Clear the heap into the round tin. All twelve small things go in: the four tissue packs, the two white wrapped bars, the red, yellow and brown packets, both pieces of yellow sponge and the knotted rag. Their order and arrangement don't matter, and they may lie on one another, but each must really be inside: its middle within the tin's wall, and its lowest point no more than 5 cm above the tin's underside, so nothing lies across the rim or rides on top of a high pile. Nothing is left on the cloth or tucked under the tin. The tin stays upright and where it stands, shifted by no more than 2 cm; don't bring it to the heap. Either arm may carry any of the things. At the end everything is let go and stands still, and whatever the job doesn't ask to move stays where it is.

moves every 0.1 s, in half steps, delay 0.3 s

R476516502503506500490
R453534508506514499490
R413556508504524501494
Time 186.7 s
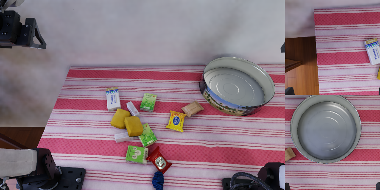C554 R600565328503588547600499496094 L425566337506588547600498491094

R393558512507536500500
R382562503506540502500
R380568495505542504500
R384570480504544505500
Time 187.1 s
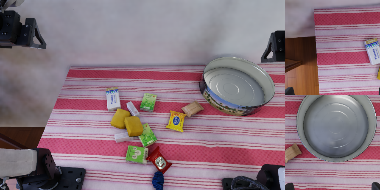C554 R588574328502591542600500496084 L425566337506588547600498491094

R382574472503544507500
R386584460501544506500
R390592450496542505500
R384596456499540509500
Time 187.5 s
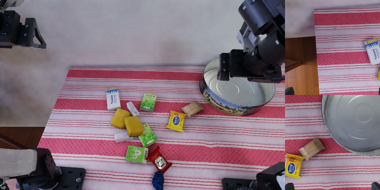C554 R564587324504592538599500490084 L425566337506588547600498491094

R377596468501540513500
R404592480501526506500
R432586485499514494500
R471552496502508494500
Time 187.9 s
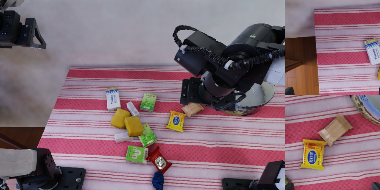C554 R542603314506595532598501480084 L425566337506588547600498491094

R493524503505506494500
R506504505506506495500
R509500504505504494500
R513500502503504492500
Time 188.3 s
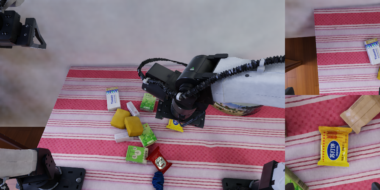C554 R530615311507595529597501475084 L425566337506588547600498491094

R513500502503502492500
R512500501503502492500
R510502500502502494500
R510502497
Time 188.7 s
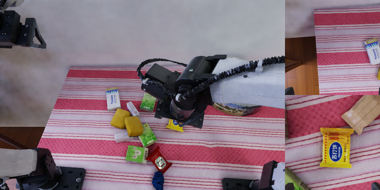C554 R530616311506595531596502473084 L425566337506588547600498491094

R510502497
R508504496
R506504495
R506504495
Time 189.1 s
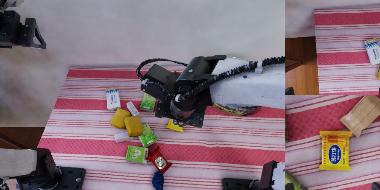C554 R530615312508594533596502472084 L425566337506588547600498491094

R505502496
R502500497
hold
hold
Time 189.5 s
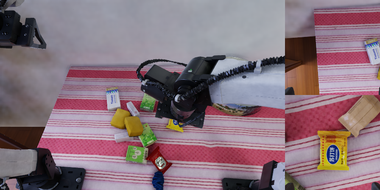C554 R531616312509594532596500472084 L425566337506588547600498491094

hold
hold
R491534516502500504500
R481566530504502508500
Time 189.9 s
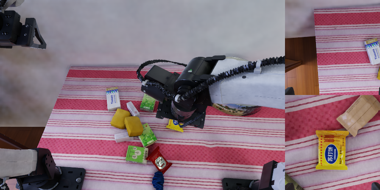C554 R531616312510594532596499472084 L425566337506588547600498491094

R480592545506502509500
R472596559509500514500
R484574550508500513500
R491554536504500508500
R490526525504498508500
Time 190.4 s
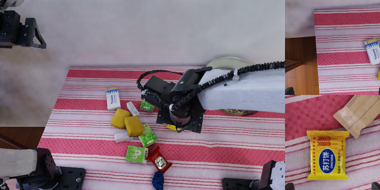C554 R532627312513595529596496471084 L425566337506588547600498491094

R486510519504498508500
R485502517504498508500
R485500517504498508500
R487500515503498507500
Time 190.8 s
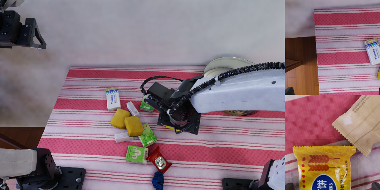C554 R534636315514595529595495470084 L425566337506588547600498491094

R488500516503498507500
R491500513503498507500
R491500509
R493500503
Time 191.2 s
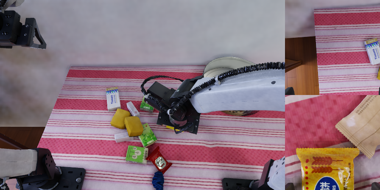C554 R533636316513594530595497470084 L425566337506588547600498491094

R497500498
hold
hold
hold
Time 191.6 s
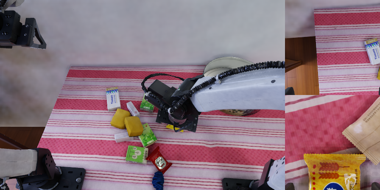C554 R532636318510594532596499471084 L425566337506588547600498491094

hold
hold
R500498500500500500460
R500498500500500500460
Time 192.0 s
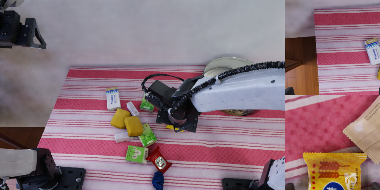C554 R532636317510595531596500471084 L425566337506588547600498491094

R500498500500500500469
R500498500500500500480
R508472496498500496480
R514446491495500494480
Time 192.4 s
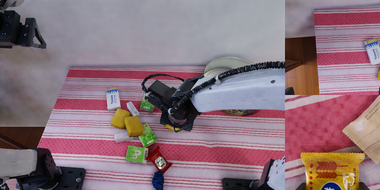C554 R532636317510595531596500471055 L425566337506588547600498491094

R536406501493500493490
R550368516495502494490
R581370551498510499490
R605392573500514500490
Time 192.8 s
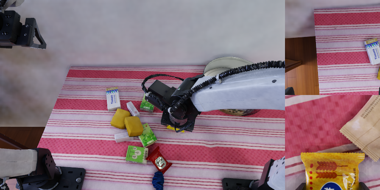C554 R533634317512595529596497471055 L425566337506588547600498491094

R630432586498518499490
R633456596500520500490
R629468598502520501490
R627474601503520502490
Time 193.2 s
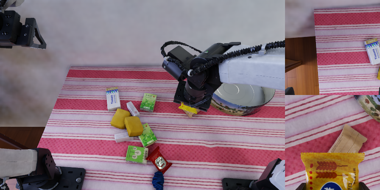C554 R546617328513595529592499461055 L425566337506588547600498491094

R625484603500520500490
R628494602498520499490
R629496605500522500490
R629494608502524501490
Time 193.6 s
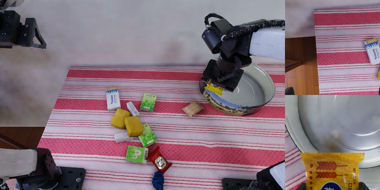C554 R571613343518595526583500444055 L425566337506588547600498491094

R624516609504520501490
R619540605504516501490
R581574583507510500490
R547590578516506499490
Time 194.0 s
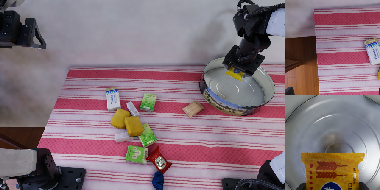C554 R594614359523595523572499431055 L425566337506588547600498491094

R513582547511500498490
R494576518503498500490
R494550508
R495528511
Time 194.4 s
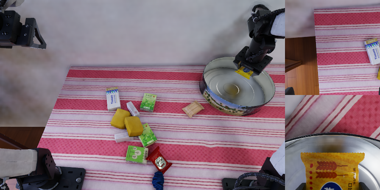C554 R609625368525595519565498424055 L425566337506588547600498491094

R494514518
R494510515
R493512513
R493510510
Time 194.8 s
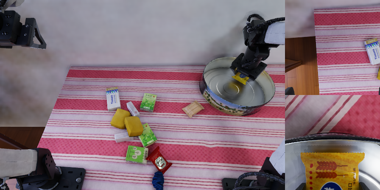C554 R609632368525595518565498424055 L425566337506588547600498491094

R494510505
R496506502
hold
hold
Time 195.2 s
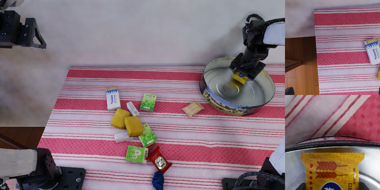C554 R609633369525595520566499425055 L425566337506588547600498491094

hold
hold
R501500498500500500514
R501500498500500500511
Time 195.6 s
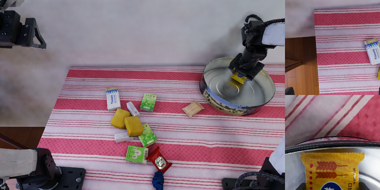C554 R609633370525595520566499425055 L425566337506588547600498491094

R500464490494500501508
R498426479490500503500
R462388467492500501500
R428360456494500501500
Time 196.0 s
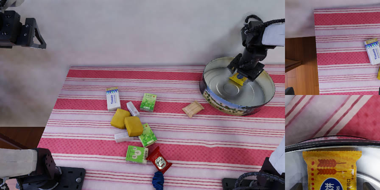C554 R609634370525595520566499425066 L425566337506588547600498491094

R375374447500490503500
R347390449506482505500
R338426440504478505500
R342460425495476506500
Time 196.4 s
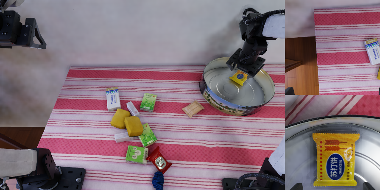C554 R602624367523596517568496427066 L425566337506588547600498491094

R347480414488476506500
R348482413488476506500
R347474414491476506500
R348470417491476506500
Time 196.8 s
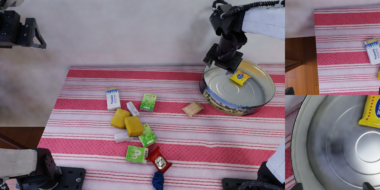C554 R573616361517596523581499441066 L425566337506588547600498491094

R349468418491474506500
R348466427491474506500
R350476431490478503500
R354494429486484499500
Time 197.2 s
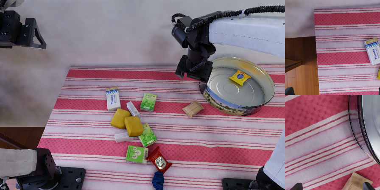C554 R545616349511597520591498459066 L425566337506588547600498491094

R374506439488490496500
R392508454492494497500
R446502473
R486494485497506498500
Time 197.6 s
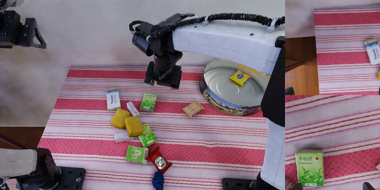C554 R516614340504598521597501476066 L425566337506588547600498491094

R513488492495510496500
R518484498497510498500
R518484498497508498500
R517484497497506498500
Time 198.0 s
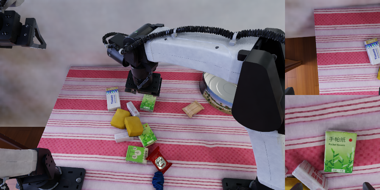C554 R503617335503598520598501481066 L425566337506588547600498491094

R514486498497506498500
R508488499
R504492498
R502496497
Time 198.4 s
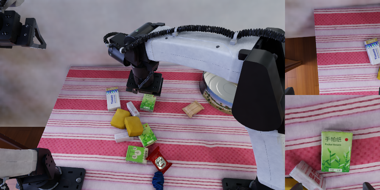C554 R505616335504598519598500479066 L425566337506588547600498491094

hold
hold
hold
hold
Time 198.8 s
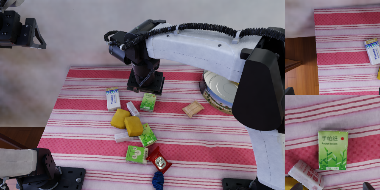C554 R506615335505598518597499477066 L425566337506588547600498491094

hold
R493522510504500505516
R484546518507502507516
R486576522507504507509
R487594528507504507500
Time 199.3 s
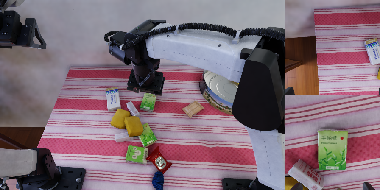C554 R506615335505598518597499477069 L425566337506588547600498491094

R490594527505502506500
R491592526
R497580518500500500500
R503570507498500496500
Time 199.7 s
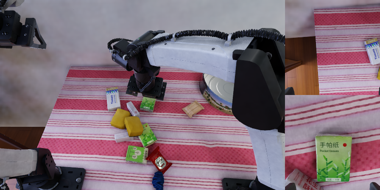C554 R506623336504598519597500476081 L425566337506588547600498491094

R502550504
R502538501
R502532501
R502532501
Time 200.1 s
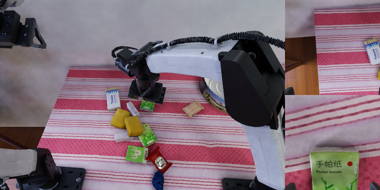C554 R506632338504598519597500474081 L425566337506588547600498491094

R502532501
R503532500
R503528500
R503518500
R500506503
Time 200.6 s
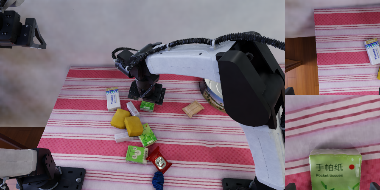C554 R506633338504598519597501474081 L425566337506588547600498491094

hold
hold
hold
hold
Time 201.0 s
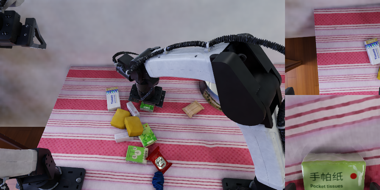C554 R506636338505598518597499474081 L425566337506588547600498491094

hold
hold
hold
hold
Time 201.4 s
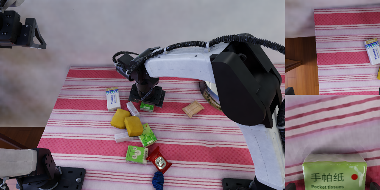C554 R506637338505598518597500475081 L425566337506588547600498491094

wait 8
R500498500500500500460
R500496500500500500460
R500496500500500500471
R500496500500500500483
R506470495497500498484
R513444489496498495484
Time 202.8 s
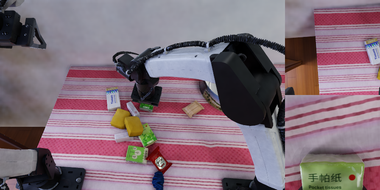C554 R506637338505598518597499475050 L425566337506588547600498491094

R536404491495500494490
R556368498
R592360517502510504490
R620364532510516510490
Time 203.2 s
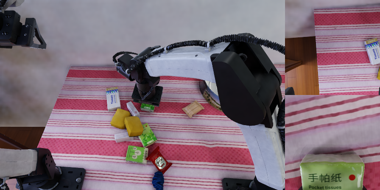C554 R508635337508598516597496475050 L425566337506588547600498491094

R645400535510522510490
R661442527505524506490
R662474521500524503490
R658486523502522504490
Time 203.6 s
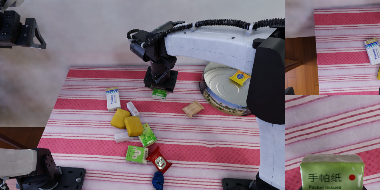C554 R522618342507598517595499468050 L425566337506588547600498491094

R653484527505520506490
R650478532509520509490
R646476537511520508490
R645478535511518508490
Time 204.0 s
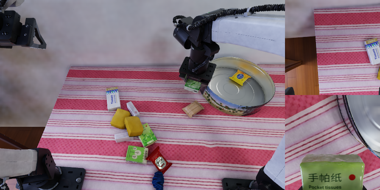C554 R553616345513598512587495451050 L425566337506588547600498491094

R645482535511518508490
R646484537511518508490
R643502544514514508490
R638520555515510506490
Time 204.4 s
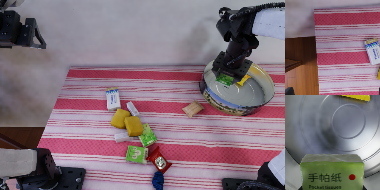C554 R582615349515598510577494436050 L425566337506588547600498491094

R597556567519504504490
R562582574523502502490
R518580550516498505490
R491576523507496507490
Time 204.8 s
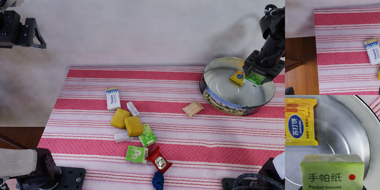C554 R609617350516598507567495426050 L425566337506588547600498491094

R485546517505496506490
R486522522508496506490
R488508526511496505490
R488506523508498506490
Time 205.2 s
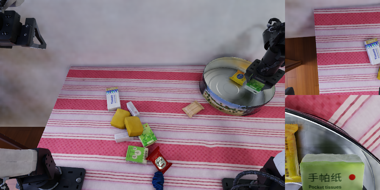C554 R615630352516598508566495425050 L425566337506588547600498491094

R486506522508498506490
R486506519508498506490
R490506517506498505490
R492506511
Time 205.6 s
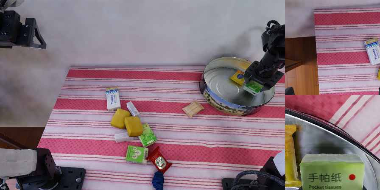C554 R615631353516598509566496425050 L425566337506588547600498491094

R494506505
R496502502
hold
hold
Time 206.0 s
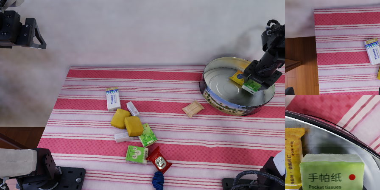C554 R614631355514598512566499425050 L425566337506588547600498491094

hold
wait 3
R501500498500500500514
R501500498500500500512
R498466486494500501509
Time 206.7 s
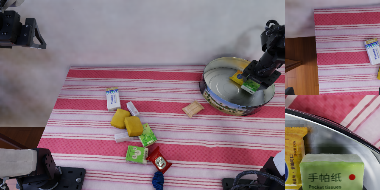C554 R614632355514598512566500425050 L425566337506588547600498491094

R495432476489502502500
R461396465493508500500
R427370457498512496500
R384384446509522491500
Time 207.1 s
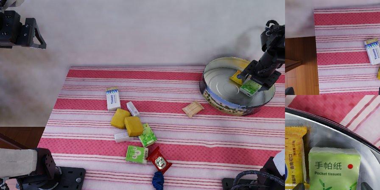C554 R614631354513598511566499425061 L425566337506588547600498491094

R367402446518530486500
R363440433516536485500
R366470418509540484500
R373484413505542484500
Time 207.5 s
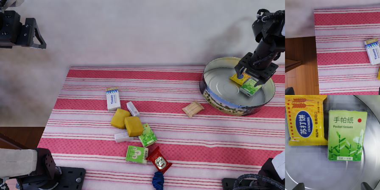C554 R599618351514598512565500424061 L425566337506588547600498491094

R377482414507542483500
R380478416510544483500
R383480416510546483500
R399490435508530486500
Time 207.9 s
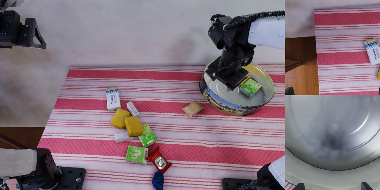C554 R570615341520597514559500420061 L425566337506588547600498491094

R412502458504514488500
R461500479503510490500
R499492494503510490500
R519482501504510491500
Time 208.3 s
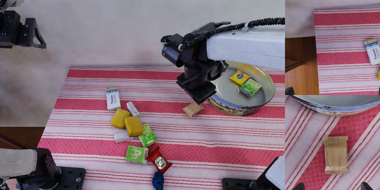C554 R545616329524596515553501415061 L425566337506588547600498491094

R522480501503508490500
R522480501501506491500
R522480501501504491500
R519482501501504491500
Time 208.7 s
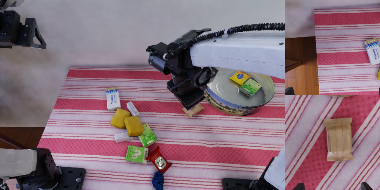C554 R540618327525596515551500414061 L425566337506588547600498491094

R517488500500502493500
R512492501
R506498499
R501498498
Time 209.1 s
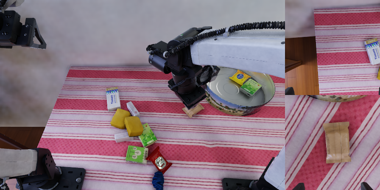C554 R541616327528595516550500413061 L425566337506588547600498491094

hold
hold
hold
hold
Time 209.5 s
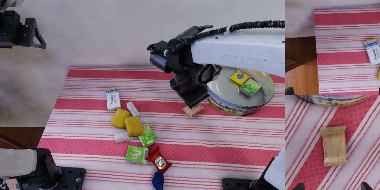C554 R543615327530594515549498413061 L425566337506588547600498491094

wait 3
R502522511504492505513
R506546522507484507513
R516576529507480507507
R520586534510478507500
R514576535511484508500
R509568531511490508500
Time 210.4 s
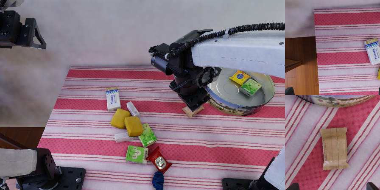C554 R544620327530594515551498414073 L425566337506588547600498491094

R508552523506494505500
R512546511502498501500
R511536505
R507532500
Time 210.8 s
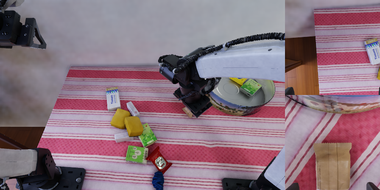C554 R549631330528595517555499417073 L425566337506588547600498491094

R506526499
R504524501
R504524498
R506524499
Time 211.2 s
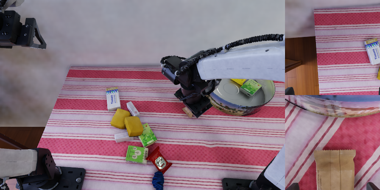C554 R550633331527595518555500416073 L425566337506588547600498491094

R504520498
R502512501
R500504503
hold
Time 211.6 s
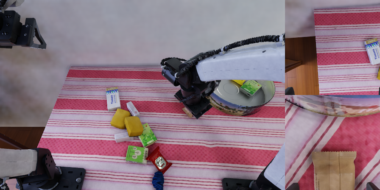C554 R550635330527595517556499417073 L425566337506588547600498491094

hold
hold
hold
R501500498500500500460
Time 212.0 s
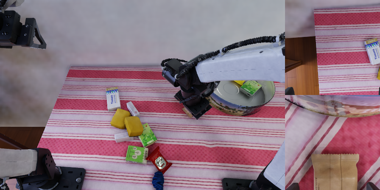C554 R550636331527595518556500417073 L425566337506588547600498491094

R501500498500500500460
R501498498500500500469
R500498500500500500483
R505470494497500498484
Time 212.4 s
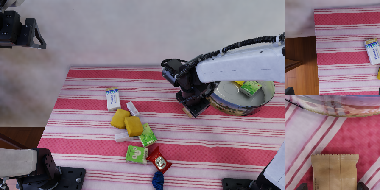C554 R550636331527595518556499417048 L425566337506588547600498491094

R509444487494498495484
R516396482492498494490
R517352483492498494490
R544338517498488499490
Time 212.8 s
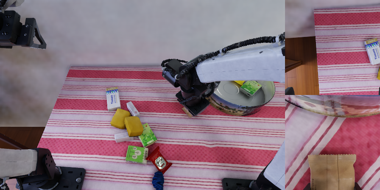C554 R551636330528595517556498417041 L425566337506588547600498491094

R576348542499480502490
R618400568502476501490
R630440586504472501490
R633470589503470502490
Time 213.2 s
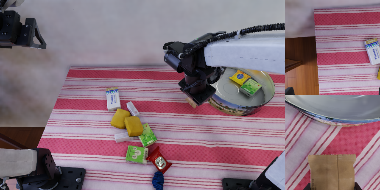C554 R553619333527595517558498418041 L425566337506588547600498491094

R625480600508470506490
R604512605513472507490
R588548610517474507490
R544584589518482506490
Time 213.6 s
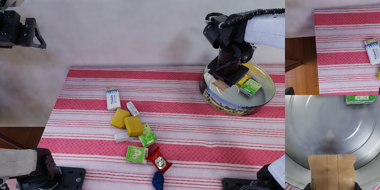C554 R578612344528595516561495421041 L425566337506588547600498491094

R512602565520490507490
R489590532513494507490
R483570517507494507490
R483532520507496507490
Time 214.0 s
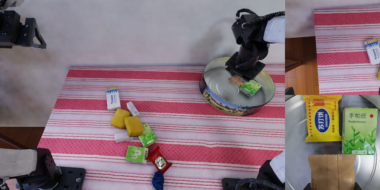C554 R596622354528594518564495424041 L425566337506588547600498491094

R482516522507496507490
R482514519507496507490
R482514519507496507490
R483514517507496507490
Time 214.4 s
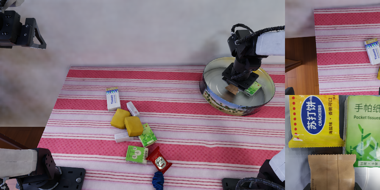C554 R596631353528594517565495424041 L425566337506588547600498491094

R483514517506496509490
R483512517506496509490
R481512516504496508490
R480512518504496508490
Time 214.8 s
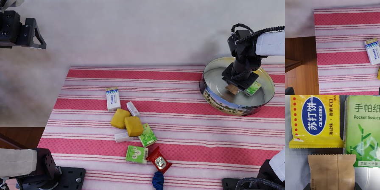C554 R596632354528594518565495424041 L425566337506588547600498491094

R480512518506496509514
R483512517506496509512
R483480507501496508509
R486442492495498506500
R471398465495500504500
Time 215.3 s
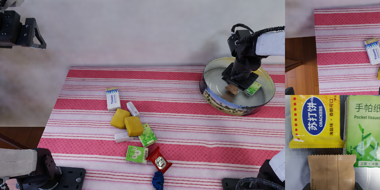C554 R596632354527594518565496424048 L425566337506588547600498491094

R454364444496500502500
R419370414501492506500
R398390399506486509500
R390430376499478512500
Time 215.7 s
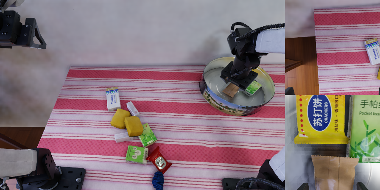C554 R594629353525595516567495426052 L425566337506588547600498491094

R391468357489474512500
R391486357483472513500
R390486366482472512500
R379482383485474511500
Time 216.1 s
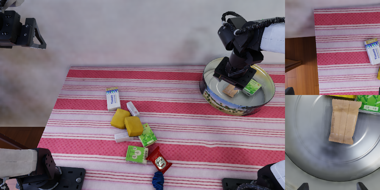C554 R577614340519596522576500435052 L425566337506588547600498491094

R371482395486476509500
R374482391486478509500
R380480389487480508500
R391480382485482507500
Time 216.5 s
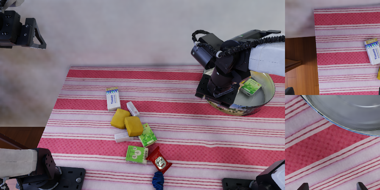C554 R556615322511598518589499454052 L425566337506588547600498491094

R399480373485482504500
R416480360483480503500
R429480352483478503500
R444482346484486501500
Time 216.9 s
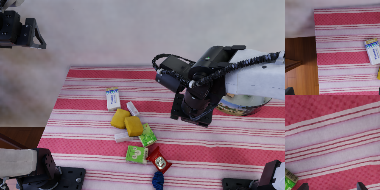C554 R534615305504599514596500472052 L425566337506588547600498491094

R452484344486492502500
R454490373490496500500
R453494402494496498500
R469490448
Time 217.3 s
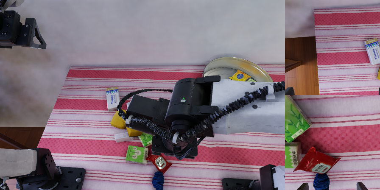C554 R520615281500600509600501491052 L425566337506588547600498491094

R486486478498506499500
R502480494497508500500
R504478495499508502500
R502478497499506502500
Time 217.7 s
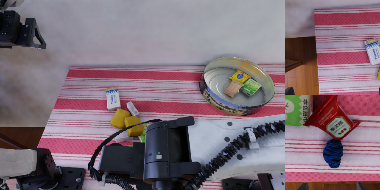C554 R512617266501600506600499498052 L425566337506588547600498491094

R502478497499506502500
R505480496
R508484496
R510490497
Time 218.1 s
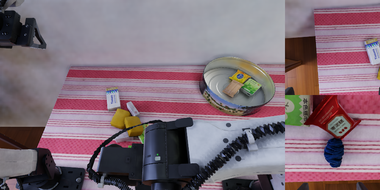C554 R512616266500600506600500496052 L425566337506588547600498491094

R506490499
R503492500
R500492500
R500494500
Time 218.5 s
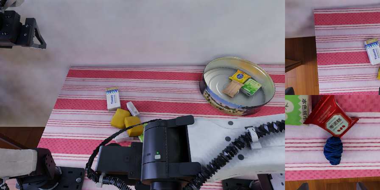C554 R512615266502600506600499494052 L425566337506588547600498491094

hold
hold
hold
hold
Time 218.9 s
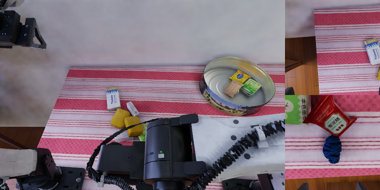C554 R513614266501600506600500494052 L425566337506588547600498491094

R489528502500502503508
R479552502500506507508
R476584505500506507500
R478606506500506507500
R479608505
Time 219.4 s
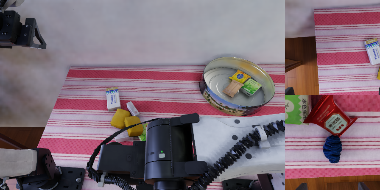C554 R513614266501600506600500494055 L425566337506588547600498491094

R483602507500502503500
R490582507500502500500
R500568507499502494500
R504550505
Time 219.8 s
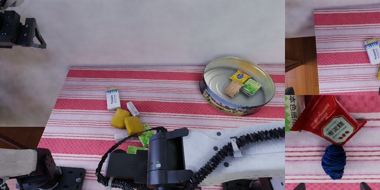C554 R512626266499600506600501492059 L425566337506588547600498491094

R505540504
R505534504
R506532505
R506532505
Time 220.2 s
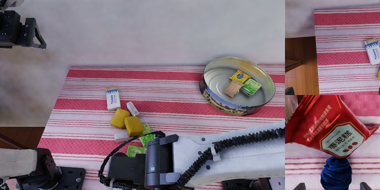C554 R512632266499600506600501492059 L425566337506588547600498491094

R508528503
R502516501
R500506500
hold
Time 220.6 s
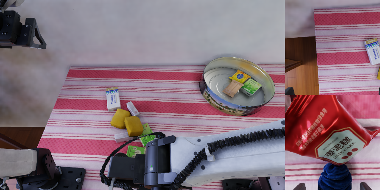C554 R512635267501600505600499491059 L425566337506588547600498491094

hold
hold
hold
R502500501500500500460
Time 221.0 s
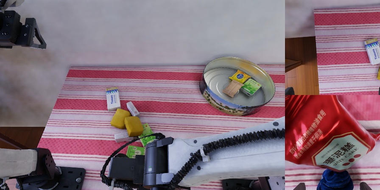C554 R512636267501600505600500491059 L425566337506588547600498491094

R502498501500500500460
R500498500500500500469
R500498500500500500484
R508472499501500496485
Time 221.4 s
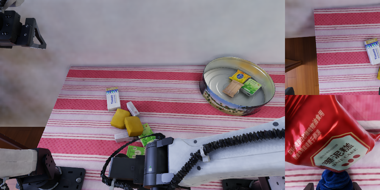C554 R512636267501600505600499491034 L425566337506588547600498491094

R516446499500500493485
R523400499500502490490
R524358498500502490490
R537332517501508496490
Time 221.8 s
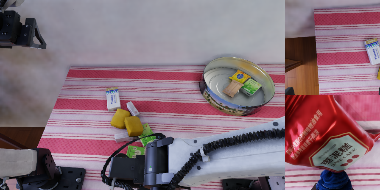C554 R513636267502600505600498491026 L425566337506588547600498491094

R561328534500514493490
R576376582501522496490
R573422617500524500490
R580462639500524500490
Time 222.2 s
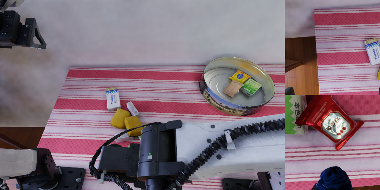C554 R512618268502600505599498489026 L425566337506588547600498491094

R579476641502522501490
R592480628502518501490
R604480619502518501490
R618480607502518501490
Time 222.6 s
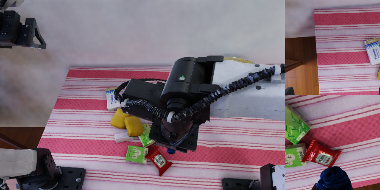C554 R523608289503600505595499470026 L425566337506588547600498491094

R625482597502518501490
R635484580502518501490
R641484567503520502490
R631482578503522502490
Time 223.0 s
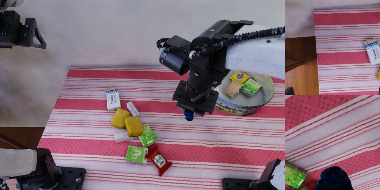C554 R540607312504600504588498452026 L425566337506588547600498491094

R620480594506524502490
R604484612506520502490
R597494625504518501490
R566548610510512503490
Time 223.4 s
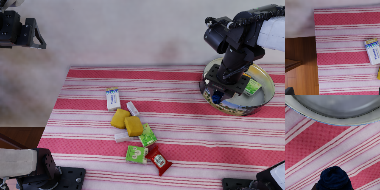C554 R565607325505600502577498436026 L425566337506588547600498491094

R535594592518510503490
R506616556518504503490
R492618541516500502490
R492592524510498503490
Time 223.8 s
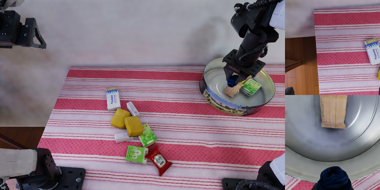C554 R581611342505600502566498425026 L425566337506588547600498491094

R493568513504498501490
R493534513
R492514514
R494504515507498500490
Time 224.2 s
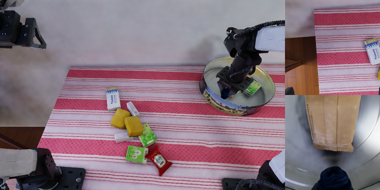C554 R582630342504600501566498425026 L425566337506588547600498491094

R493502513
R496502509
R494500508
R495500506
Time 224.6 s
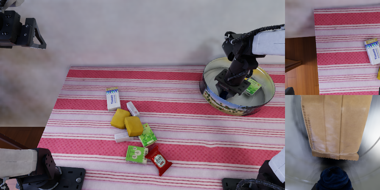C554 R582633343504600502566499425026 L425566337506588547600498491094

R496500505
hold
hold
hold
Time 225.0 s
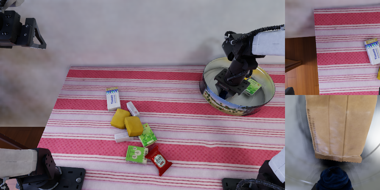C554 R582633344504600503566500425026 L425566337506588547600498491094

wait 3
R500500500498500499514
R500500500498500499513
R501468488494502501510
R502434480490502500500
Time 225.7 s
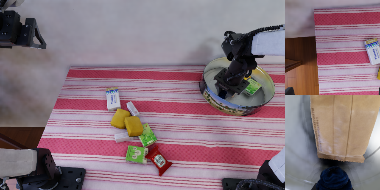C554 R582633344504600504566500425027 L425566337506588547600498491094

R479392465488500499500
R456362456491498499500
R411370443497476500500
R382388437504458501500
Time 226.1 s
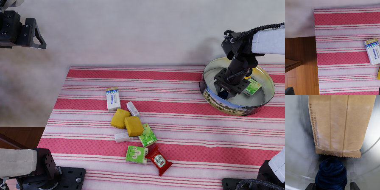C554 R581631343504600501567498425038 L425566337506588547600498491094

R368422427502442501500
R365444427502434501500
R369452428500432500500
R368452430502430501500
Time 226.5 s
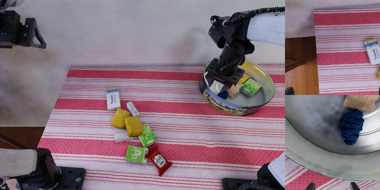C554 R565615338504600503579499439038 L425566337506588547600498491094

R367448431502430504500
R370454431500428503500
R372462432498428499500
R370474431495426496500
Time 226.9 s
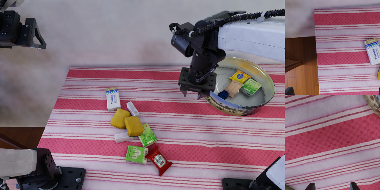C554 R540611327503600504597498475038 L425566337506588547600498491094

R373478430495434494500
R378478429493444493500
R393484443495464496500
R407492455498480499500
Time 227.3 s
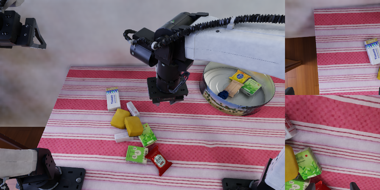C554 R515606317499600506599500516038 L425566337506588547600498491094

R453496473497492498500
R485494487
R510490497497506498500
R512488501497506498500
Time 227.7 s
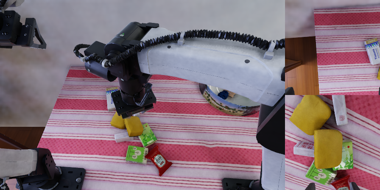C554 R494606308497600506592501539038 L425566337506588547600498491094

R509488501497506498500
R509488501498506499500
R509490501498506499500
R509496501
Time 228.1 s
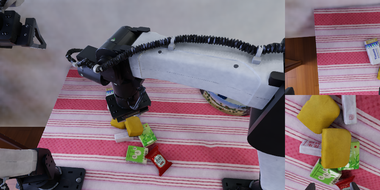C554 R493606306497600506592500540038 L425566337506588547600498491094

R504496501
hold
hold
hold
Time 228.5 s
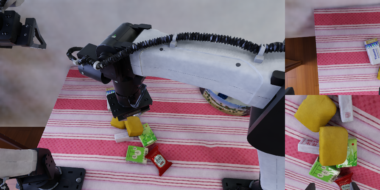C554 R494605306499600505592499538038 L425566337506588547600498491094

hold
hold
R489526502502502504540
R480550503504506508540
R480580503503508510530
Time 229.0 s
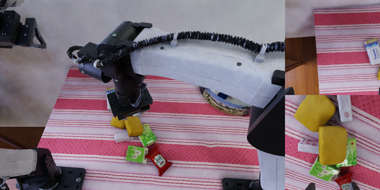C554 R494605306499600505593500538038 L425566337506588547600498491094

R478594504505508511511
R476582510506504512506
R475568511508500513500
R481552509506498509500
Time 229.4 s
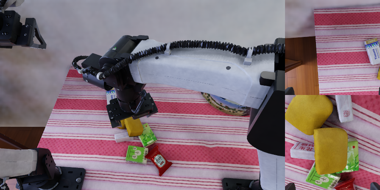C554 R495614306501600503594498535084 L425566337506588547600498491094

R494548501502498504500
R494534501
R496526499
R493518500
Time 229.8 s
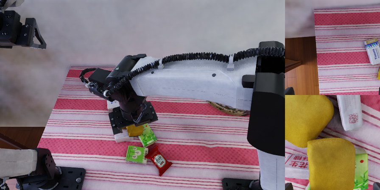C554 R494623306499600504594499533087 L425566337506588547600498491094

R496518499
R497518498
R498518499
R498516499
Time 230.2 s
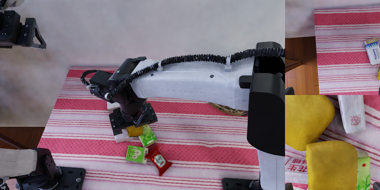C554 R494624306499600505594500533087 L425566337506588547600498491094

R497510500
R497506500
hold
hold
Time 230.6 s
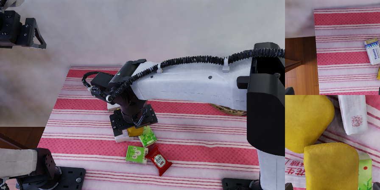C554 R494626306498600505594500533087 L425566337506588547600498491094

hold
hold
R503500500500500497460
R501500498500500497460
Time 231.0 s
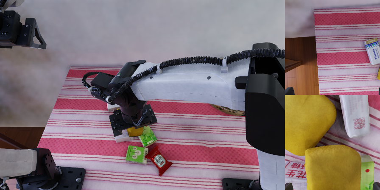C554 R494627307498600505594501533087 L425566337506588547600498491094

R503500500498500499460
R502496501500500500460
R512468497498500496462
R522440494497498493462
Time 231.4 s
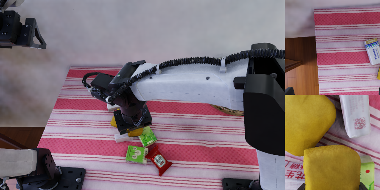C554 R494627306498600505594500534052 L425566337506588547600498491094

R555406503497494493462
R581380514498490496490
R620382535500484503490
R642386553505478511490
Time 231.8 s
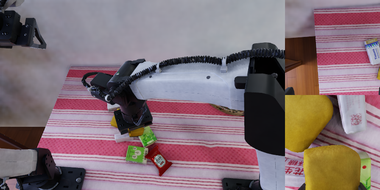C554 R495625306500600504594498535051 L425566337506588547600498491094

R666420553505472511490
R672452548504468505490
R673474541500464503490
R667480542500460503490
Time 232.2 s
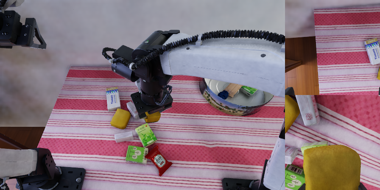C554 R512612314499600504592499539051 L425566337506588547600498491094

R664480542504458505490
R663478541505458506490
R661478540505458506490
R660480542505456506490
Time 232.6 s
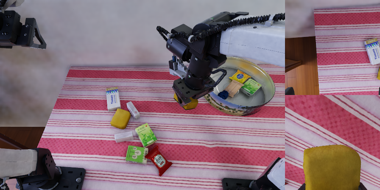C554 R542609323499600502588500547051 L425566337506588547600498491094

R660484542506456505490
R658484545506458505490
R650506552508462503490
R644528560509466501490
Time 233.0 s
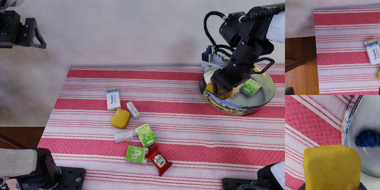C554 R571609331497600502583501556051 L425566337506588547600498491094

R602564557513478499490
R565584564521490498490
R522578538516494499490
R497570508505496504490
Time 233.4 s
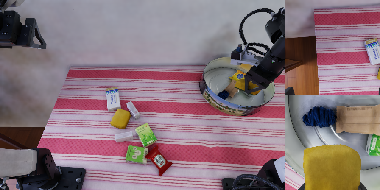C554 R598613337496600500577503564051 L425566337506588547600498491094

R495538504
R497514508505500504490
R497500515508500503490
R496498512506500502490
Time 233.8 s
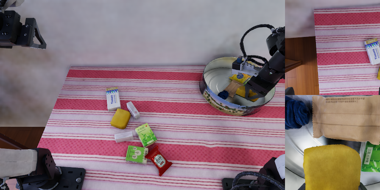C554 R603626339497600500575502566051 L425566337506588547600498491094

R496498509505500504490
R494498508
R495498506
R496498505
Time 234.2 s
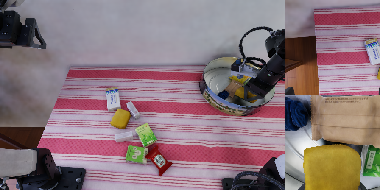C554 R603628339497600501575502566051 L425566337506588547600498491094

hold
hold
hold
hold
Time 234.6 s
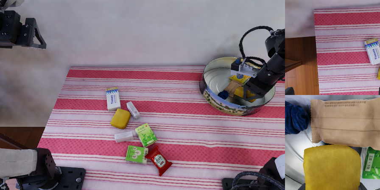C554 R602628340495600503575502566051 L425566337506588547600498491094

R500498500501500498519
R500498500501500498519
R497462488494500501517
R491424471489502502500
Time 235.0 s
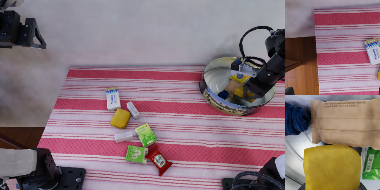C554 R602628340495600503575502566051 L425566337506588547600498491094

R453404449495504504500
R417398427504508505500
R368422420513508509500
R343452426517510515500
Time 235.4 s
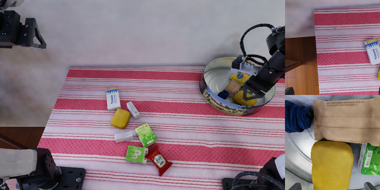C554 R602624340495600502575503566068 L425566337506588547600498491094

R334484437512514514500
R334496454511518513500
R337494456513520512500
R342488452518522513500
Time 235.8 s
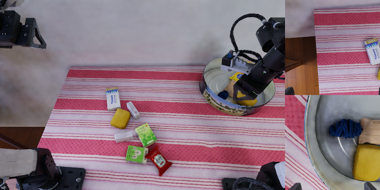C554 R581613330491599509572500569068 L425566337506588547600498491094

R355486435519526514500
R363484423521528512500
R379484408521526512500
R388486399521526512500
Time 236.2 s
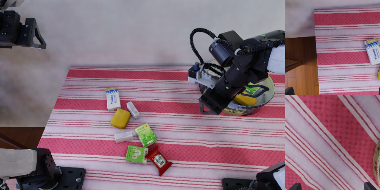C554 R552614318485598510570503571068 L425566337506588547600498491094

R406488390522532514500
R419488387523538516500
R448498394518524513500
R473506404515510511500
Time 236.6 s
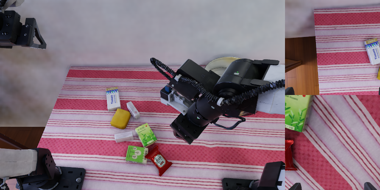C554 R530614298482597514568502573068 L425566337506588547600498491094

R492504453511510508500
R497494493511514508500
R497484518512516511500
R496484522513514509500
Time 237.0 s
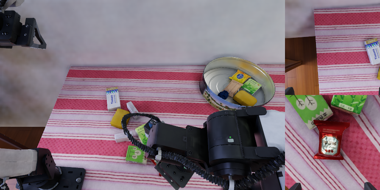C554 R521616277480597517567501574068 L425566337506588547600498491094

R496484519511510508500
R496484519511508508500
R497486515510506507500
R497490510508504506500
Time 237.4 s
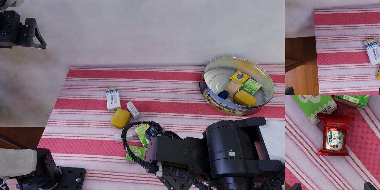C554 R521617274481597518569500572068 L425566337506588547600498491094

R500496507
hold
hold
hold
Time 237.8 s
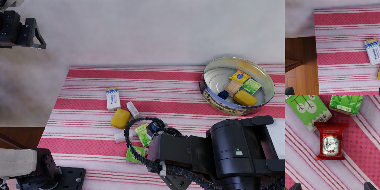C554 R521615276478595523571500570068 L425566337506588547600498491094

hold
R480522503498496503509
R460542508499492509509
R449568513499490509505
R446586517498488506500
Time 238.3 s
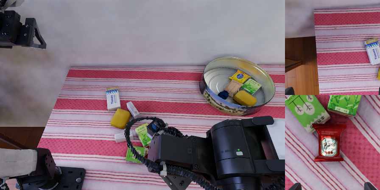C554 R521615276478595524572499570068 L425566337506588547600498491094

R454584516498490503500
R458572514496492505500
R473556507496494502500
R488548503495496496500
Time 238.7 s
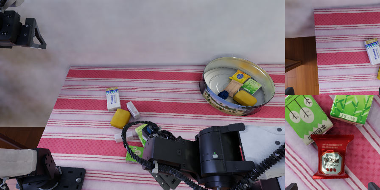C554 R517626279477594525571499570077 L425566337506588547600498491094

R496534499494496495500
R498524496494496495500
R498516496494496498500
R499516492494494495500
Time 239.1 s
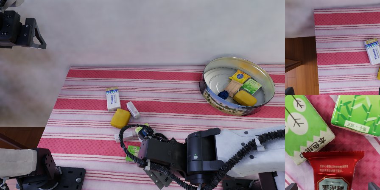C554 R514634281476594525571499571077 L425566337506588547600498491094

R500516493494494495500
R500514493494494495500
R500512493495496496500
R499506494
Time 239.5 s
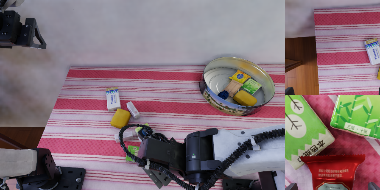C554 R514634281476594525571499571077 L425566337506588547600498491094

R500504497
hold
hold
hold
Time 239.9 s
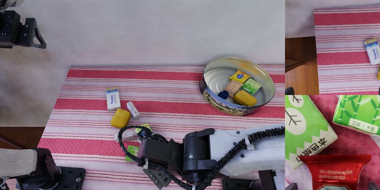C554 R514636281477595523570499572077 L425566337506588547600498491094

hold
R500500500500500500460
R500500500500500500460
R500498500500500500466
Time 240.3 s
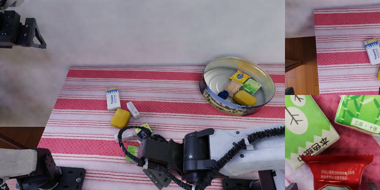C554 R514636280477595522569500572077 L425566337506588547600498491094

R500498500500500500476
R510474500499500494476
R518450498499500492476
R524404495498500489490
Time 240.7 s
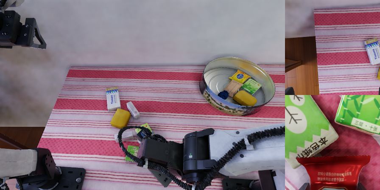C554 R514636280477595522569500572049 L425566337506588547600498491094

R524360495497498490490
R535334513497492493490
R555334530496488492490
R585370566496480492490
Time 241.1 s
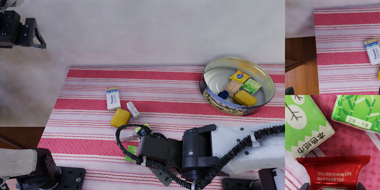C554 R515630280481596522569498572049 L425566337506588547600498491094

R598402586496474495490
R608438603500470497490
R603452607500466503490
R599464609502464504490
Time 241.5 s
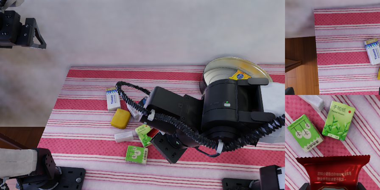C554 R518606291477595522568500573049 L425566337506588547600498491094

R594466610503464507490
R588472610503466507490
R585480611499466504490
R587486612499468504490
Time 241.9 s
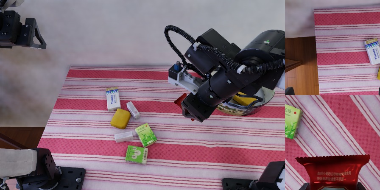C554 R539602313478595520567500574049 L425566337506588547600498491094

R587484612499470504490
R588482610499472504490
R586480609498474506490
R582504609498476506490
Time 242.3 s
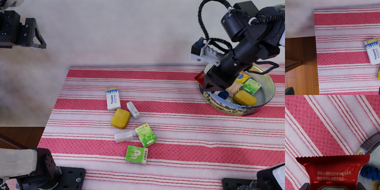C554 R557601335476595519563500578049 L425566337506588547600498491094

R578526608501478506490
R547578581506484505490
R519614558512490504490
R495624531511494505490
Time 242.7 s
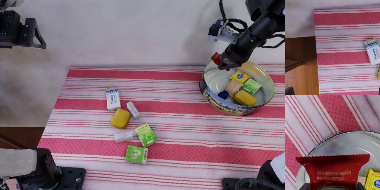C554 R575602358475595520559498581049 L425566337506588547600498491094

R486624522510496507490
R485598511505496506490
R484576495498496506490
R484536498500496507490
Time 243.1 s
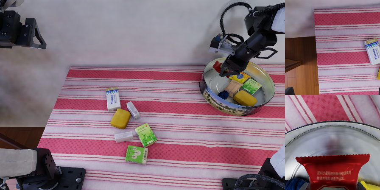C554 R581621364475595518557500582049 L425566337506588547600498491094

R485514504500496507490
R483502503503496507490
R483502500500496507490
R484502498500498507490
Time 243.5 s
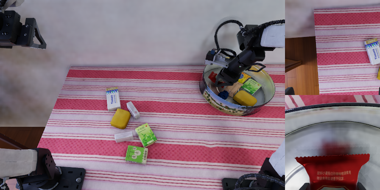C554 R581633363475595516556501583049 L425566337506588547600498491094

R484502495497498508490
R486502495498498506490
R489504495
R492504494
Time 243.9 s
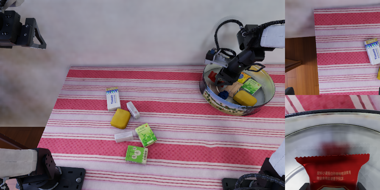C554 R581633364474595518556500583049 L425566337506588547600498491094

R494504495
R497502498
hold
hold
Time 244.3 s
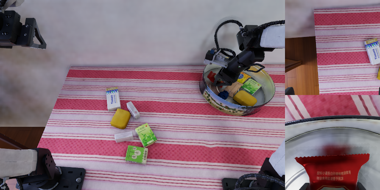C554 R580633364472594517555501583049 L425566337506588547600498491094

hold
hold
R501500498498500499514
R501500498498500499511
R500462490494500501509
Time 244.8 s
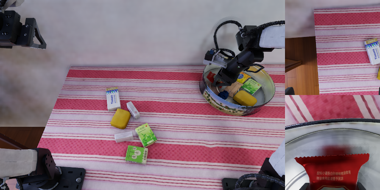C554 R579633363472594517555502583049 L425566337506588547600498491094

R501426481490502500500
R479384465490500500500
R455352450493498500500
R408372433503486500500
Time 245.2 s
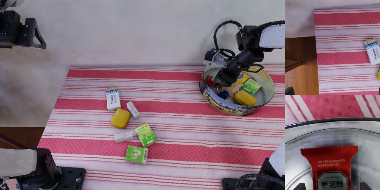C554 R579633363472595515555503583059 L425566337506588547600498491094

R376396430516476499500
R361436409513468499500
R362470393504466498500
R369480398504468498500
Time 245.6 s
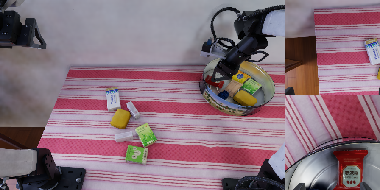C554 R569618358470595512549504587059 L425566337506588547600498491094

R372478400504468498500
R370472406508468499500
R370470411512470501500
R372472410512468501500
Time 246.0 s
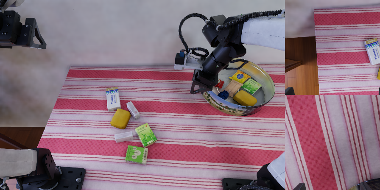C554 R544615339468595503526506596059 L425566337506588547600498491094

R372474410512468501500
R369474418512474501500
R359474428512482504500
R372482445512488504500
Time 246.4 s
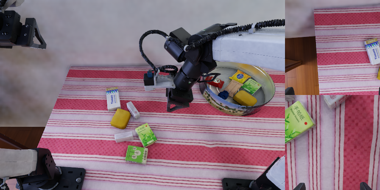C554 R520615321469595494501507600059 L425566337506588547600498491094

R391496453508494503500
R436494483508502503500
R466488510509508504500
R486480527511510505500
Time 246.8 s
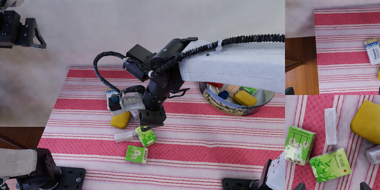C554 R498614304470595489482506598059 L425566337506588547600498491094

R489478529511510505500
R489478529511508505500
R489478529511508505500
R490480525509506504500
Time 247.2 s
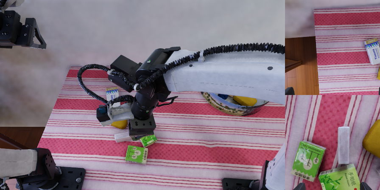C554 R493616299471595487480507598059 L425566337506588547600498491094

R495488516506504505500
R499494509
hold
hold
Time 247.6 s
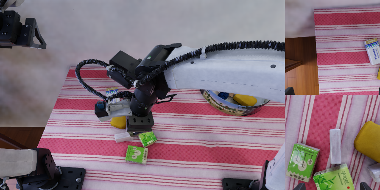C554 R492613302469595492483503598059 L425566337506588547600498491094

R502498497
R502498497
R502498497
R502498497
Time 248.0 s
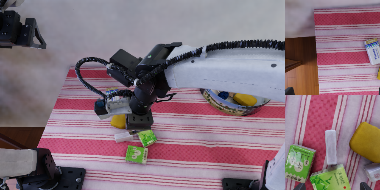C554 R491613303469595493484502599059 L425566337506588547600498491094

R502498497
R502498497
R502498497
R502498497
R502498497
R502498497
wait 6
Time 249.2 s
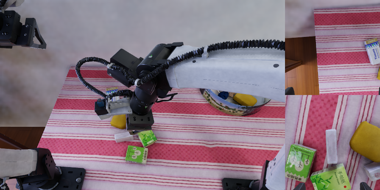C554 R492613303468595493484501599059 L425566337506588547600498491094

R484522498502500501477
R467544498502498504477
R456570496502498504488
R449592495500496503500
R453604493
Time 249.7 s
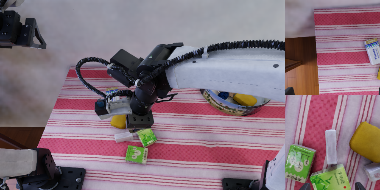C554 R491613303468594494484501599043 L425566337506588547600498491094

R461606492
R476586492497500493500
R484568491497500493500
R490550493497500493500
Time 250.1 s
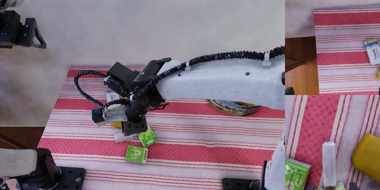C554 R487621303465594494482499598037 L425566337506588547600498491094

R495542494497502493500
R497538493496502492500
R499540494497502490500
R500540493497500490500
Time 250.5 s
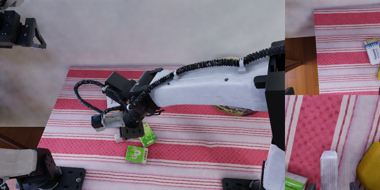C554 R484629302466594494481500598037 L425566337506588547600498491094

R500540493497500490500
R501532496497500493500
R500516500
hold
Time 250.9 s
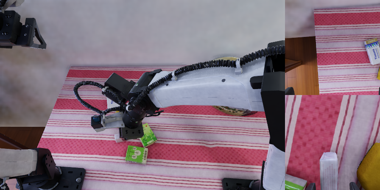C554 R484631301467594493482501598037 L425566337506588547600498491094

hold
hold
hold
hold
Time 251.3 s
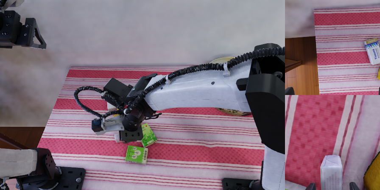C554 R484634301469595492482502598037 L425566337506588547600498491094

R500500500500500500470
R501500498500500500469
R500498500500500500485
R501498498500500500489
R508476496498500496489
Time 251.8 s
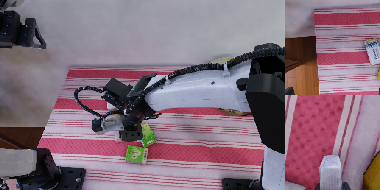C554 R484634301469595492482502598020 L425566337506588547600498491094

R513452492497500493489
R520408490495500489490
R520366490494500491490
R544356517498500499490
R577364541501500506490
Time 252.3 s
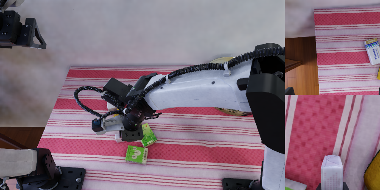C554 R485632301471595492482503598018 L425566337506588547600498491094

R616400569503508507490
R631430592503516510490
R644462587501522506490
R647478574496522502490
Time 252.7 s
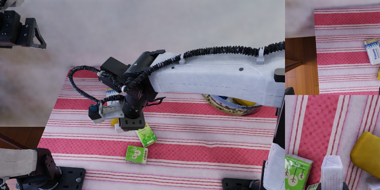C554 R487619303471595492482503598018 L425566337506588547600498491094

R643478569496522502490
R640474569496522505490
R638470568498522506490
R637472567498522506490
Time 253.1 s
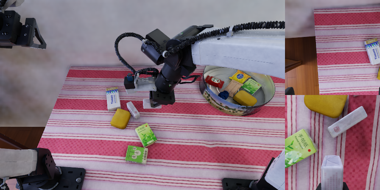C554 R512613324470595500502500600018 L425566337506588547600498491094

R634472564498524506490
R631472565498524506490
R628470572500524507490
R625474580498524506490
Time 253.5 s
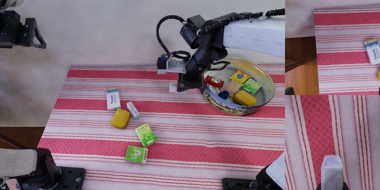C554 R536613340471595506522501598018 L425566337506588547600498491094

R624486582495524506490
R624490577494524508490
R618508575497518508490
R614522575500514507490
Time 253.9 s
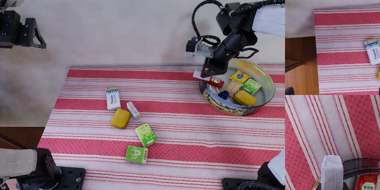C554 R560611355473595514541499591018 L425566337506588547600498491094

R578550563504506505490
R546570556508502506490
R512566524505498506490
R494560501500496507490
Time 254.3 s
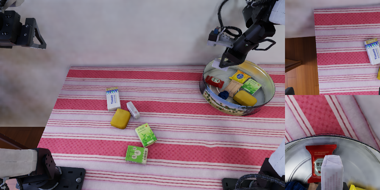C554 R582616370475595518555499584018 L425566337506588547600498491094

R491536491497494508490
R491516496500494507490
R492502501503494507490
R490498500501496508490
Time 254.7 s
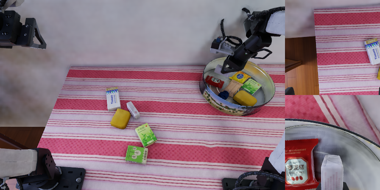C554 R587627372476596516557501582018 L425566337506588547600498491094

R490498497501496508490
R490498497500496507490
R491498496500496507490
R494498495
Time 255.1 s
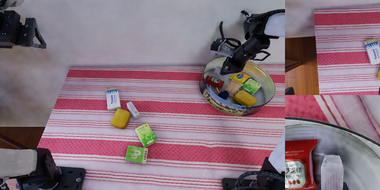C554 R587628372475595517557500582018 L425566337506588547600498491094

R497498498
hold
hold
hold
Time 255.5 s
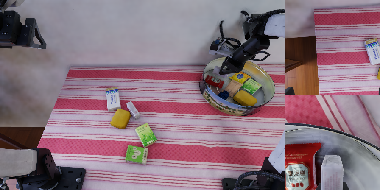C554 R585628372472595517555501583018 L425566337506588547600498491094

hold
R501500498498500499514
R501500498498500499514
R498468486494502498511
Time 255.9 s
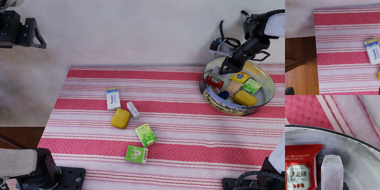C554 R585628372471594517555502584018 L425566337506588547600498491094

R493436473488502499500
R460410454494510495500
R430396440500518493500
R394410414501528488500
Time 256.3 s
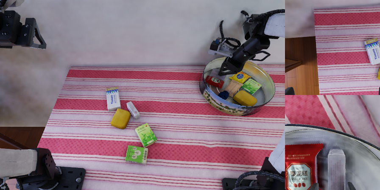C554 R585627371471594516555503584030 L425566337506588547600498491094

R378426402502536484500
R382456393498544482500
R394478391494550481500
R398486395494552481500
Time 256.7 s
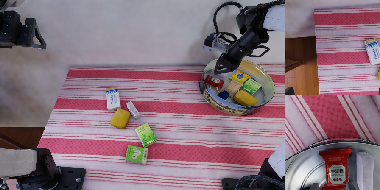C554 R572617362473595514558505581030 L425566337506588547600498491094

R401484399497554480500
R401480399498554482500
R401478399498554482500
R404480394496554482500
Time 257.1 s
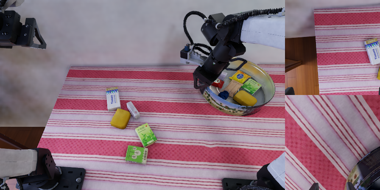C554 R549615342483598508568506573030 L425566337506588547600498491094

R405480392496554482500
R401480399496552485500
R394486404498552486500
R409500422499534487500
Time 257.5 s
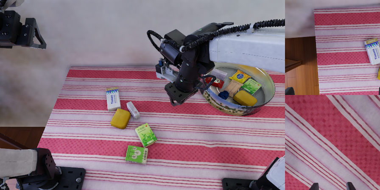C554 R527615323491599504578505562030 L425566337506588547600498491094

R421508438504518491500
R461502472507512493500
R490494497509510494500
R505488516511512495500
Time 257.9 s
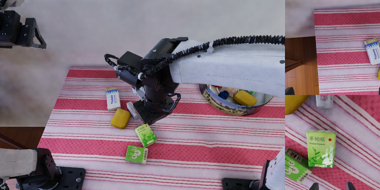C554 R507615305495600500585504553030 L425566337506588547600498491094

R507486517511510495500
R509488519511508495500
R510488517511506495500
R509490514508504496500
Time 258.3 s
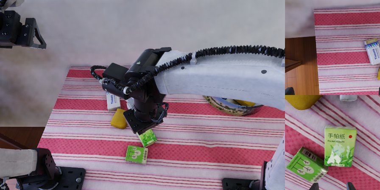C554 R503616301496600499586504551030 L425566337506588547600498491094

R507492510505504496500
R505494506
R503498502
hold
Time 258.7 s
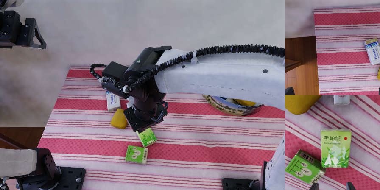C554 R503615302497600503587501550030 L425566337506588547600498491094

hold
hold
R491526506502502504540
R479550512503502507540
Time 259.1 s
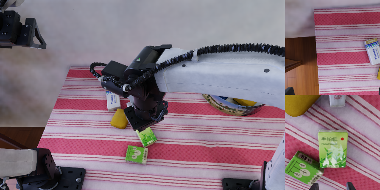C554 R504615303498600504587500549030 L425566337506588547600498491094

R477580515504504508531
R476602517504504508511
R479602515503502507506
R479590512503500507500
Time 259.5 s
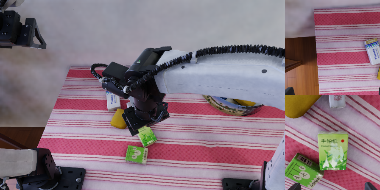C554 R503617303497600505588500548072 L425566337506588547600498491094

R486566509503500507500
R493552503500500503500
R496536502
R494526501
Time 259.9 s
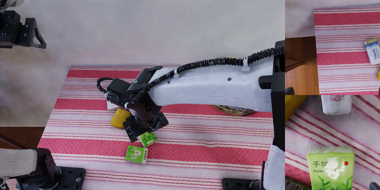C554 R503631304499600504588499547080 L425566337506588547600498491094

R496522499
R497520500
R498520499
R498520499
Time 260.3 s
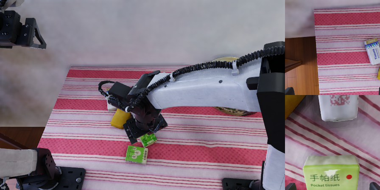C554 R503634305498600504589499546080 L425566337506588547600498491094

R500516497
R498510499
R496502499
hold
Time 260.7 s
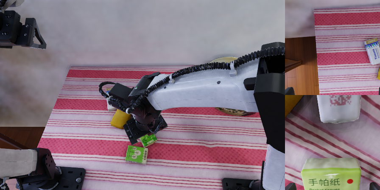C554 R503636304498600504589500546080 L425566337506588547600498491094

hold
hold
hold
R500500497500500500460
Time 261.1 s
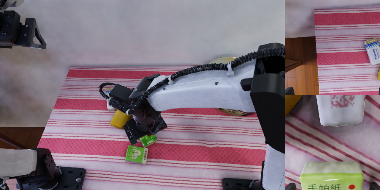C554 R503637305498600504589500546080 L425566337506588547600498491094

R500498497500500500460
R500498497500500500471
R500498497500500500488
R506472495498498496489
R513448492496498495489
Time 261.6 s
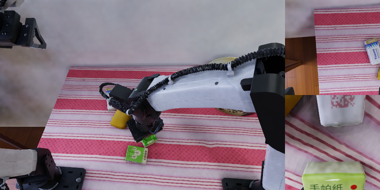C554 R503637305498600504589500546045 L425566337506588547600498491094

R520400490494496491489
R522358486494492491490
R539326501494480495490
R561314512494468498490
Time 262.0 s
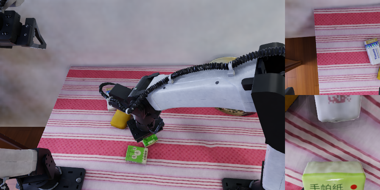C554 R503635304500600503589499546045 L425566337506588547600498491094

R597338543496456502490
R620372567498446503490
R639414581498442503490
R638438585499440504490
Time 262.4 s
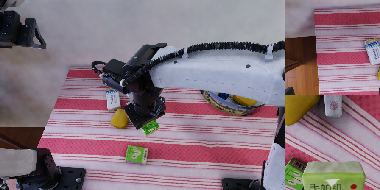C554 R505614308499600503585499553044 L425566337506588547600498491094

R635454583501438506490
R634462577501436506490
R634466574501436506490
R634466574500436507490
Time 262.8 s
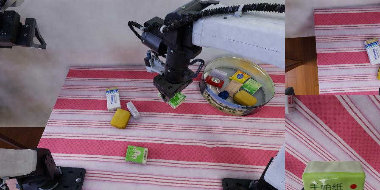C554 R526604326499600502574500567044 L425566337506588547600498491094

R629466578500438507490
R624476585498438506490
R622492581493438503490
R623500576490440503490
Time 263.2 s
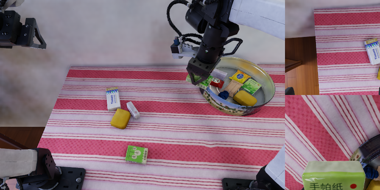C554 R550602341497600503559500581044 L425566337506588547600498491094

R586546569502452504490
R548592564514464505490
R509618536511476505490
R487620532513486507490
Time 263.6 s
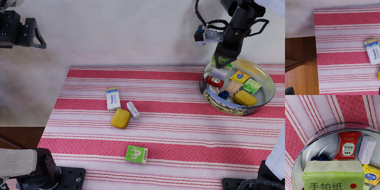C554 R573602359497600502542499591044 L425566337506588547600498491094

R484588518509492509490
R486568499500494507490
R486536499500494507490
R487516501501494506490
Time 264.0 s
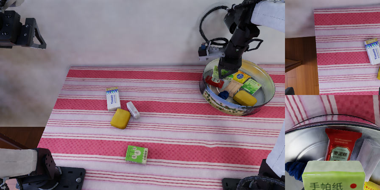C554 R579621361497600500534501594044 L425566337506588547600498491094

R488504503503494507490
R487502501501494506490
R488502499500494507490
R487502498500494507490
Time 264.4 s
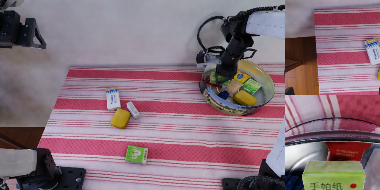C554 R579627360497600500534501594044 L425566337506588547600498491094

R490502497499496504490
R492502497
R494500498
R496498499
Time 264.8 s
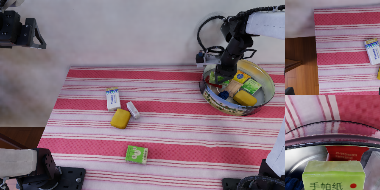C554 R578628361495600500533501594044 L425566337506588547600498491094

hold
hold
hold
hold
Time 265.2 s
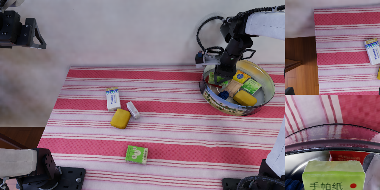C554 R577628361494600500532502595044 L425566337506588547600498491094

R500498500500500500518
R500498500500500500518
R499462487494500501513
R500426476490502500500
R465404453494502501500
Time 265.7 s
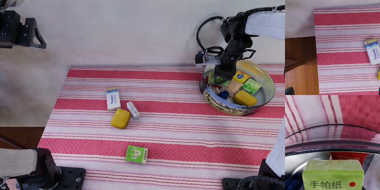C554 R577628361494600500532502595054 L425566337506588547600498491094

R430398432502504504500
R393420403507502507500
R375440390512502511500
R377464379509504511500
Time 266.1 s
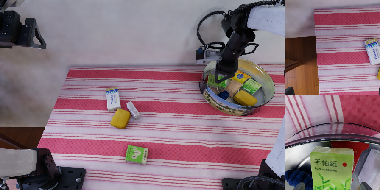C554 R575621359494600499531503595061 L425566337506588547600498491094

R380478386507506510500
R381482392509508511500
R378480395509508514500
R380478396511510515500
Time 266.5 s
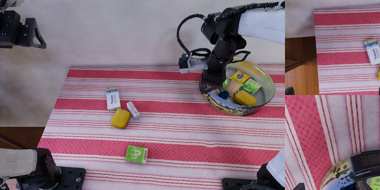C554 R554615339492600498524504597061 L425566337506588547600498491094

R378478399511510515500
R378478399511510515500
R376480398508510516500
R378482399508514516500
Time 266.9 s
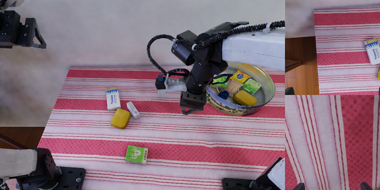C554 R534615318489599498518504598061 L425566337506588547600498491094

R376484405510518517500
R393492420509514511500
R406500439509506509500
R435498480510508507500
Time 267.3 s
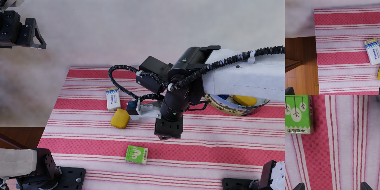C554 R514614297486599497512504599061 L425566337506588547600498491094

R460492508510510507500
R477484525510514510500
R478480526510512510500
R481482526510510510500
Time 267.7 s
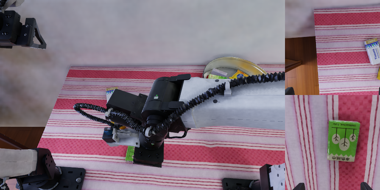C554 R503617282486599496509505599061 L425566337506588547600498491094

R481482526511508508500
R484484523510506507500
R488486516505504506500
R496494509
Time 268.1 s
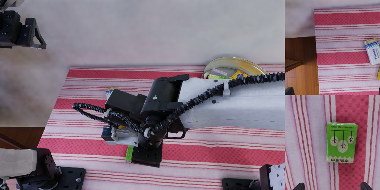C554 R502617283485599497511505599061 L425566337506588547600498491094

R499498504
hold
hold
hold
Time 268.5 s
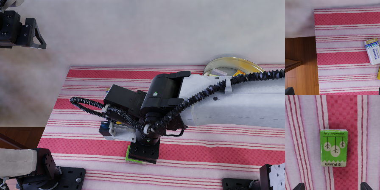C554 R500615286482598501514501599061 L425566337506588547600498491094

R486522502502502504516
R472544505503506507516
R468574504503506507509
R473604500
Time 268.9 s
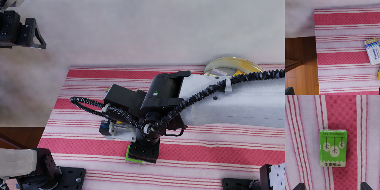C554 R500615286481598501514501599064 L425566337506588547600498491094

R484608498
R485596497500500497500
R496574492498498496500
R505560489497498493500
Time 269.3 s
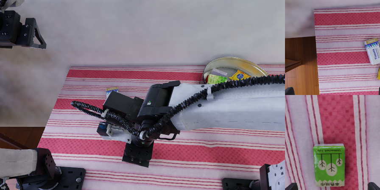C554 R495623288478598503517501598077 L425566337506588547600498491094

R512544487499498492500
R515534486497498490500
R515528486497498493500
R515528486496498492500
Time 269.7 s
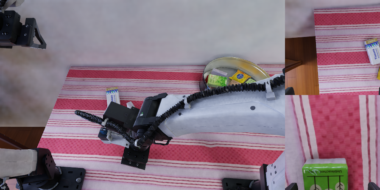C554 R493632288478598503518501598077 L425566337506588547600498491094

R515528486496498492500
R518528486497498490500
R515524486496498492500
R511516488
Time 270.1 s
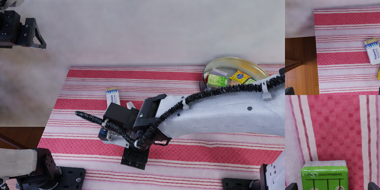C554 R493633289478598504518500598077 L425566337506588547600498491094

R504506495
hold
hold
hold
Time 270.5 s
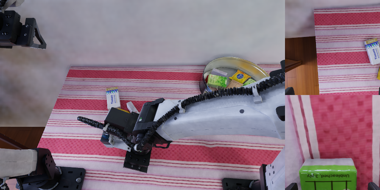C554 R495636287482598502518501598077 L425566337506588547600498491094

R500500500500500500460
R500500500500500500460
R500498500500500500473
R500498500500500500486
R508474496500500497487
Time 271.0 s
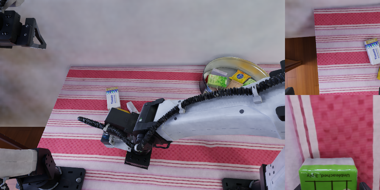C554 R495636287482598502518501598052 L425566337506588547600498491094

R516448495497500493487
R533404499497504490490
R545362506497508490490
R577348531501522498490
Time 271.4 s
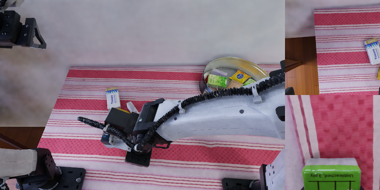C554 R496636287483598502518501598045 L425566337506588547600498491094

R609352551504534505490
R648392572502548504490
R667432573502554501490
R677470566498554496490
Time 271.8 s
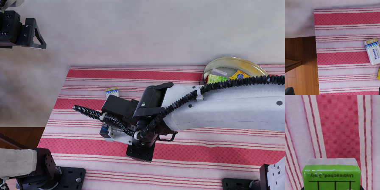C554 R500621288484599502522502598045 L425566337506588547600498491094

R675484562496552495490
R660484576500550497490
R649484588500548500490
R647484584502544501490
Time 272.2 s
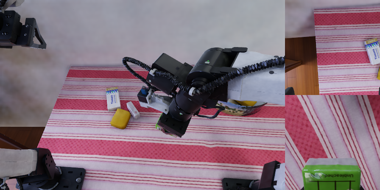C554 R524611303483598508550501586045 L425566337506588547600498491094

R651488574502542501490
R657488552502540501490
R658488538500540503490
R658486538500542503490
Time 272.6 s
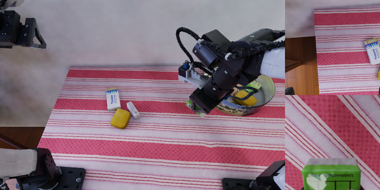C554 R550611320488598514577500564045 L425566337506588547600498491094

R654484542503542502490
R646492554503532502490
R640498566503522502490
R597532567512512501490
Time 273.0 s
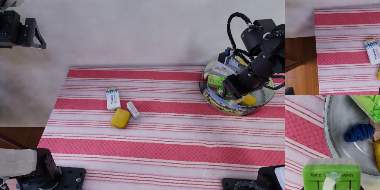C554 R578611329493598517593500537045 L425566337506588547600498491094

R556560565521506498490
R514566532514498501490
R497564500502496504490
R496534499502496504490
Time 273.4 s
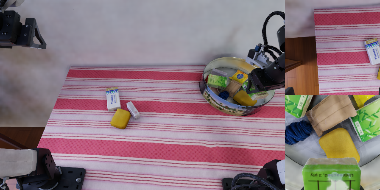C554 R600616336497599516598500518045 L425566337506588547600498491094

R496510505505496504490
R497494510508494503490
R499492509506496502490
R498494506505496504490
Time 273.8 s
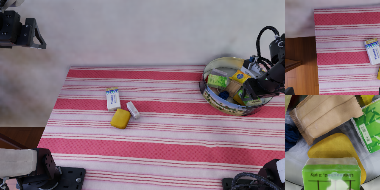C554 R601627336497599515598501518045 L425566337506588547600498491094

R498494506505496504490
R498494506503496502490
R498494503
R499494502
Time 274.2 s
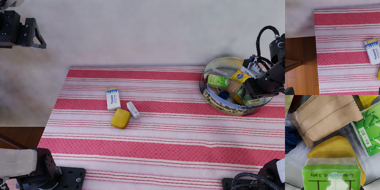C554 R601627337496599516598501519045 L425566337506588547600498491094

R499494502
R502494501
R502494501
R502494501
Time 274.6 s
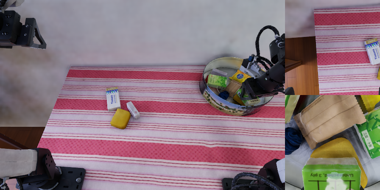C554 R600627337495598517598501521045 L425566337506588547600498491094

R502496501
R502496501
R502496501
R502496501
R502496501
R502496501
R502496501
R502496501
R500496503
R500496503
R500496503
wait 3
R500498500501500498515
R500498500501500498515
R497468488496500499511
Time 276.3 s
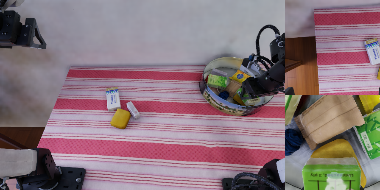C554 R600626338495598517598501521045 L425566337506588547600498491094

R490438476489502502500
R450422484494506501500
R408424488499512502500
R361458494506512502500
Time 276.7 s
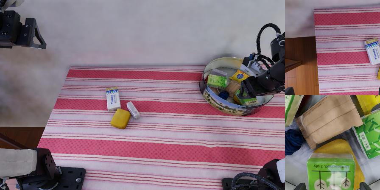C554 R600624338495598518598501521059 L425566337506588547600498491094

R346484505512514504500
R347504503515516503500
R354516501515518503500
R354518503516518502500
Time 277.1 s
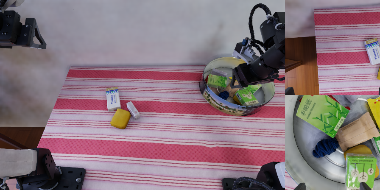C554 R583611340493597524597501523059 L425566337506588547600498491094

R357514510520520502500
R355516516522518501500
R353518522522518501500
R347516530524518500500
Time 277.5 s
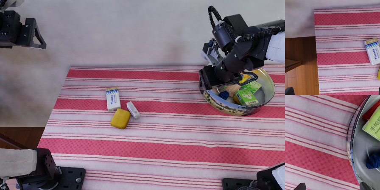C554 R555609338490595531597503525059 L425566337506588547600498491094

R345510534526516502500
R346508532526516502500
R350512527524514500500
R349516524526512499500
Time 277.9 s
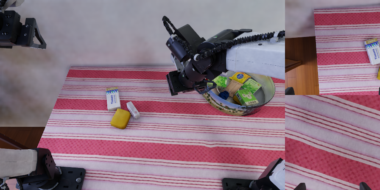C554 R529610336488592538597502526059 L425566337506588547600498491094

R348518523526512499500
R354526521521512495500
R364534518514512491500
R382544516510508490500
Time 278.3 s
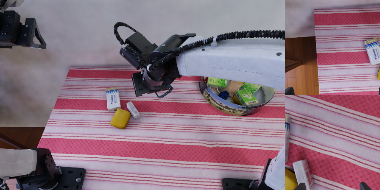C554 R502609337486587547596502527059 L425566337506588547600498491094

R399554516507506490500
R450556511504506488500
R489552509502506487500
R515548506502506484500
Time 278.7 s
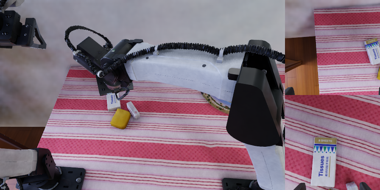C554 R477608340481583553596504527059 L425566337506588547600498491094

R515542506503506485500
R514542508502506487500
R514542508502506487500
R511542505501506488500
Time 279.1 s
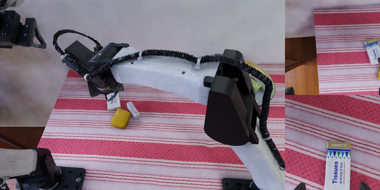C554 R469610340481582554596505527059 L425566337506588547600498491094

R509536501500504490500
R507522500500502493500
R504506498
hold
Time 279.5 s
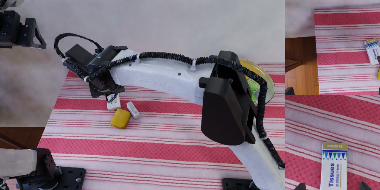C554 R470614341485582555597501525059 L425566337506588547600498491094

hold
R501502496
R500502497
R498498496
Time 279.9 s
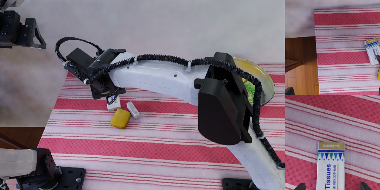C554 R471615342487582556597499524059 L425566337506588547600498491094

R497496498
R498496499
R497496500
R499496502
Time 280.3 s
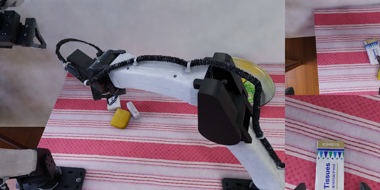C554 R471616341488582555597498524059 L425566337506588547600498491094

R499496502
R497496500
R499496502
R499494502
R499496502
R499496502
R489516512500502503520
R480538520501504506520
R475566531503504507511
R470588538503504507500
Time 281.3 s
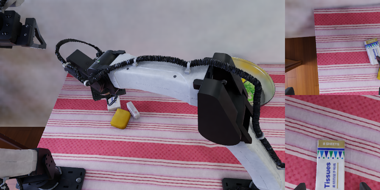C554 R471616341488582555597498525063 L425566337506588547600498491094

R473590537501502506500
R482586539
R493568534499502502500
R498556526499502502500
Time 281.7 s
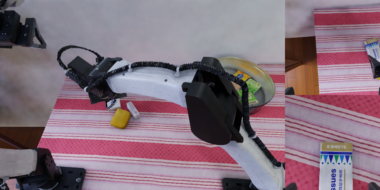C554 R468624343487582556597499524078 L425566337506588547600498491094

R498540516
R495528511
R497526508
R498526506
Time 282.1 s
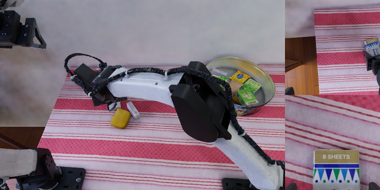C554 R468632346489582556598499522078 L425566337506588547600498491094

R498526506
R500526507
R501526506
R502520504
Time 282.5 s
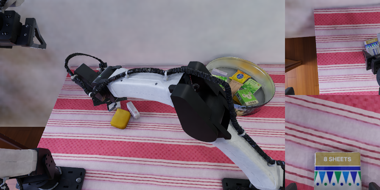C554 R467632347488582556598499522078 L425566337506588547600498491094

R502510501
hold
hold
hold
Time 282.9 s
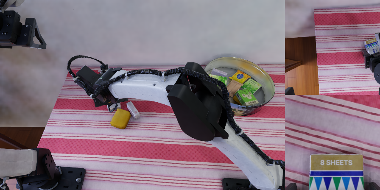C554 R468636348488582556598499522078 L425566337506588547600498491094

hold
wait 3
R500498500500500500460
R498496499500500500460
R498496499501500498473
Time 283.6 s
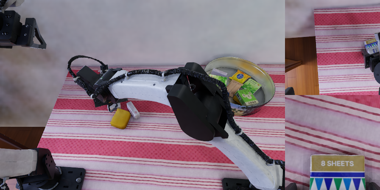C554 R467636348488582555597499523078 L425566337506588547600498491094

R500496500501500498485
R507472493498500496486
R515448489497500493486
R527400483496502492490
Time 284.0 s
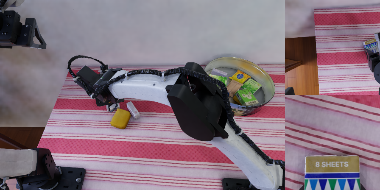C554 R467636348488582555597500523048 L425566337506588547600498491094

R535356479496504492490
R555318488500508500490
R576292501506514509490
R615318522511522515490
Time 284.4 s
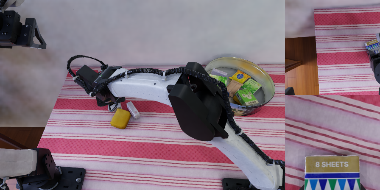C554 R470634346492584553597495523048 L425566337506588547600498491094

R643360544515530521490
R675424548511534513490
R675456552510536510490
R668464547509534509490
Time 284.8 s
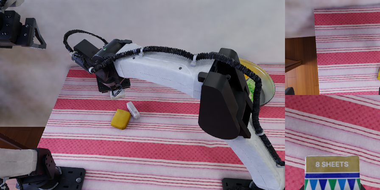C554 R480612347493584554598496518048 L425566337506588547600498491094

R662456545512532511490
R659446546513530512490
R659444546515528513490
R658448545515528511490
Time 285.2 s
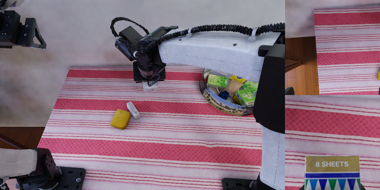C554 R512611353506585552600494499048 L425566337506588547600498491094

R657456542513526509490
R657460542513526507490
R660462542513524507490
R660460542513524507490
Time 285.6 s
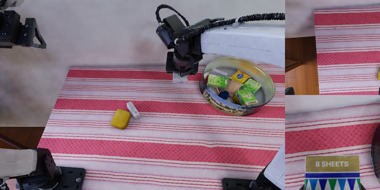C554 R541609360515585551598495480048 L425566337506588547600498491094

R659458543514524505490
R657458542514522505490
R657460542515520503490
R643484549518514503490
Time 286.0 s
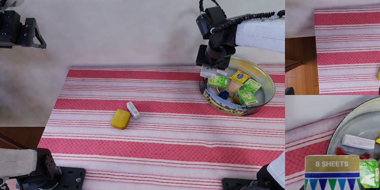C554 R570610365524585547592495462048 L425566337506588547600498491094

R630510559522510501490
R578548559523506499490
R535584550522506501490
R504592522510502500490
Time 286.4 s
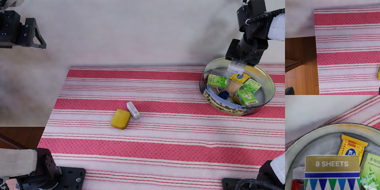C554 R598609369530584545585497448048 L425566337506588547600498491094

R491576509503498502490
R491530513507498500490
R492498519512498501490
R492486521512498501490
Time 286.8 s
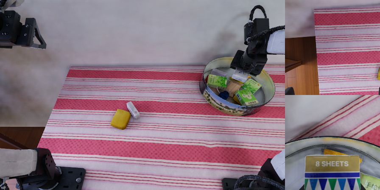C554 R607626371532584543583497444048 L425566337506588547600498491094

R493488517509498501490
R492490514509498501490
R492490514509498501490
R492492511507498500490
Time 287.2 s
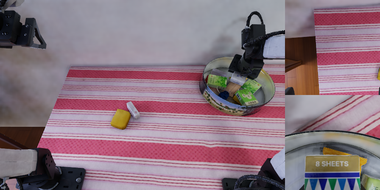C554 R607629371532584544583497444048 L425566337506588547600498491094

R494492508
R498494503
R500496500
R500496500
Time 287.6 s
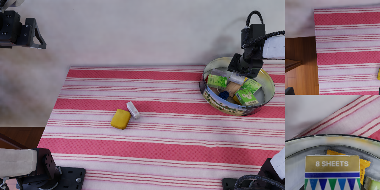C554 R606628373532583546584499445048 L425566337506588547600498491094

R501496498
R502494501
R500496500
R500496500
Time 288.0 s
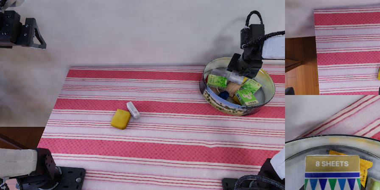C554 R606628373531583547584499445048 L425566337506588547600498491094

R500496500
R502496501
R500496500
R500496500
R500496500
R500496500
R502496501
hold
R500496500
R500496500
R500496500500500500514
R500496500500500500514
R495466486494502501511
R489436475490502500500
R447412454494506498500
R409400442500508497500
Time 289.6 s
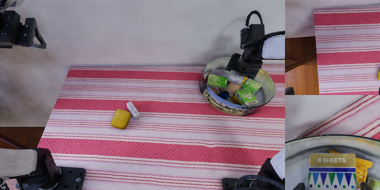C554 R606628373531583547584499445060 L425566337506588547600498491094

R372428428504506495500
R363462420505506496500
R369500408500506493500
R376522398494508491500
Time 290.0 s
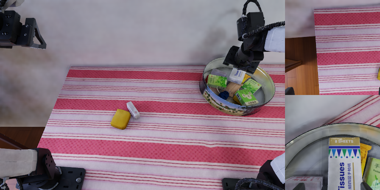C554 R594614369530582549585501447061 L425566337506588547600498491094

R379520401495508489500
R383512403501508488500
R386508405502508487500
R388508409502508487500
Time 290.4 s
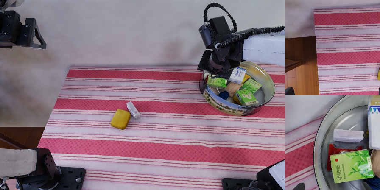C554 R566610357526580554589503454061 L425566337506588547600498491094

R386506418503508485500
R382510425505506484500
R386512422502506480500
R390512420504504478500
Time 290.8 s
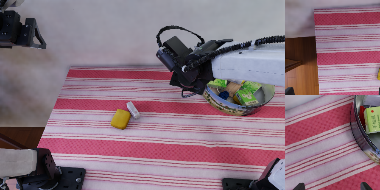C554 R539610342522578558591505460061 L425566337506588547600498491094

R389510425505504476500
R388510426506502477500
R399512425504504471500
R414514421503504462500
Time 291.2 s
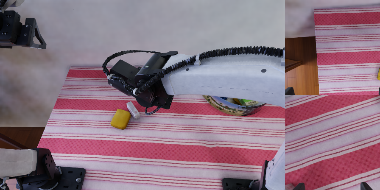C554 R512610329518577561593506465061 L425566337506588547600498491094

R418524436503504468500
R420536454505500476500
R470534481503502475500
R512528497504504471500
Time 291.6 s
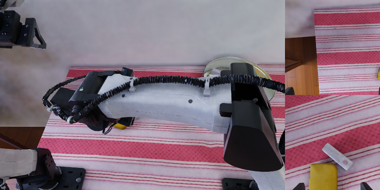C554 R484609317514576563595508469061 L425566337506588547600498491094

R545522506503506468500
R545520510504504471500
R539524511503504472500
R536524511504502474500
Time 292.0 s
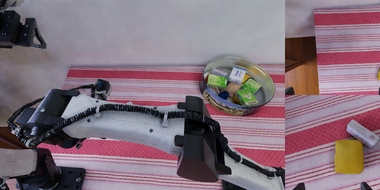C554 R472611310512576564595510470061 L425566337506588547600498491094

R535524510503502475500
R526518509501502481500
R521510505501502486500
R514506501500500490500
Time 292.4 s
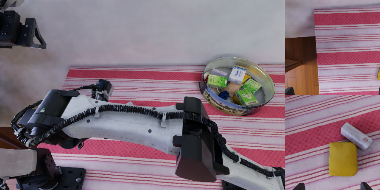C554 R474612311517575564595505470061 L425566337506588547600498491094

R512498497500500493500
R511492495
R511494495
R511494495
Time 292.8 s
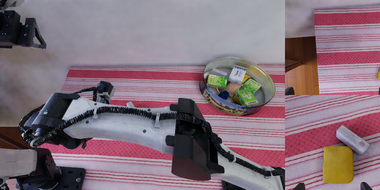C554 R476615312521573565595501469061 L425566337506588547600498491094

R511494495
R511494495
R511494495
R511494495
R511494495
R511494495
R512494497
R511494498
R511494498
R512494497
R511494495
R486494509489458505525
R459492522479418515525
R446486523465392524513
R406470531457384546500
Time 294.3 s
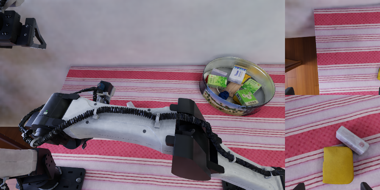C554 R477615312522572565595498470067 L425566337506588547600498491094

R414484524453378538500
R423498514454376526500
R419502510459376522500
R421504507462374519500
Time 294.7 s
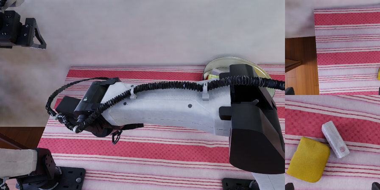C554 R489616313509585552598483510085 L425566337506588547600498491094

R426498506464376516500
R431494510465378514500
R423510518475388514500
R422542523483398510500
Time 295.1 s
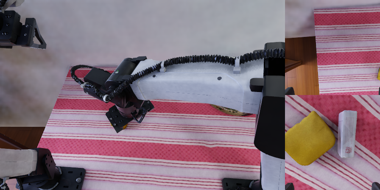C554 R492620314498596527582487555085 L425566337506588547600498491094

R412572530494436518500
R396580541505472531500
R404568537507490535500
R414556534507494535500
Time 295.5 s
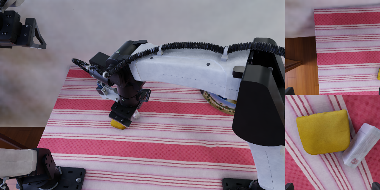C554 R490621316496600505542497591085 L425566337506588547600498491094

R420542529507494532500
R423532528507494532500
R422528530507494532500
R423528528507494532500
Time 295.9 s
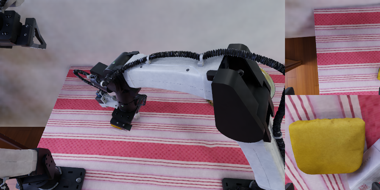C554 R489629316499600502536498593085 L425566337506588547600498491094

R423528528507494532500
R423528528507494532500
R424526527507494532500
R424526527507496532500
R434502524505496531500
R442480519505496528500
R456444513502496524500
R468408507499496522500
R459386515506496526500
R448380527513498534500
R450408528514500535500
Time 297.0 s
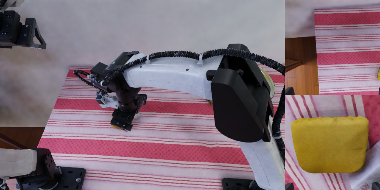C554 R489628315499600500535500594085 L425566337506588547600498491094

R451430526514500532500
R454442526514500532500
R451442526514500532500
R447442529515500533500
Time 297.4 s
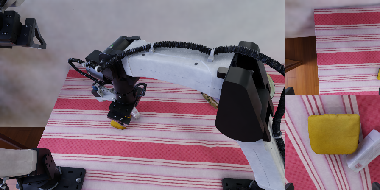C554 R489619315498600499534502594085 L425566337506588547600498491094

R447442529515500533500
R450444528517500532500
R454454526515500528500
R459474522512500521500
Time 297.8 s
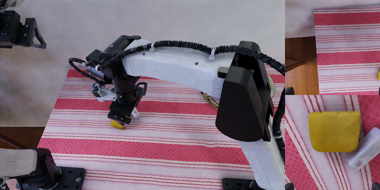C554 R489618315498600498534503594085 L425566337506588547600498491094

R466494520508500516500
R475508514506500509500
R486510509504500505500
R494510505
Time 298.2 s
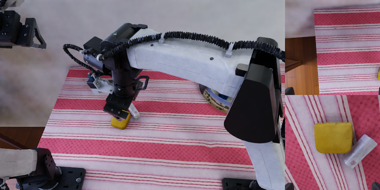C554 R486611317488599502534502594085 L425566337506588547600498491094

R499512502
R504512498
R505512496
R505512496
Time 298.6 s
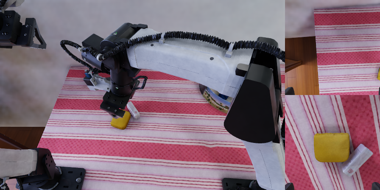C554 R483610318483598505534501594085 L425566337506588547600498491094

R505510496
R504510498
R504508498
R503506500
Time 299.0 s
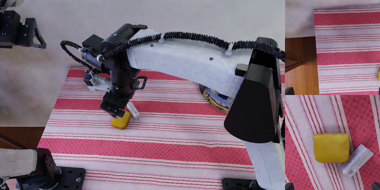C554 R483611318484599505534501594085 L425566337506588547600498491094

R503506500
R503506500
R503504500
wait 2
R482526504500500503507
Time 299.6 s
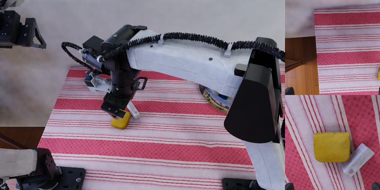C554 R483611318484599505534501594085 L425566337506588547600498491094

R465548507504500508507
R454580509504500508500
R447600511504500508500
R455598512504500508500
R461588506504500505500
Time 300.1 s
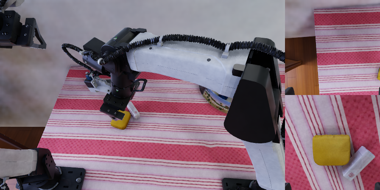C554 R482614319483598505534501594091 L425566337506588547600498491094

R473562500502500504500
R480546498502500501500
R488530496
R490520497
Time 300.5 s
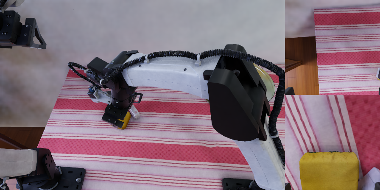C554 R479629320484599505534501594091 L425566337506588547600498491094

R491516496
R491514496
R491514496
R492514494
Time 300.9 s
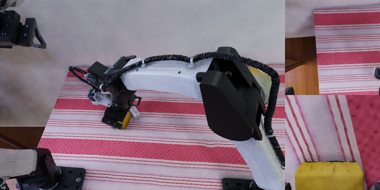C554 R478632320483598505533501594091 L425566337506588547600498491094

R494512495
R496506499
hold
hold
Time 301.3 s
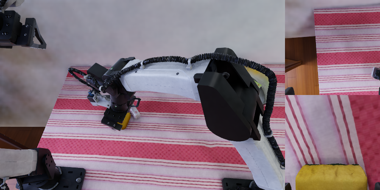C554 R478634319484599505533501594091 L425566337506588547600498491094

hold
hold
R502500501500502500460
R502500501500502500460
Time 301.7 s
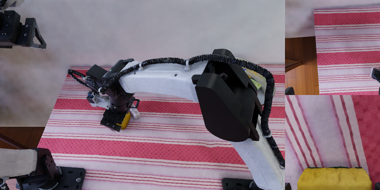C554 R477634319483598505533501594091 L425566337506588547600498491094

R502498501500500500479
R502498501500500500491
R507474497500500497491
R512452494496500495491
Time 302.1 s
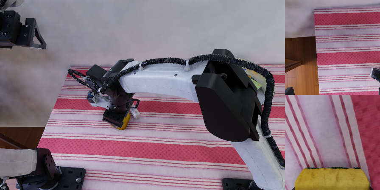C554 R477634319483598505534501594062 L425566337506588547600498491094

R524408490496500492490
R534368490494500491490
R565364510498498499490
R596372527501496506490
R639404543504498508490
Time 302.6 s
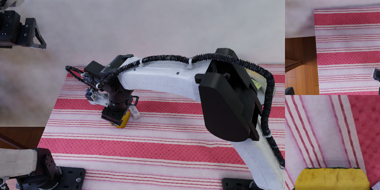C554 R477631319484599504534501594061 L425566337506588547600498491094

R658424555506500509490
R662446545505500511490
R650458542505496511490
R648464538505496511490
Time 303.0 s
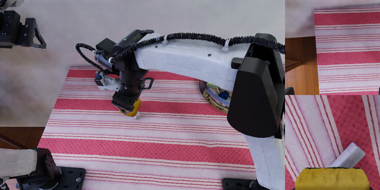C554 R492617325486599505537501593061 L425566337506588547600498491094

R645462538505494511490
R648462538506494512490
R646464537506492512490
R646466534506492512490
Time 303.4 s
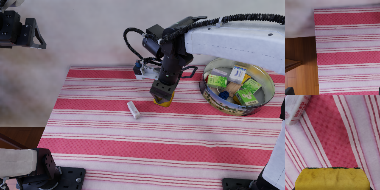C554 R521615333488599504543501590061 L425566337506588547600498491094

R644468533505492511490
R644468530505492511490
R644468530506492509490
R643468524504490508490
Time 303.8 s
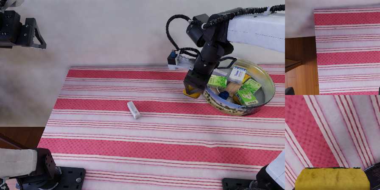C554 R548614342487599505549502587061 L425566337506588547600498491094

R642468526501490508490
R640472532500490507490
R638482531497492508490
R633492524494490508490
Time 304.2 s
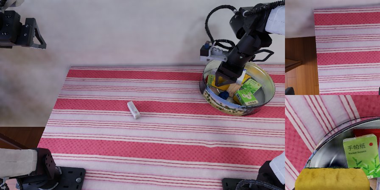C554 R575613349486599509553500584061 L425566337506588547600498491094

R630496522496488509490
R591528528503490507490
R551560535512494504490
R504566508505494506490
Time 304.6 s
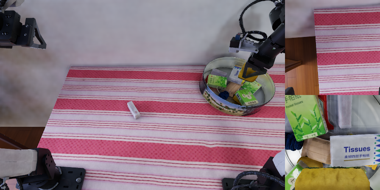C554 R602613358487599510557499582061 L425566337506588547600498491094

R480562493497492510490
R480534493497494510490
R481512499501494508490
R482498502504494508490
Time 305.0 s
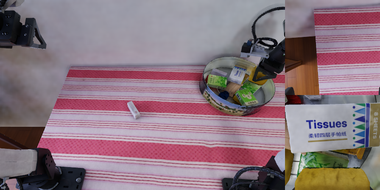C554 R614622360487599510558499582061 L425566337506588547600498491094

R483494500504494508490
R483492500501494508490
R481492499501494508490
R484492498501496508490
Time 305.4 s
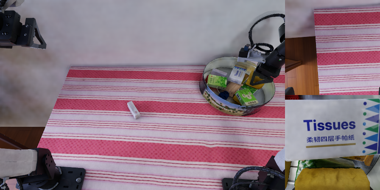C554 R614626359487599509558500582061 L425566337506588547600498491094

R488492496501496506490
R491494496
R495494494
R497494493
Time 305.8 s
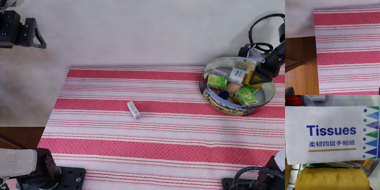C554 R613626360484598510556501583061 L425566337506588547600498491094

R497494493
R499496494
R499496494
R500496497
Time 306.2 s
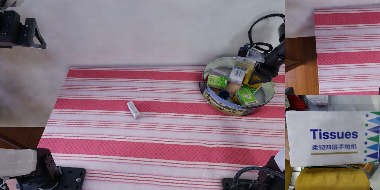C554 R612626360483598510555501583061 L425566337506588547600498491094

R501496498
R501494498
R502494501
R502494501
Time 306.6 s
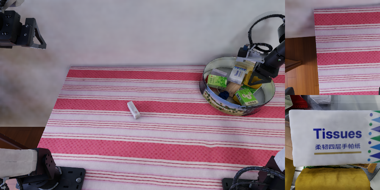C554 R611626359482598509555502583062 L425566337506588547600498491094

R502494501
R502494501
R502494501
R502496501
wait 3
R502500501498500499522
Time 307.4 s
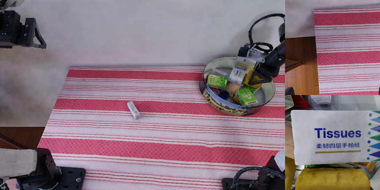C554 R611625359483598510555502583063 L425566337506588547600498491094

R502500501498500499522
R494464488494502501516
R486430478492502501500
R444416482498510499500
R403416484506518495500
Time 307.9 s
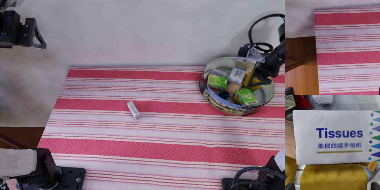C554 R611625359482598509555503583083 L425566337506588547600498491094

R362444477508526496500
R345478469504532498500
R350504468501538498500
R357512473501544498500
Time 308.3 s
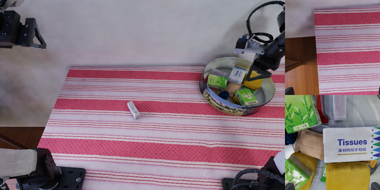C554 R600613356483598510556501583083 L425566337506588547600498491094

R357510476504546498500
R355504479508546499500
R354500481511546498500
R352500479508546499500
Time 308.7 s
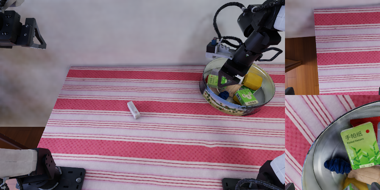C554 R572611346484599507563504577083 L425566337506588547600498491094

R352502479508546499500
R352502479508546499500
R348500489510546500500
R341506494508544499500
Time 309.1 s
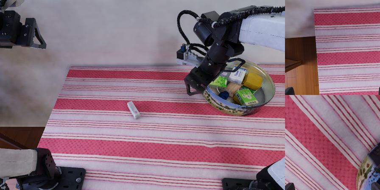C554 R545611336487599508572504569083 L425566337506588547600498491094

R345516489505542496500
R348520482503540492500
R365526486502526494500
R377530493505514496500
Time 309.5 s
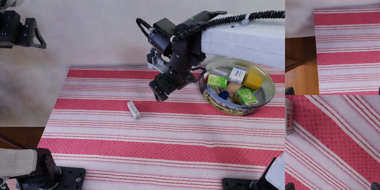C554 R518608329487598513580503560083 L425566337506588547600498491094

R431532507504510495500
R471530516504510495500
R500526524505510494500
R501522526505508494500
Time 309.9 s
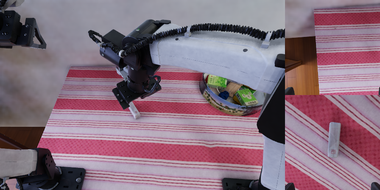C554 R494609322487598513583503556083 L425566337506588547600498491094

R501522526505508494500
R500522527504508495500
R498520523504506495500
R499516519
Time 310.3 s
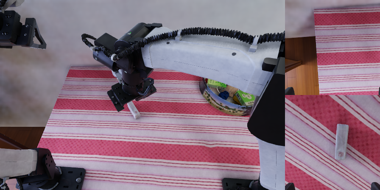C554 R492610322488598513583503555083 L425566337506588547600498491094

R497506510
R495498504
R495496504
R494498501
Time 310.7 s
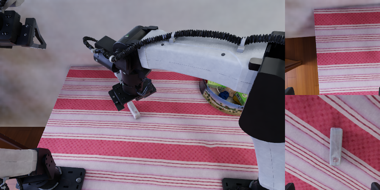C554 R493613324492599514585500553083 L425566337506588547600498491094

R496498502
R497500500
R490522510502504504466
R485546521504508508466
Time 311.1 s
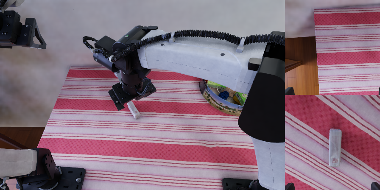C554 R493613324492598515585499553083 L425566337506588547600498491094

R483576527504510508481
R487602528502510504500
R488604523500506500500
R487592518
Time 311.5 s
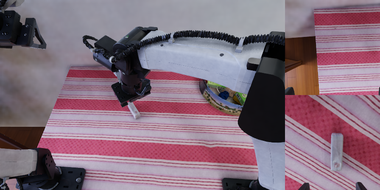C554 R491614326489598517586501551050 L425566337506588547600498491094

R496568509500500500500
R505552504498500499500
R507534500
R506526499
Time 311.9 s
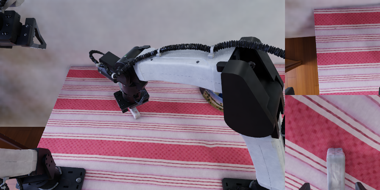C554 R490629329491598516587500548049 L425566337506588547600498491094

R507524497
R506522495
R509522494
R509522494
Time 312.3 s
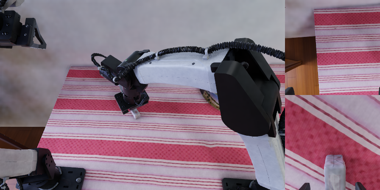C554 R490631330490598517588501548049 L425566337506588547600498491094

R507520493
R502512497
R501504498
hold
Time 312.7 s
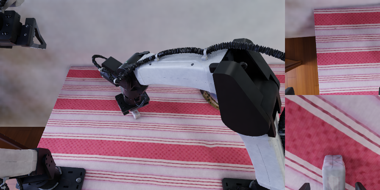C554 R491633329491598516588500548049 L425566337506588547600498491094

hold
hold
hold
hold
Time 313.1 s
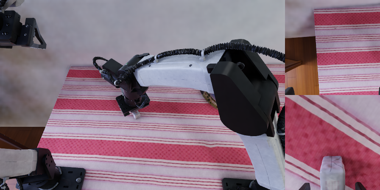C554 R491634329491598516588500548049 L425566337506588547600498491094

R500498500500500500460
R498498499500500500460
R498498499500500500477
R498498499500500500487
R505474494498500496487
R511450491496498495487
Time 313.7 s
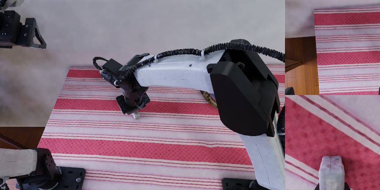C554 R491634329491598516588500548020 L425566337506588547600498491094

R518406488495498494490
R524368488493496493490
R552346496497490498490
R584342504499486502490
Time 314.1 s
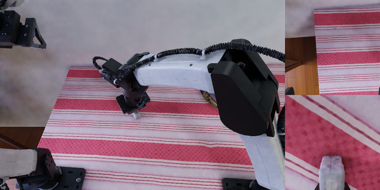C554 R491634329492599515588499548020 L425566337506588547600498491094

R625366511501482506490
R642386521506480509490
R660426514504478505490
R659454512502476504490
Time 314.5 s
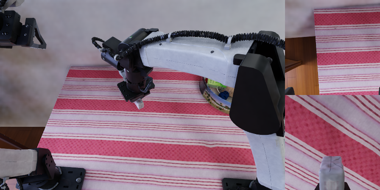C554 R497615331493599514586499551020 L425566337506588547600498491094

R655472508502472504490
R653476510501470506490
R648472513504470508490
R644470515506470509490
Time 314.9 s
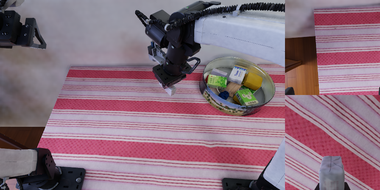C554 R526606336492599514584499555020 L425566337506588547600498491094

R643474514509468509490
R640478515509466509490
R626506520513470507490
R613534525515472506490
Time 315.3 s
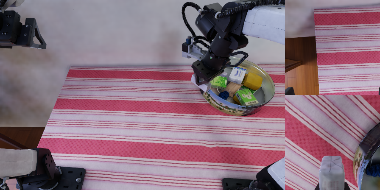C554 R554606340491599511580501559020 L425566337506588547600498491094

R561564524516482505490
R520576534521492505490
R490570520514494505490
R482560504504494505490
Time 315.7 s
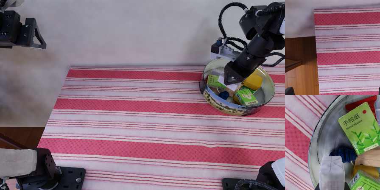C554 R579611342489599510577501564020 L425566337506588547600498491094

R482530504503496507490
R483510507503496507490
R483498510505496506490
R483496507504496505490
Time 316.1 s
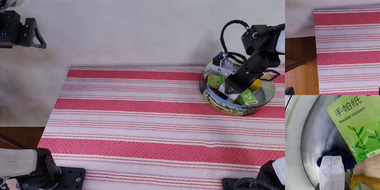C554 R582624341490599511576501565020 L425566337506588547600498491094

R484496505503496507490
R483496503503496507490
R486498502501496506490
R489498502
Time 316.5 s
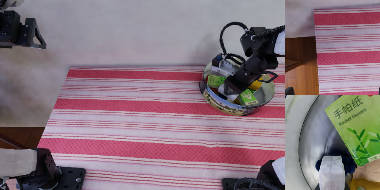C554 R581625342489599512576500565020 L425566337506588547600498491094

R493498503
hold
hold
hold
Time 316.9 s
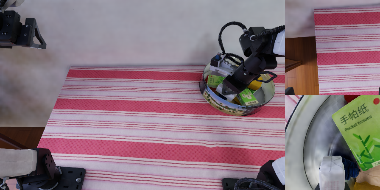C554 R580624342487598512575502566020 L425566337506588547600498491094

R502498501501500498514
R502496501501500498512
R501468491497502500509
R500440483493502500500
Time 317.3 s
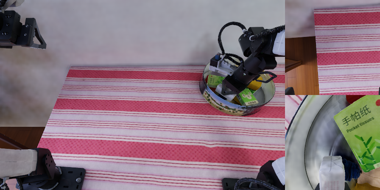C554 R579625342486598512575502566021 L425566337506588547600498491094

R509402484498526503500
R520378480501550506500
R534374483515580511500
R546374494528600513500
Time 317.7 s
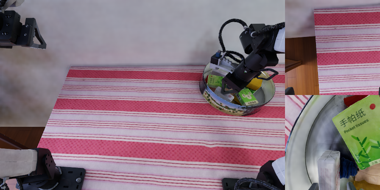C554 R579621343486598513575502566031 L425566337506588547600498491094

R564390487530614509500
R573402481526622504500
R571414477520596502500
R566418481518570498500
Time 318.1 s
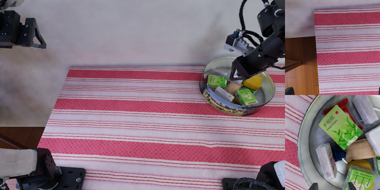C554 R582604344487596526592501539031 L425566337506588547600498491094

R552438486512544497500
R535454489509528494500
R525472486506518495500
R521478485505514494500
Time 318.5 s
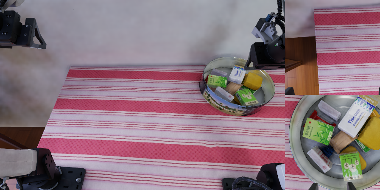C554 R590592342497592538600503500031 L425566337506588547600498491094

R521478488505512494500
R521476488505512494500
R517478490506510495500
R512484494505506496500
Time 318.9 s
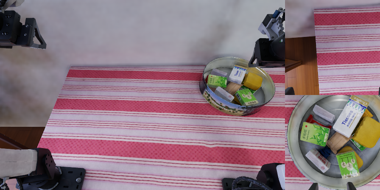C554 R591591342500592539600503495031 L425566337506588547600498491094

R506492499
hold
hold
hold
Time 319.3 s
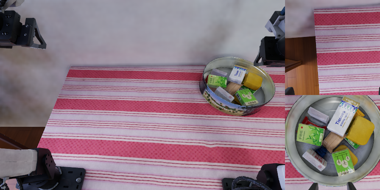C554 R593588341503591541600501490031 L425566337506588547600498491094

hold
hold
hold
hold
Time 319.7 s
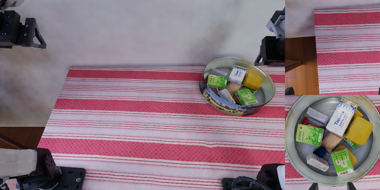C554 R593587340504591542599500490031 L425566337506588547600498491094

hold
hold
hold
hold
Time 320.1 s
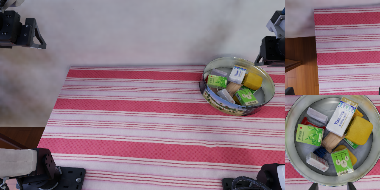C554 R594588340504591542599500490031 L425566337506588547600498491094

hold
hold
hold
hold
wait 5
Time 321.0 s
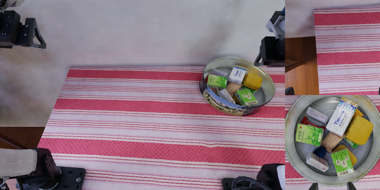C554 R594588341504591541599500490031 L425566337506588547600498491094

done
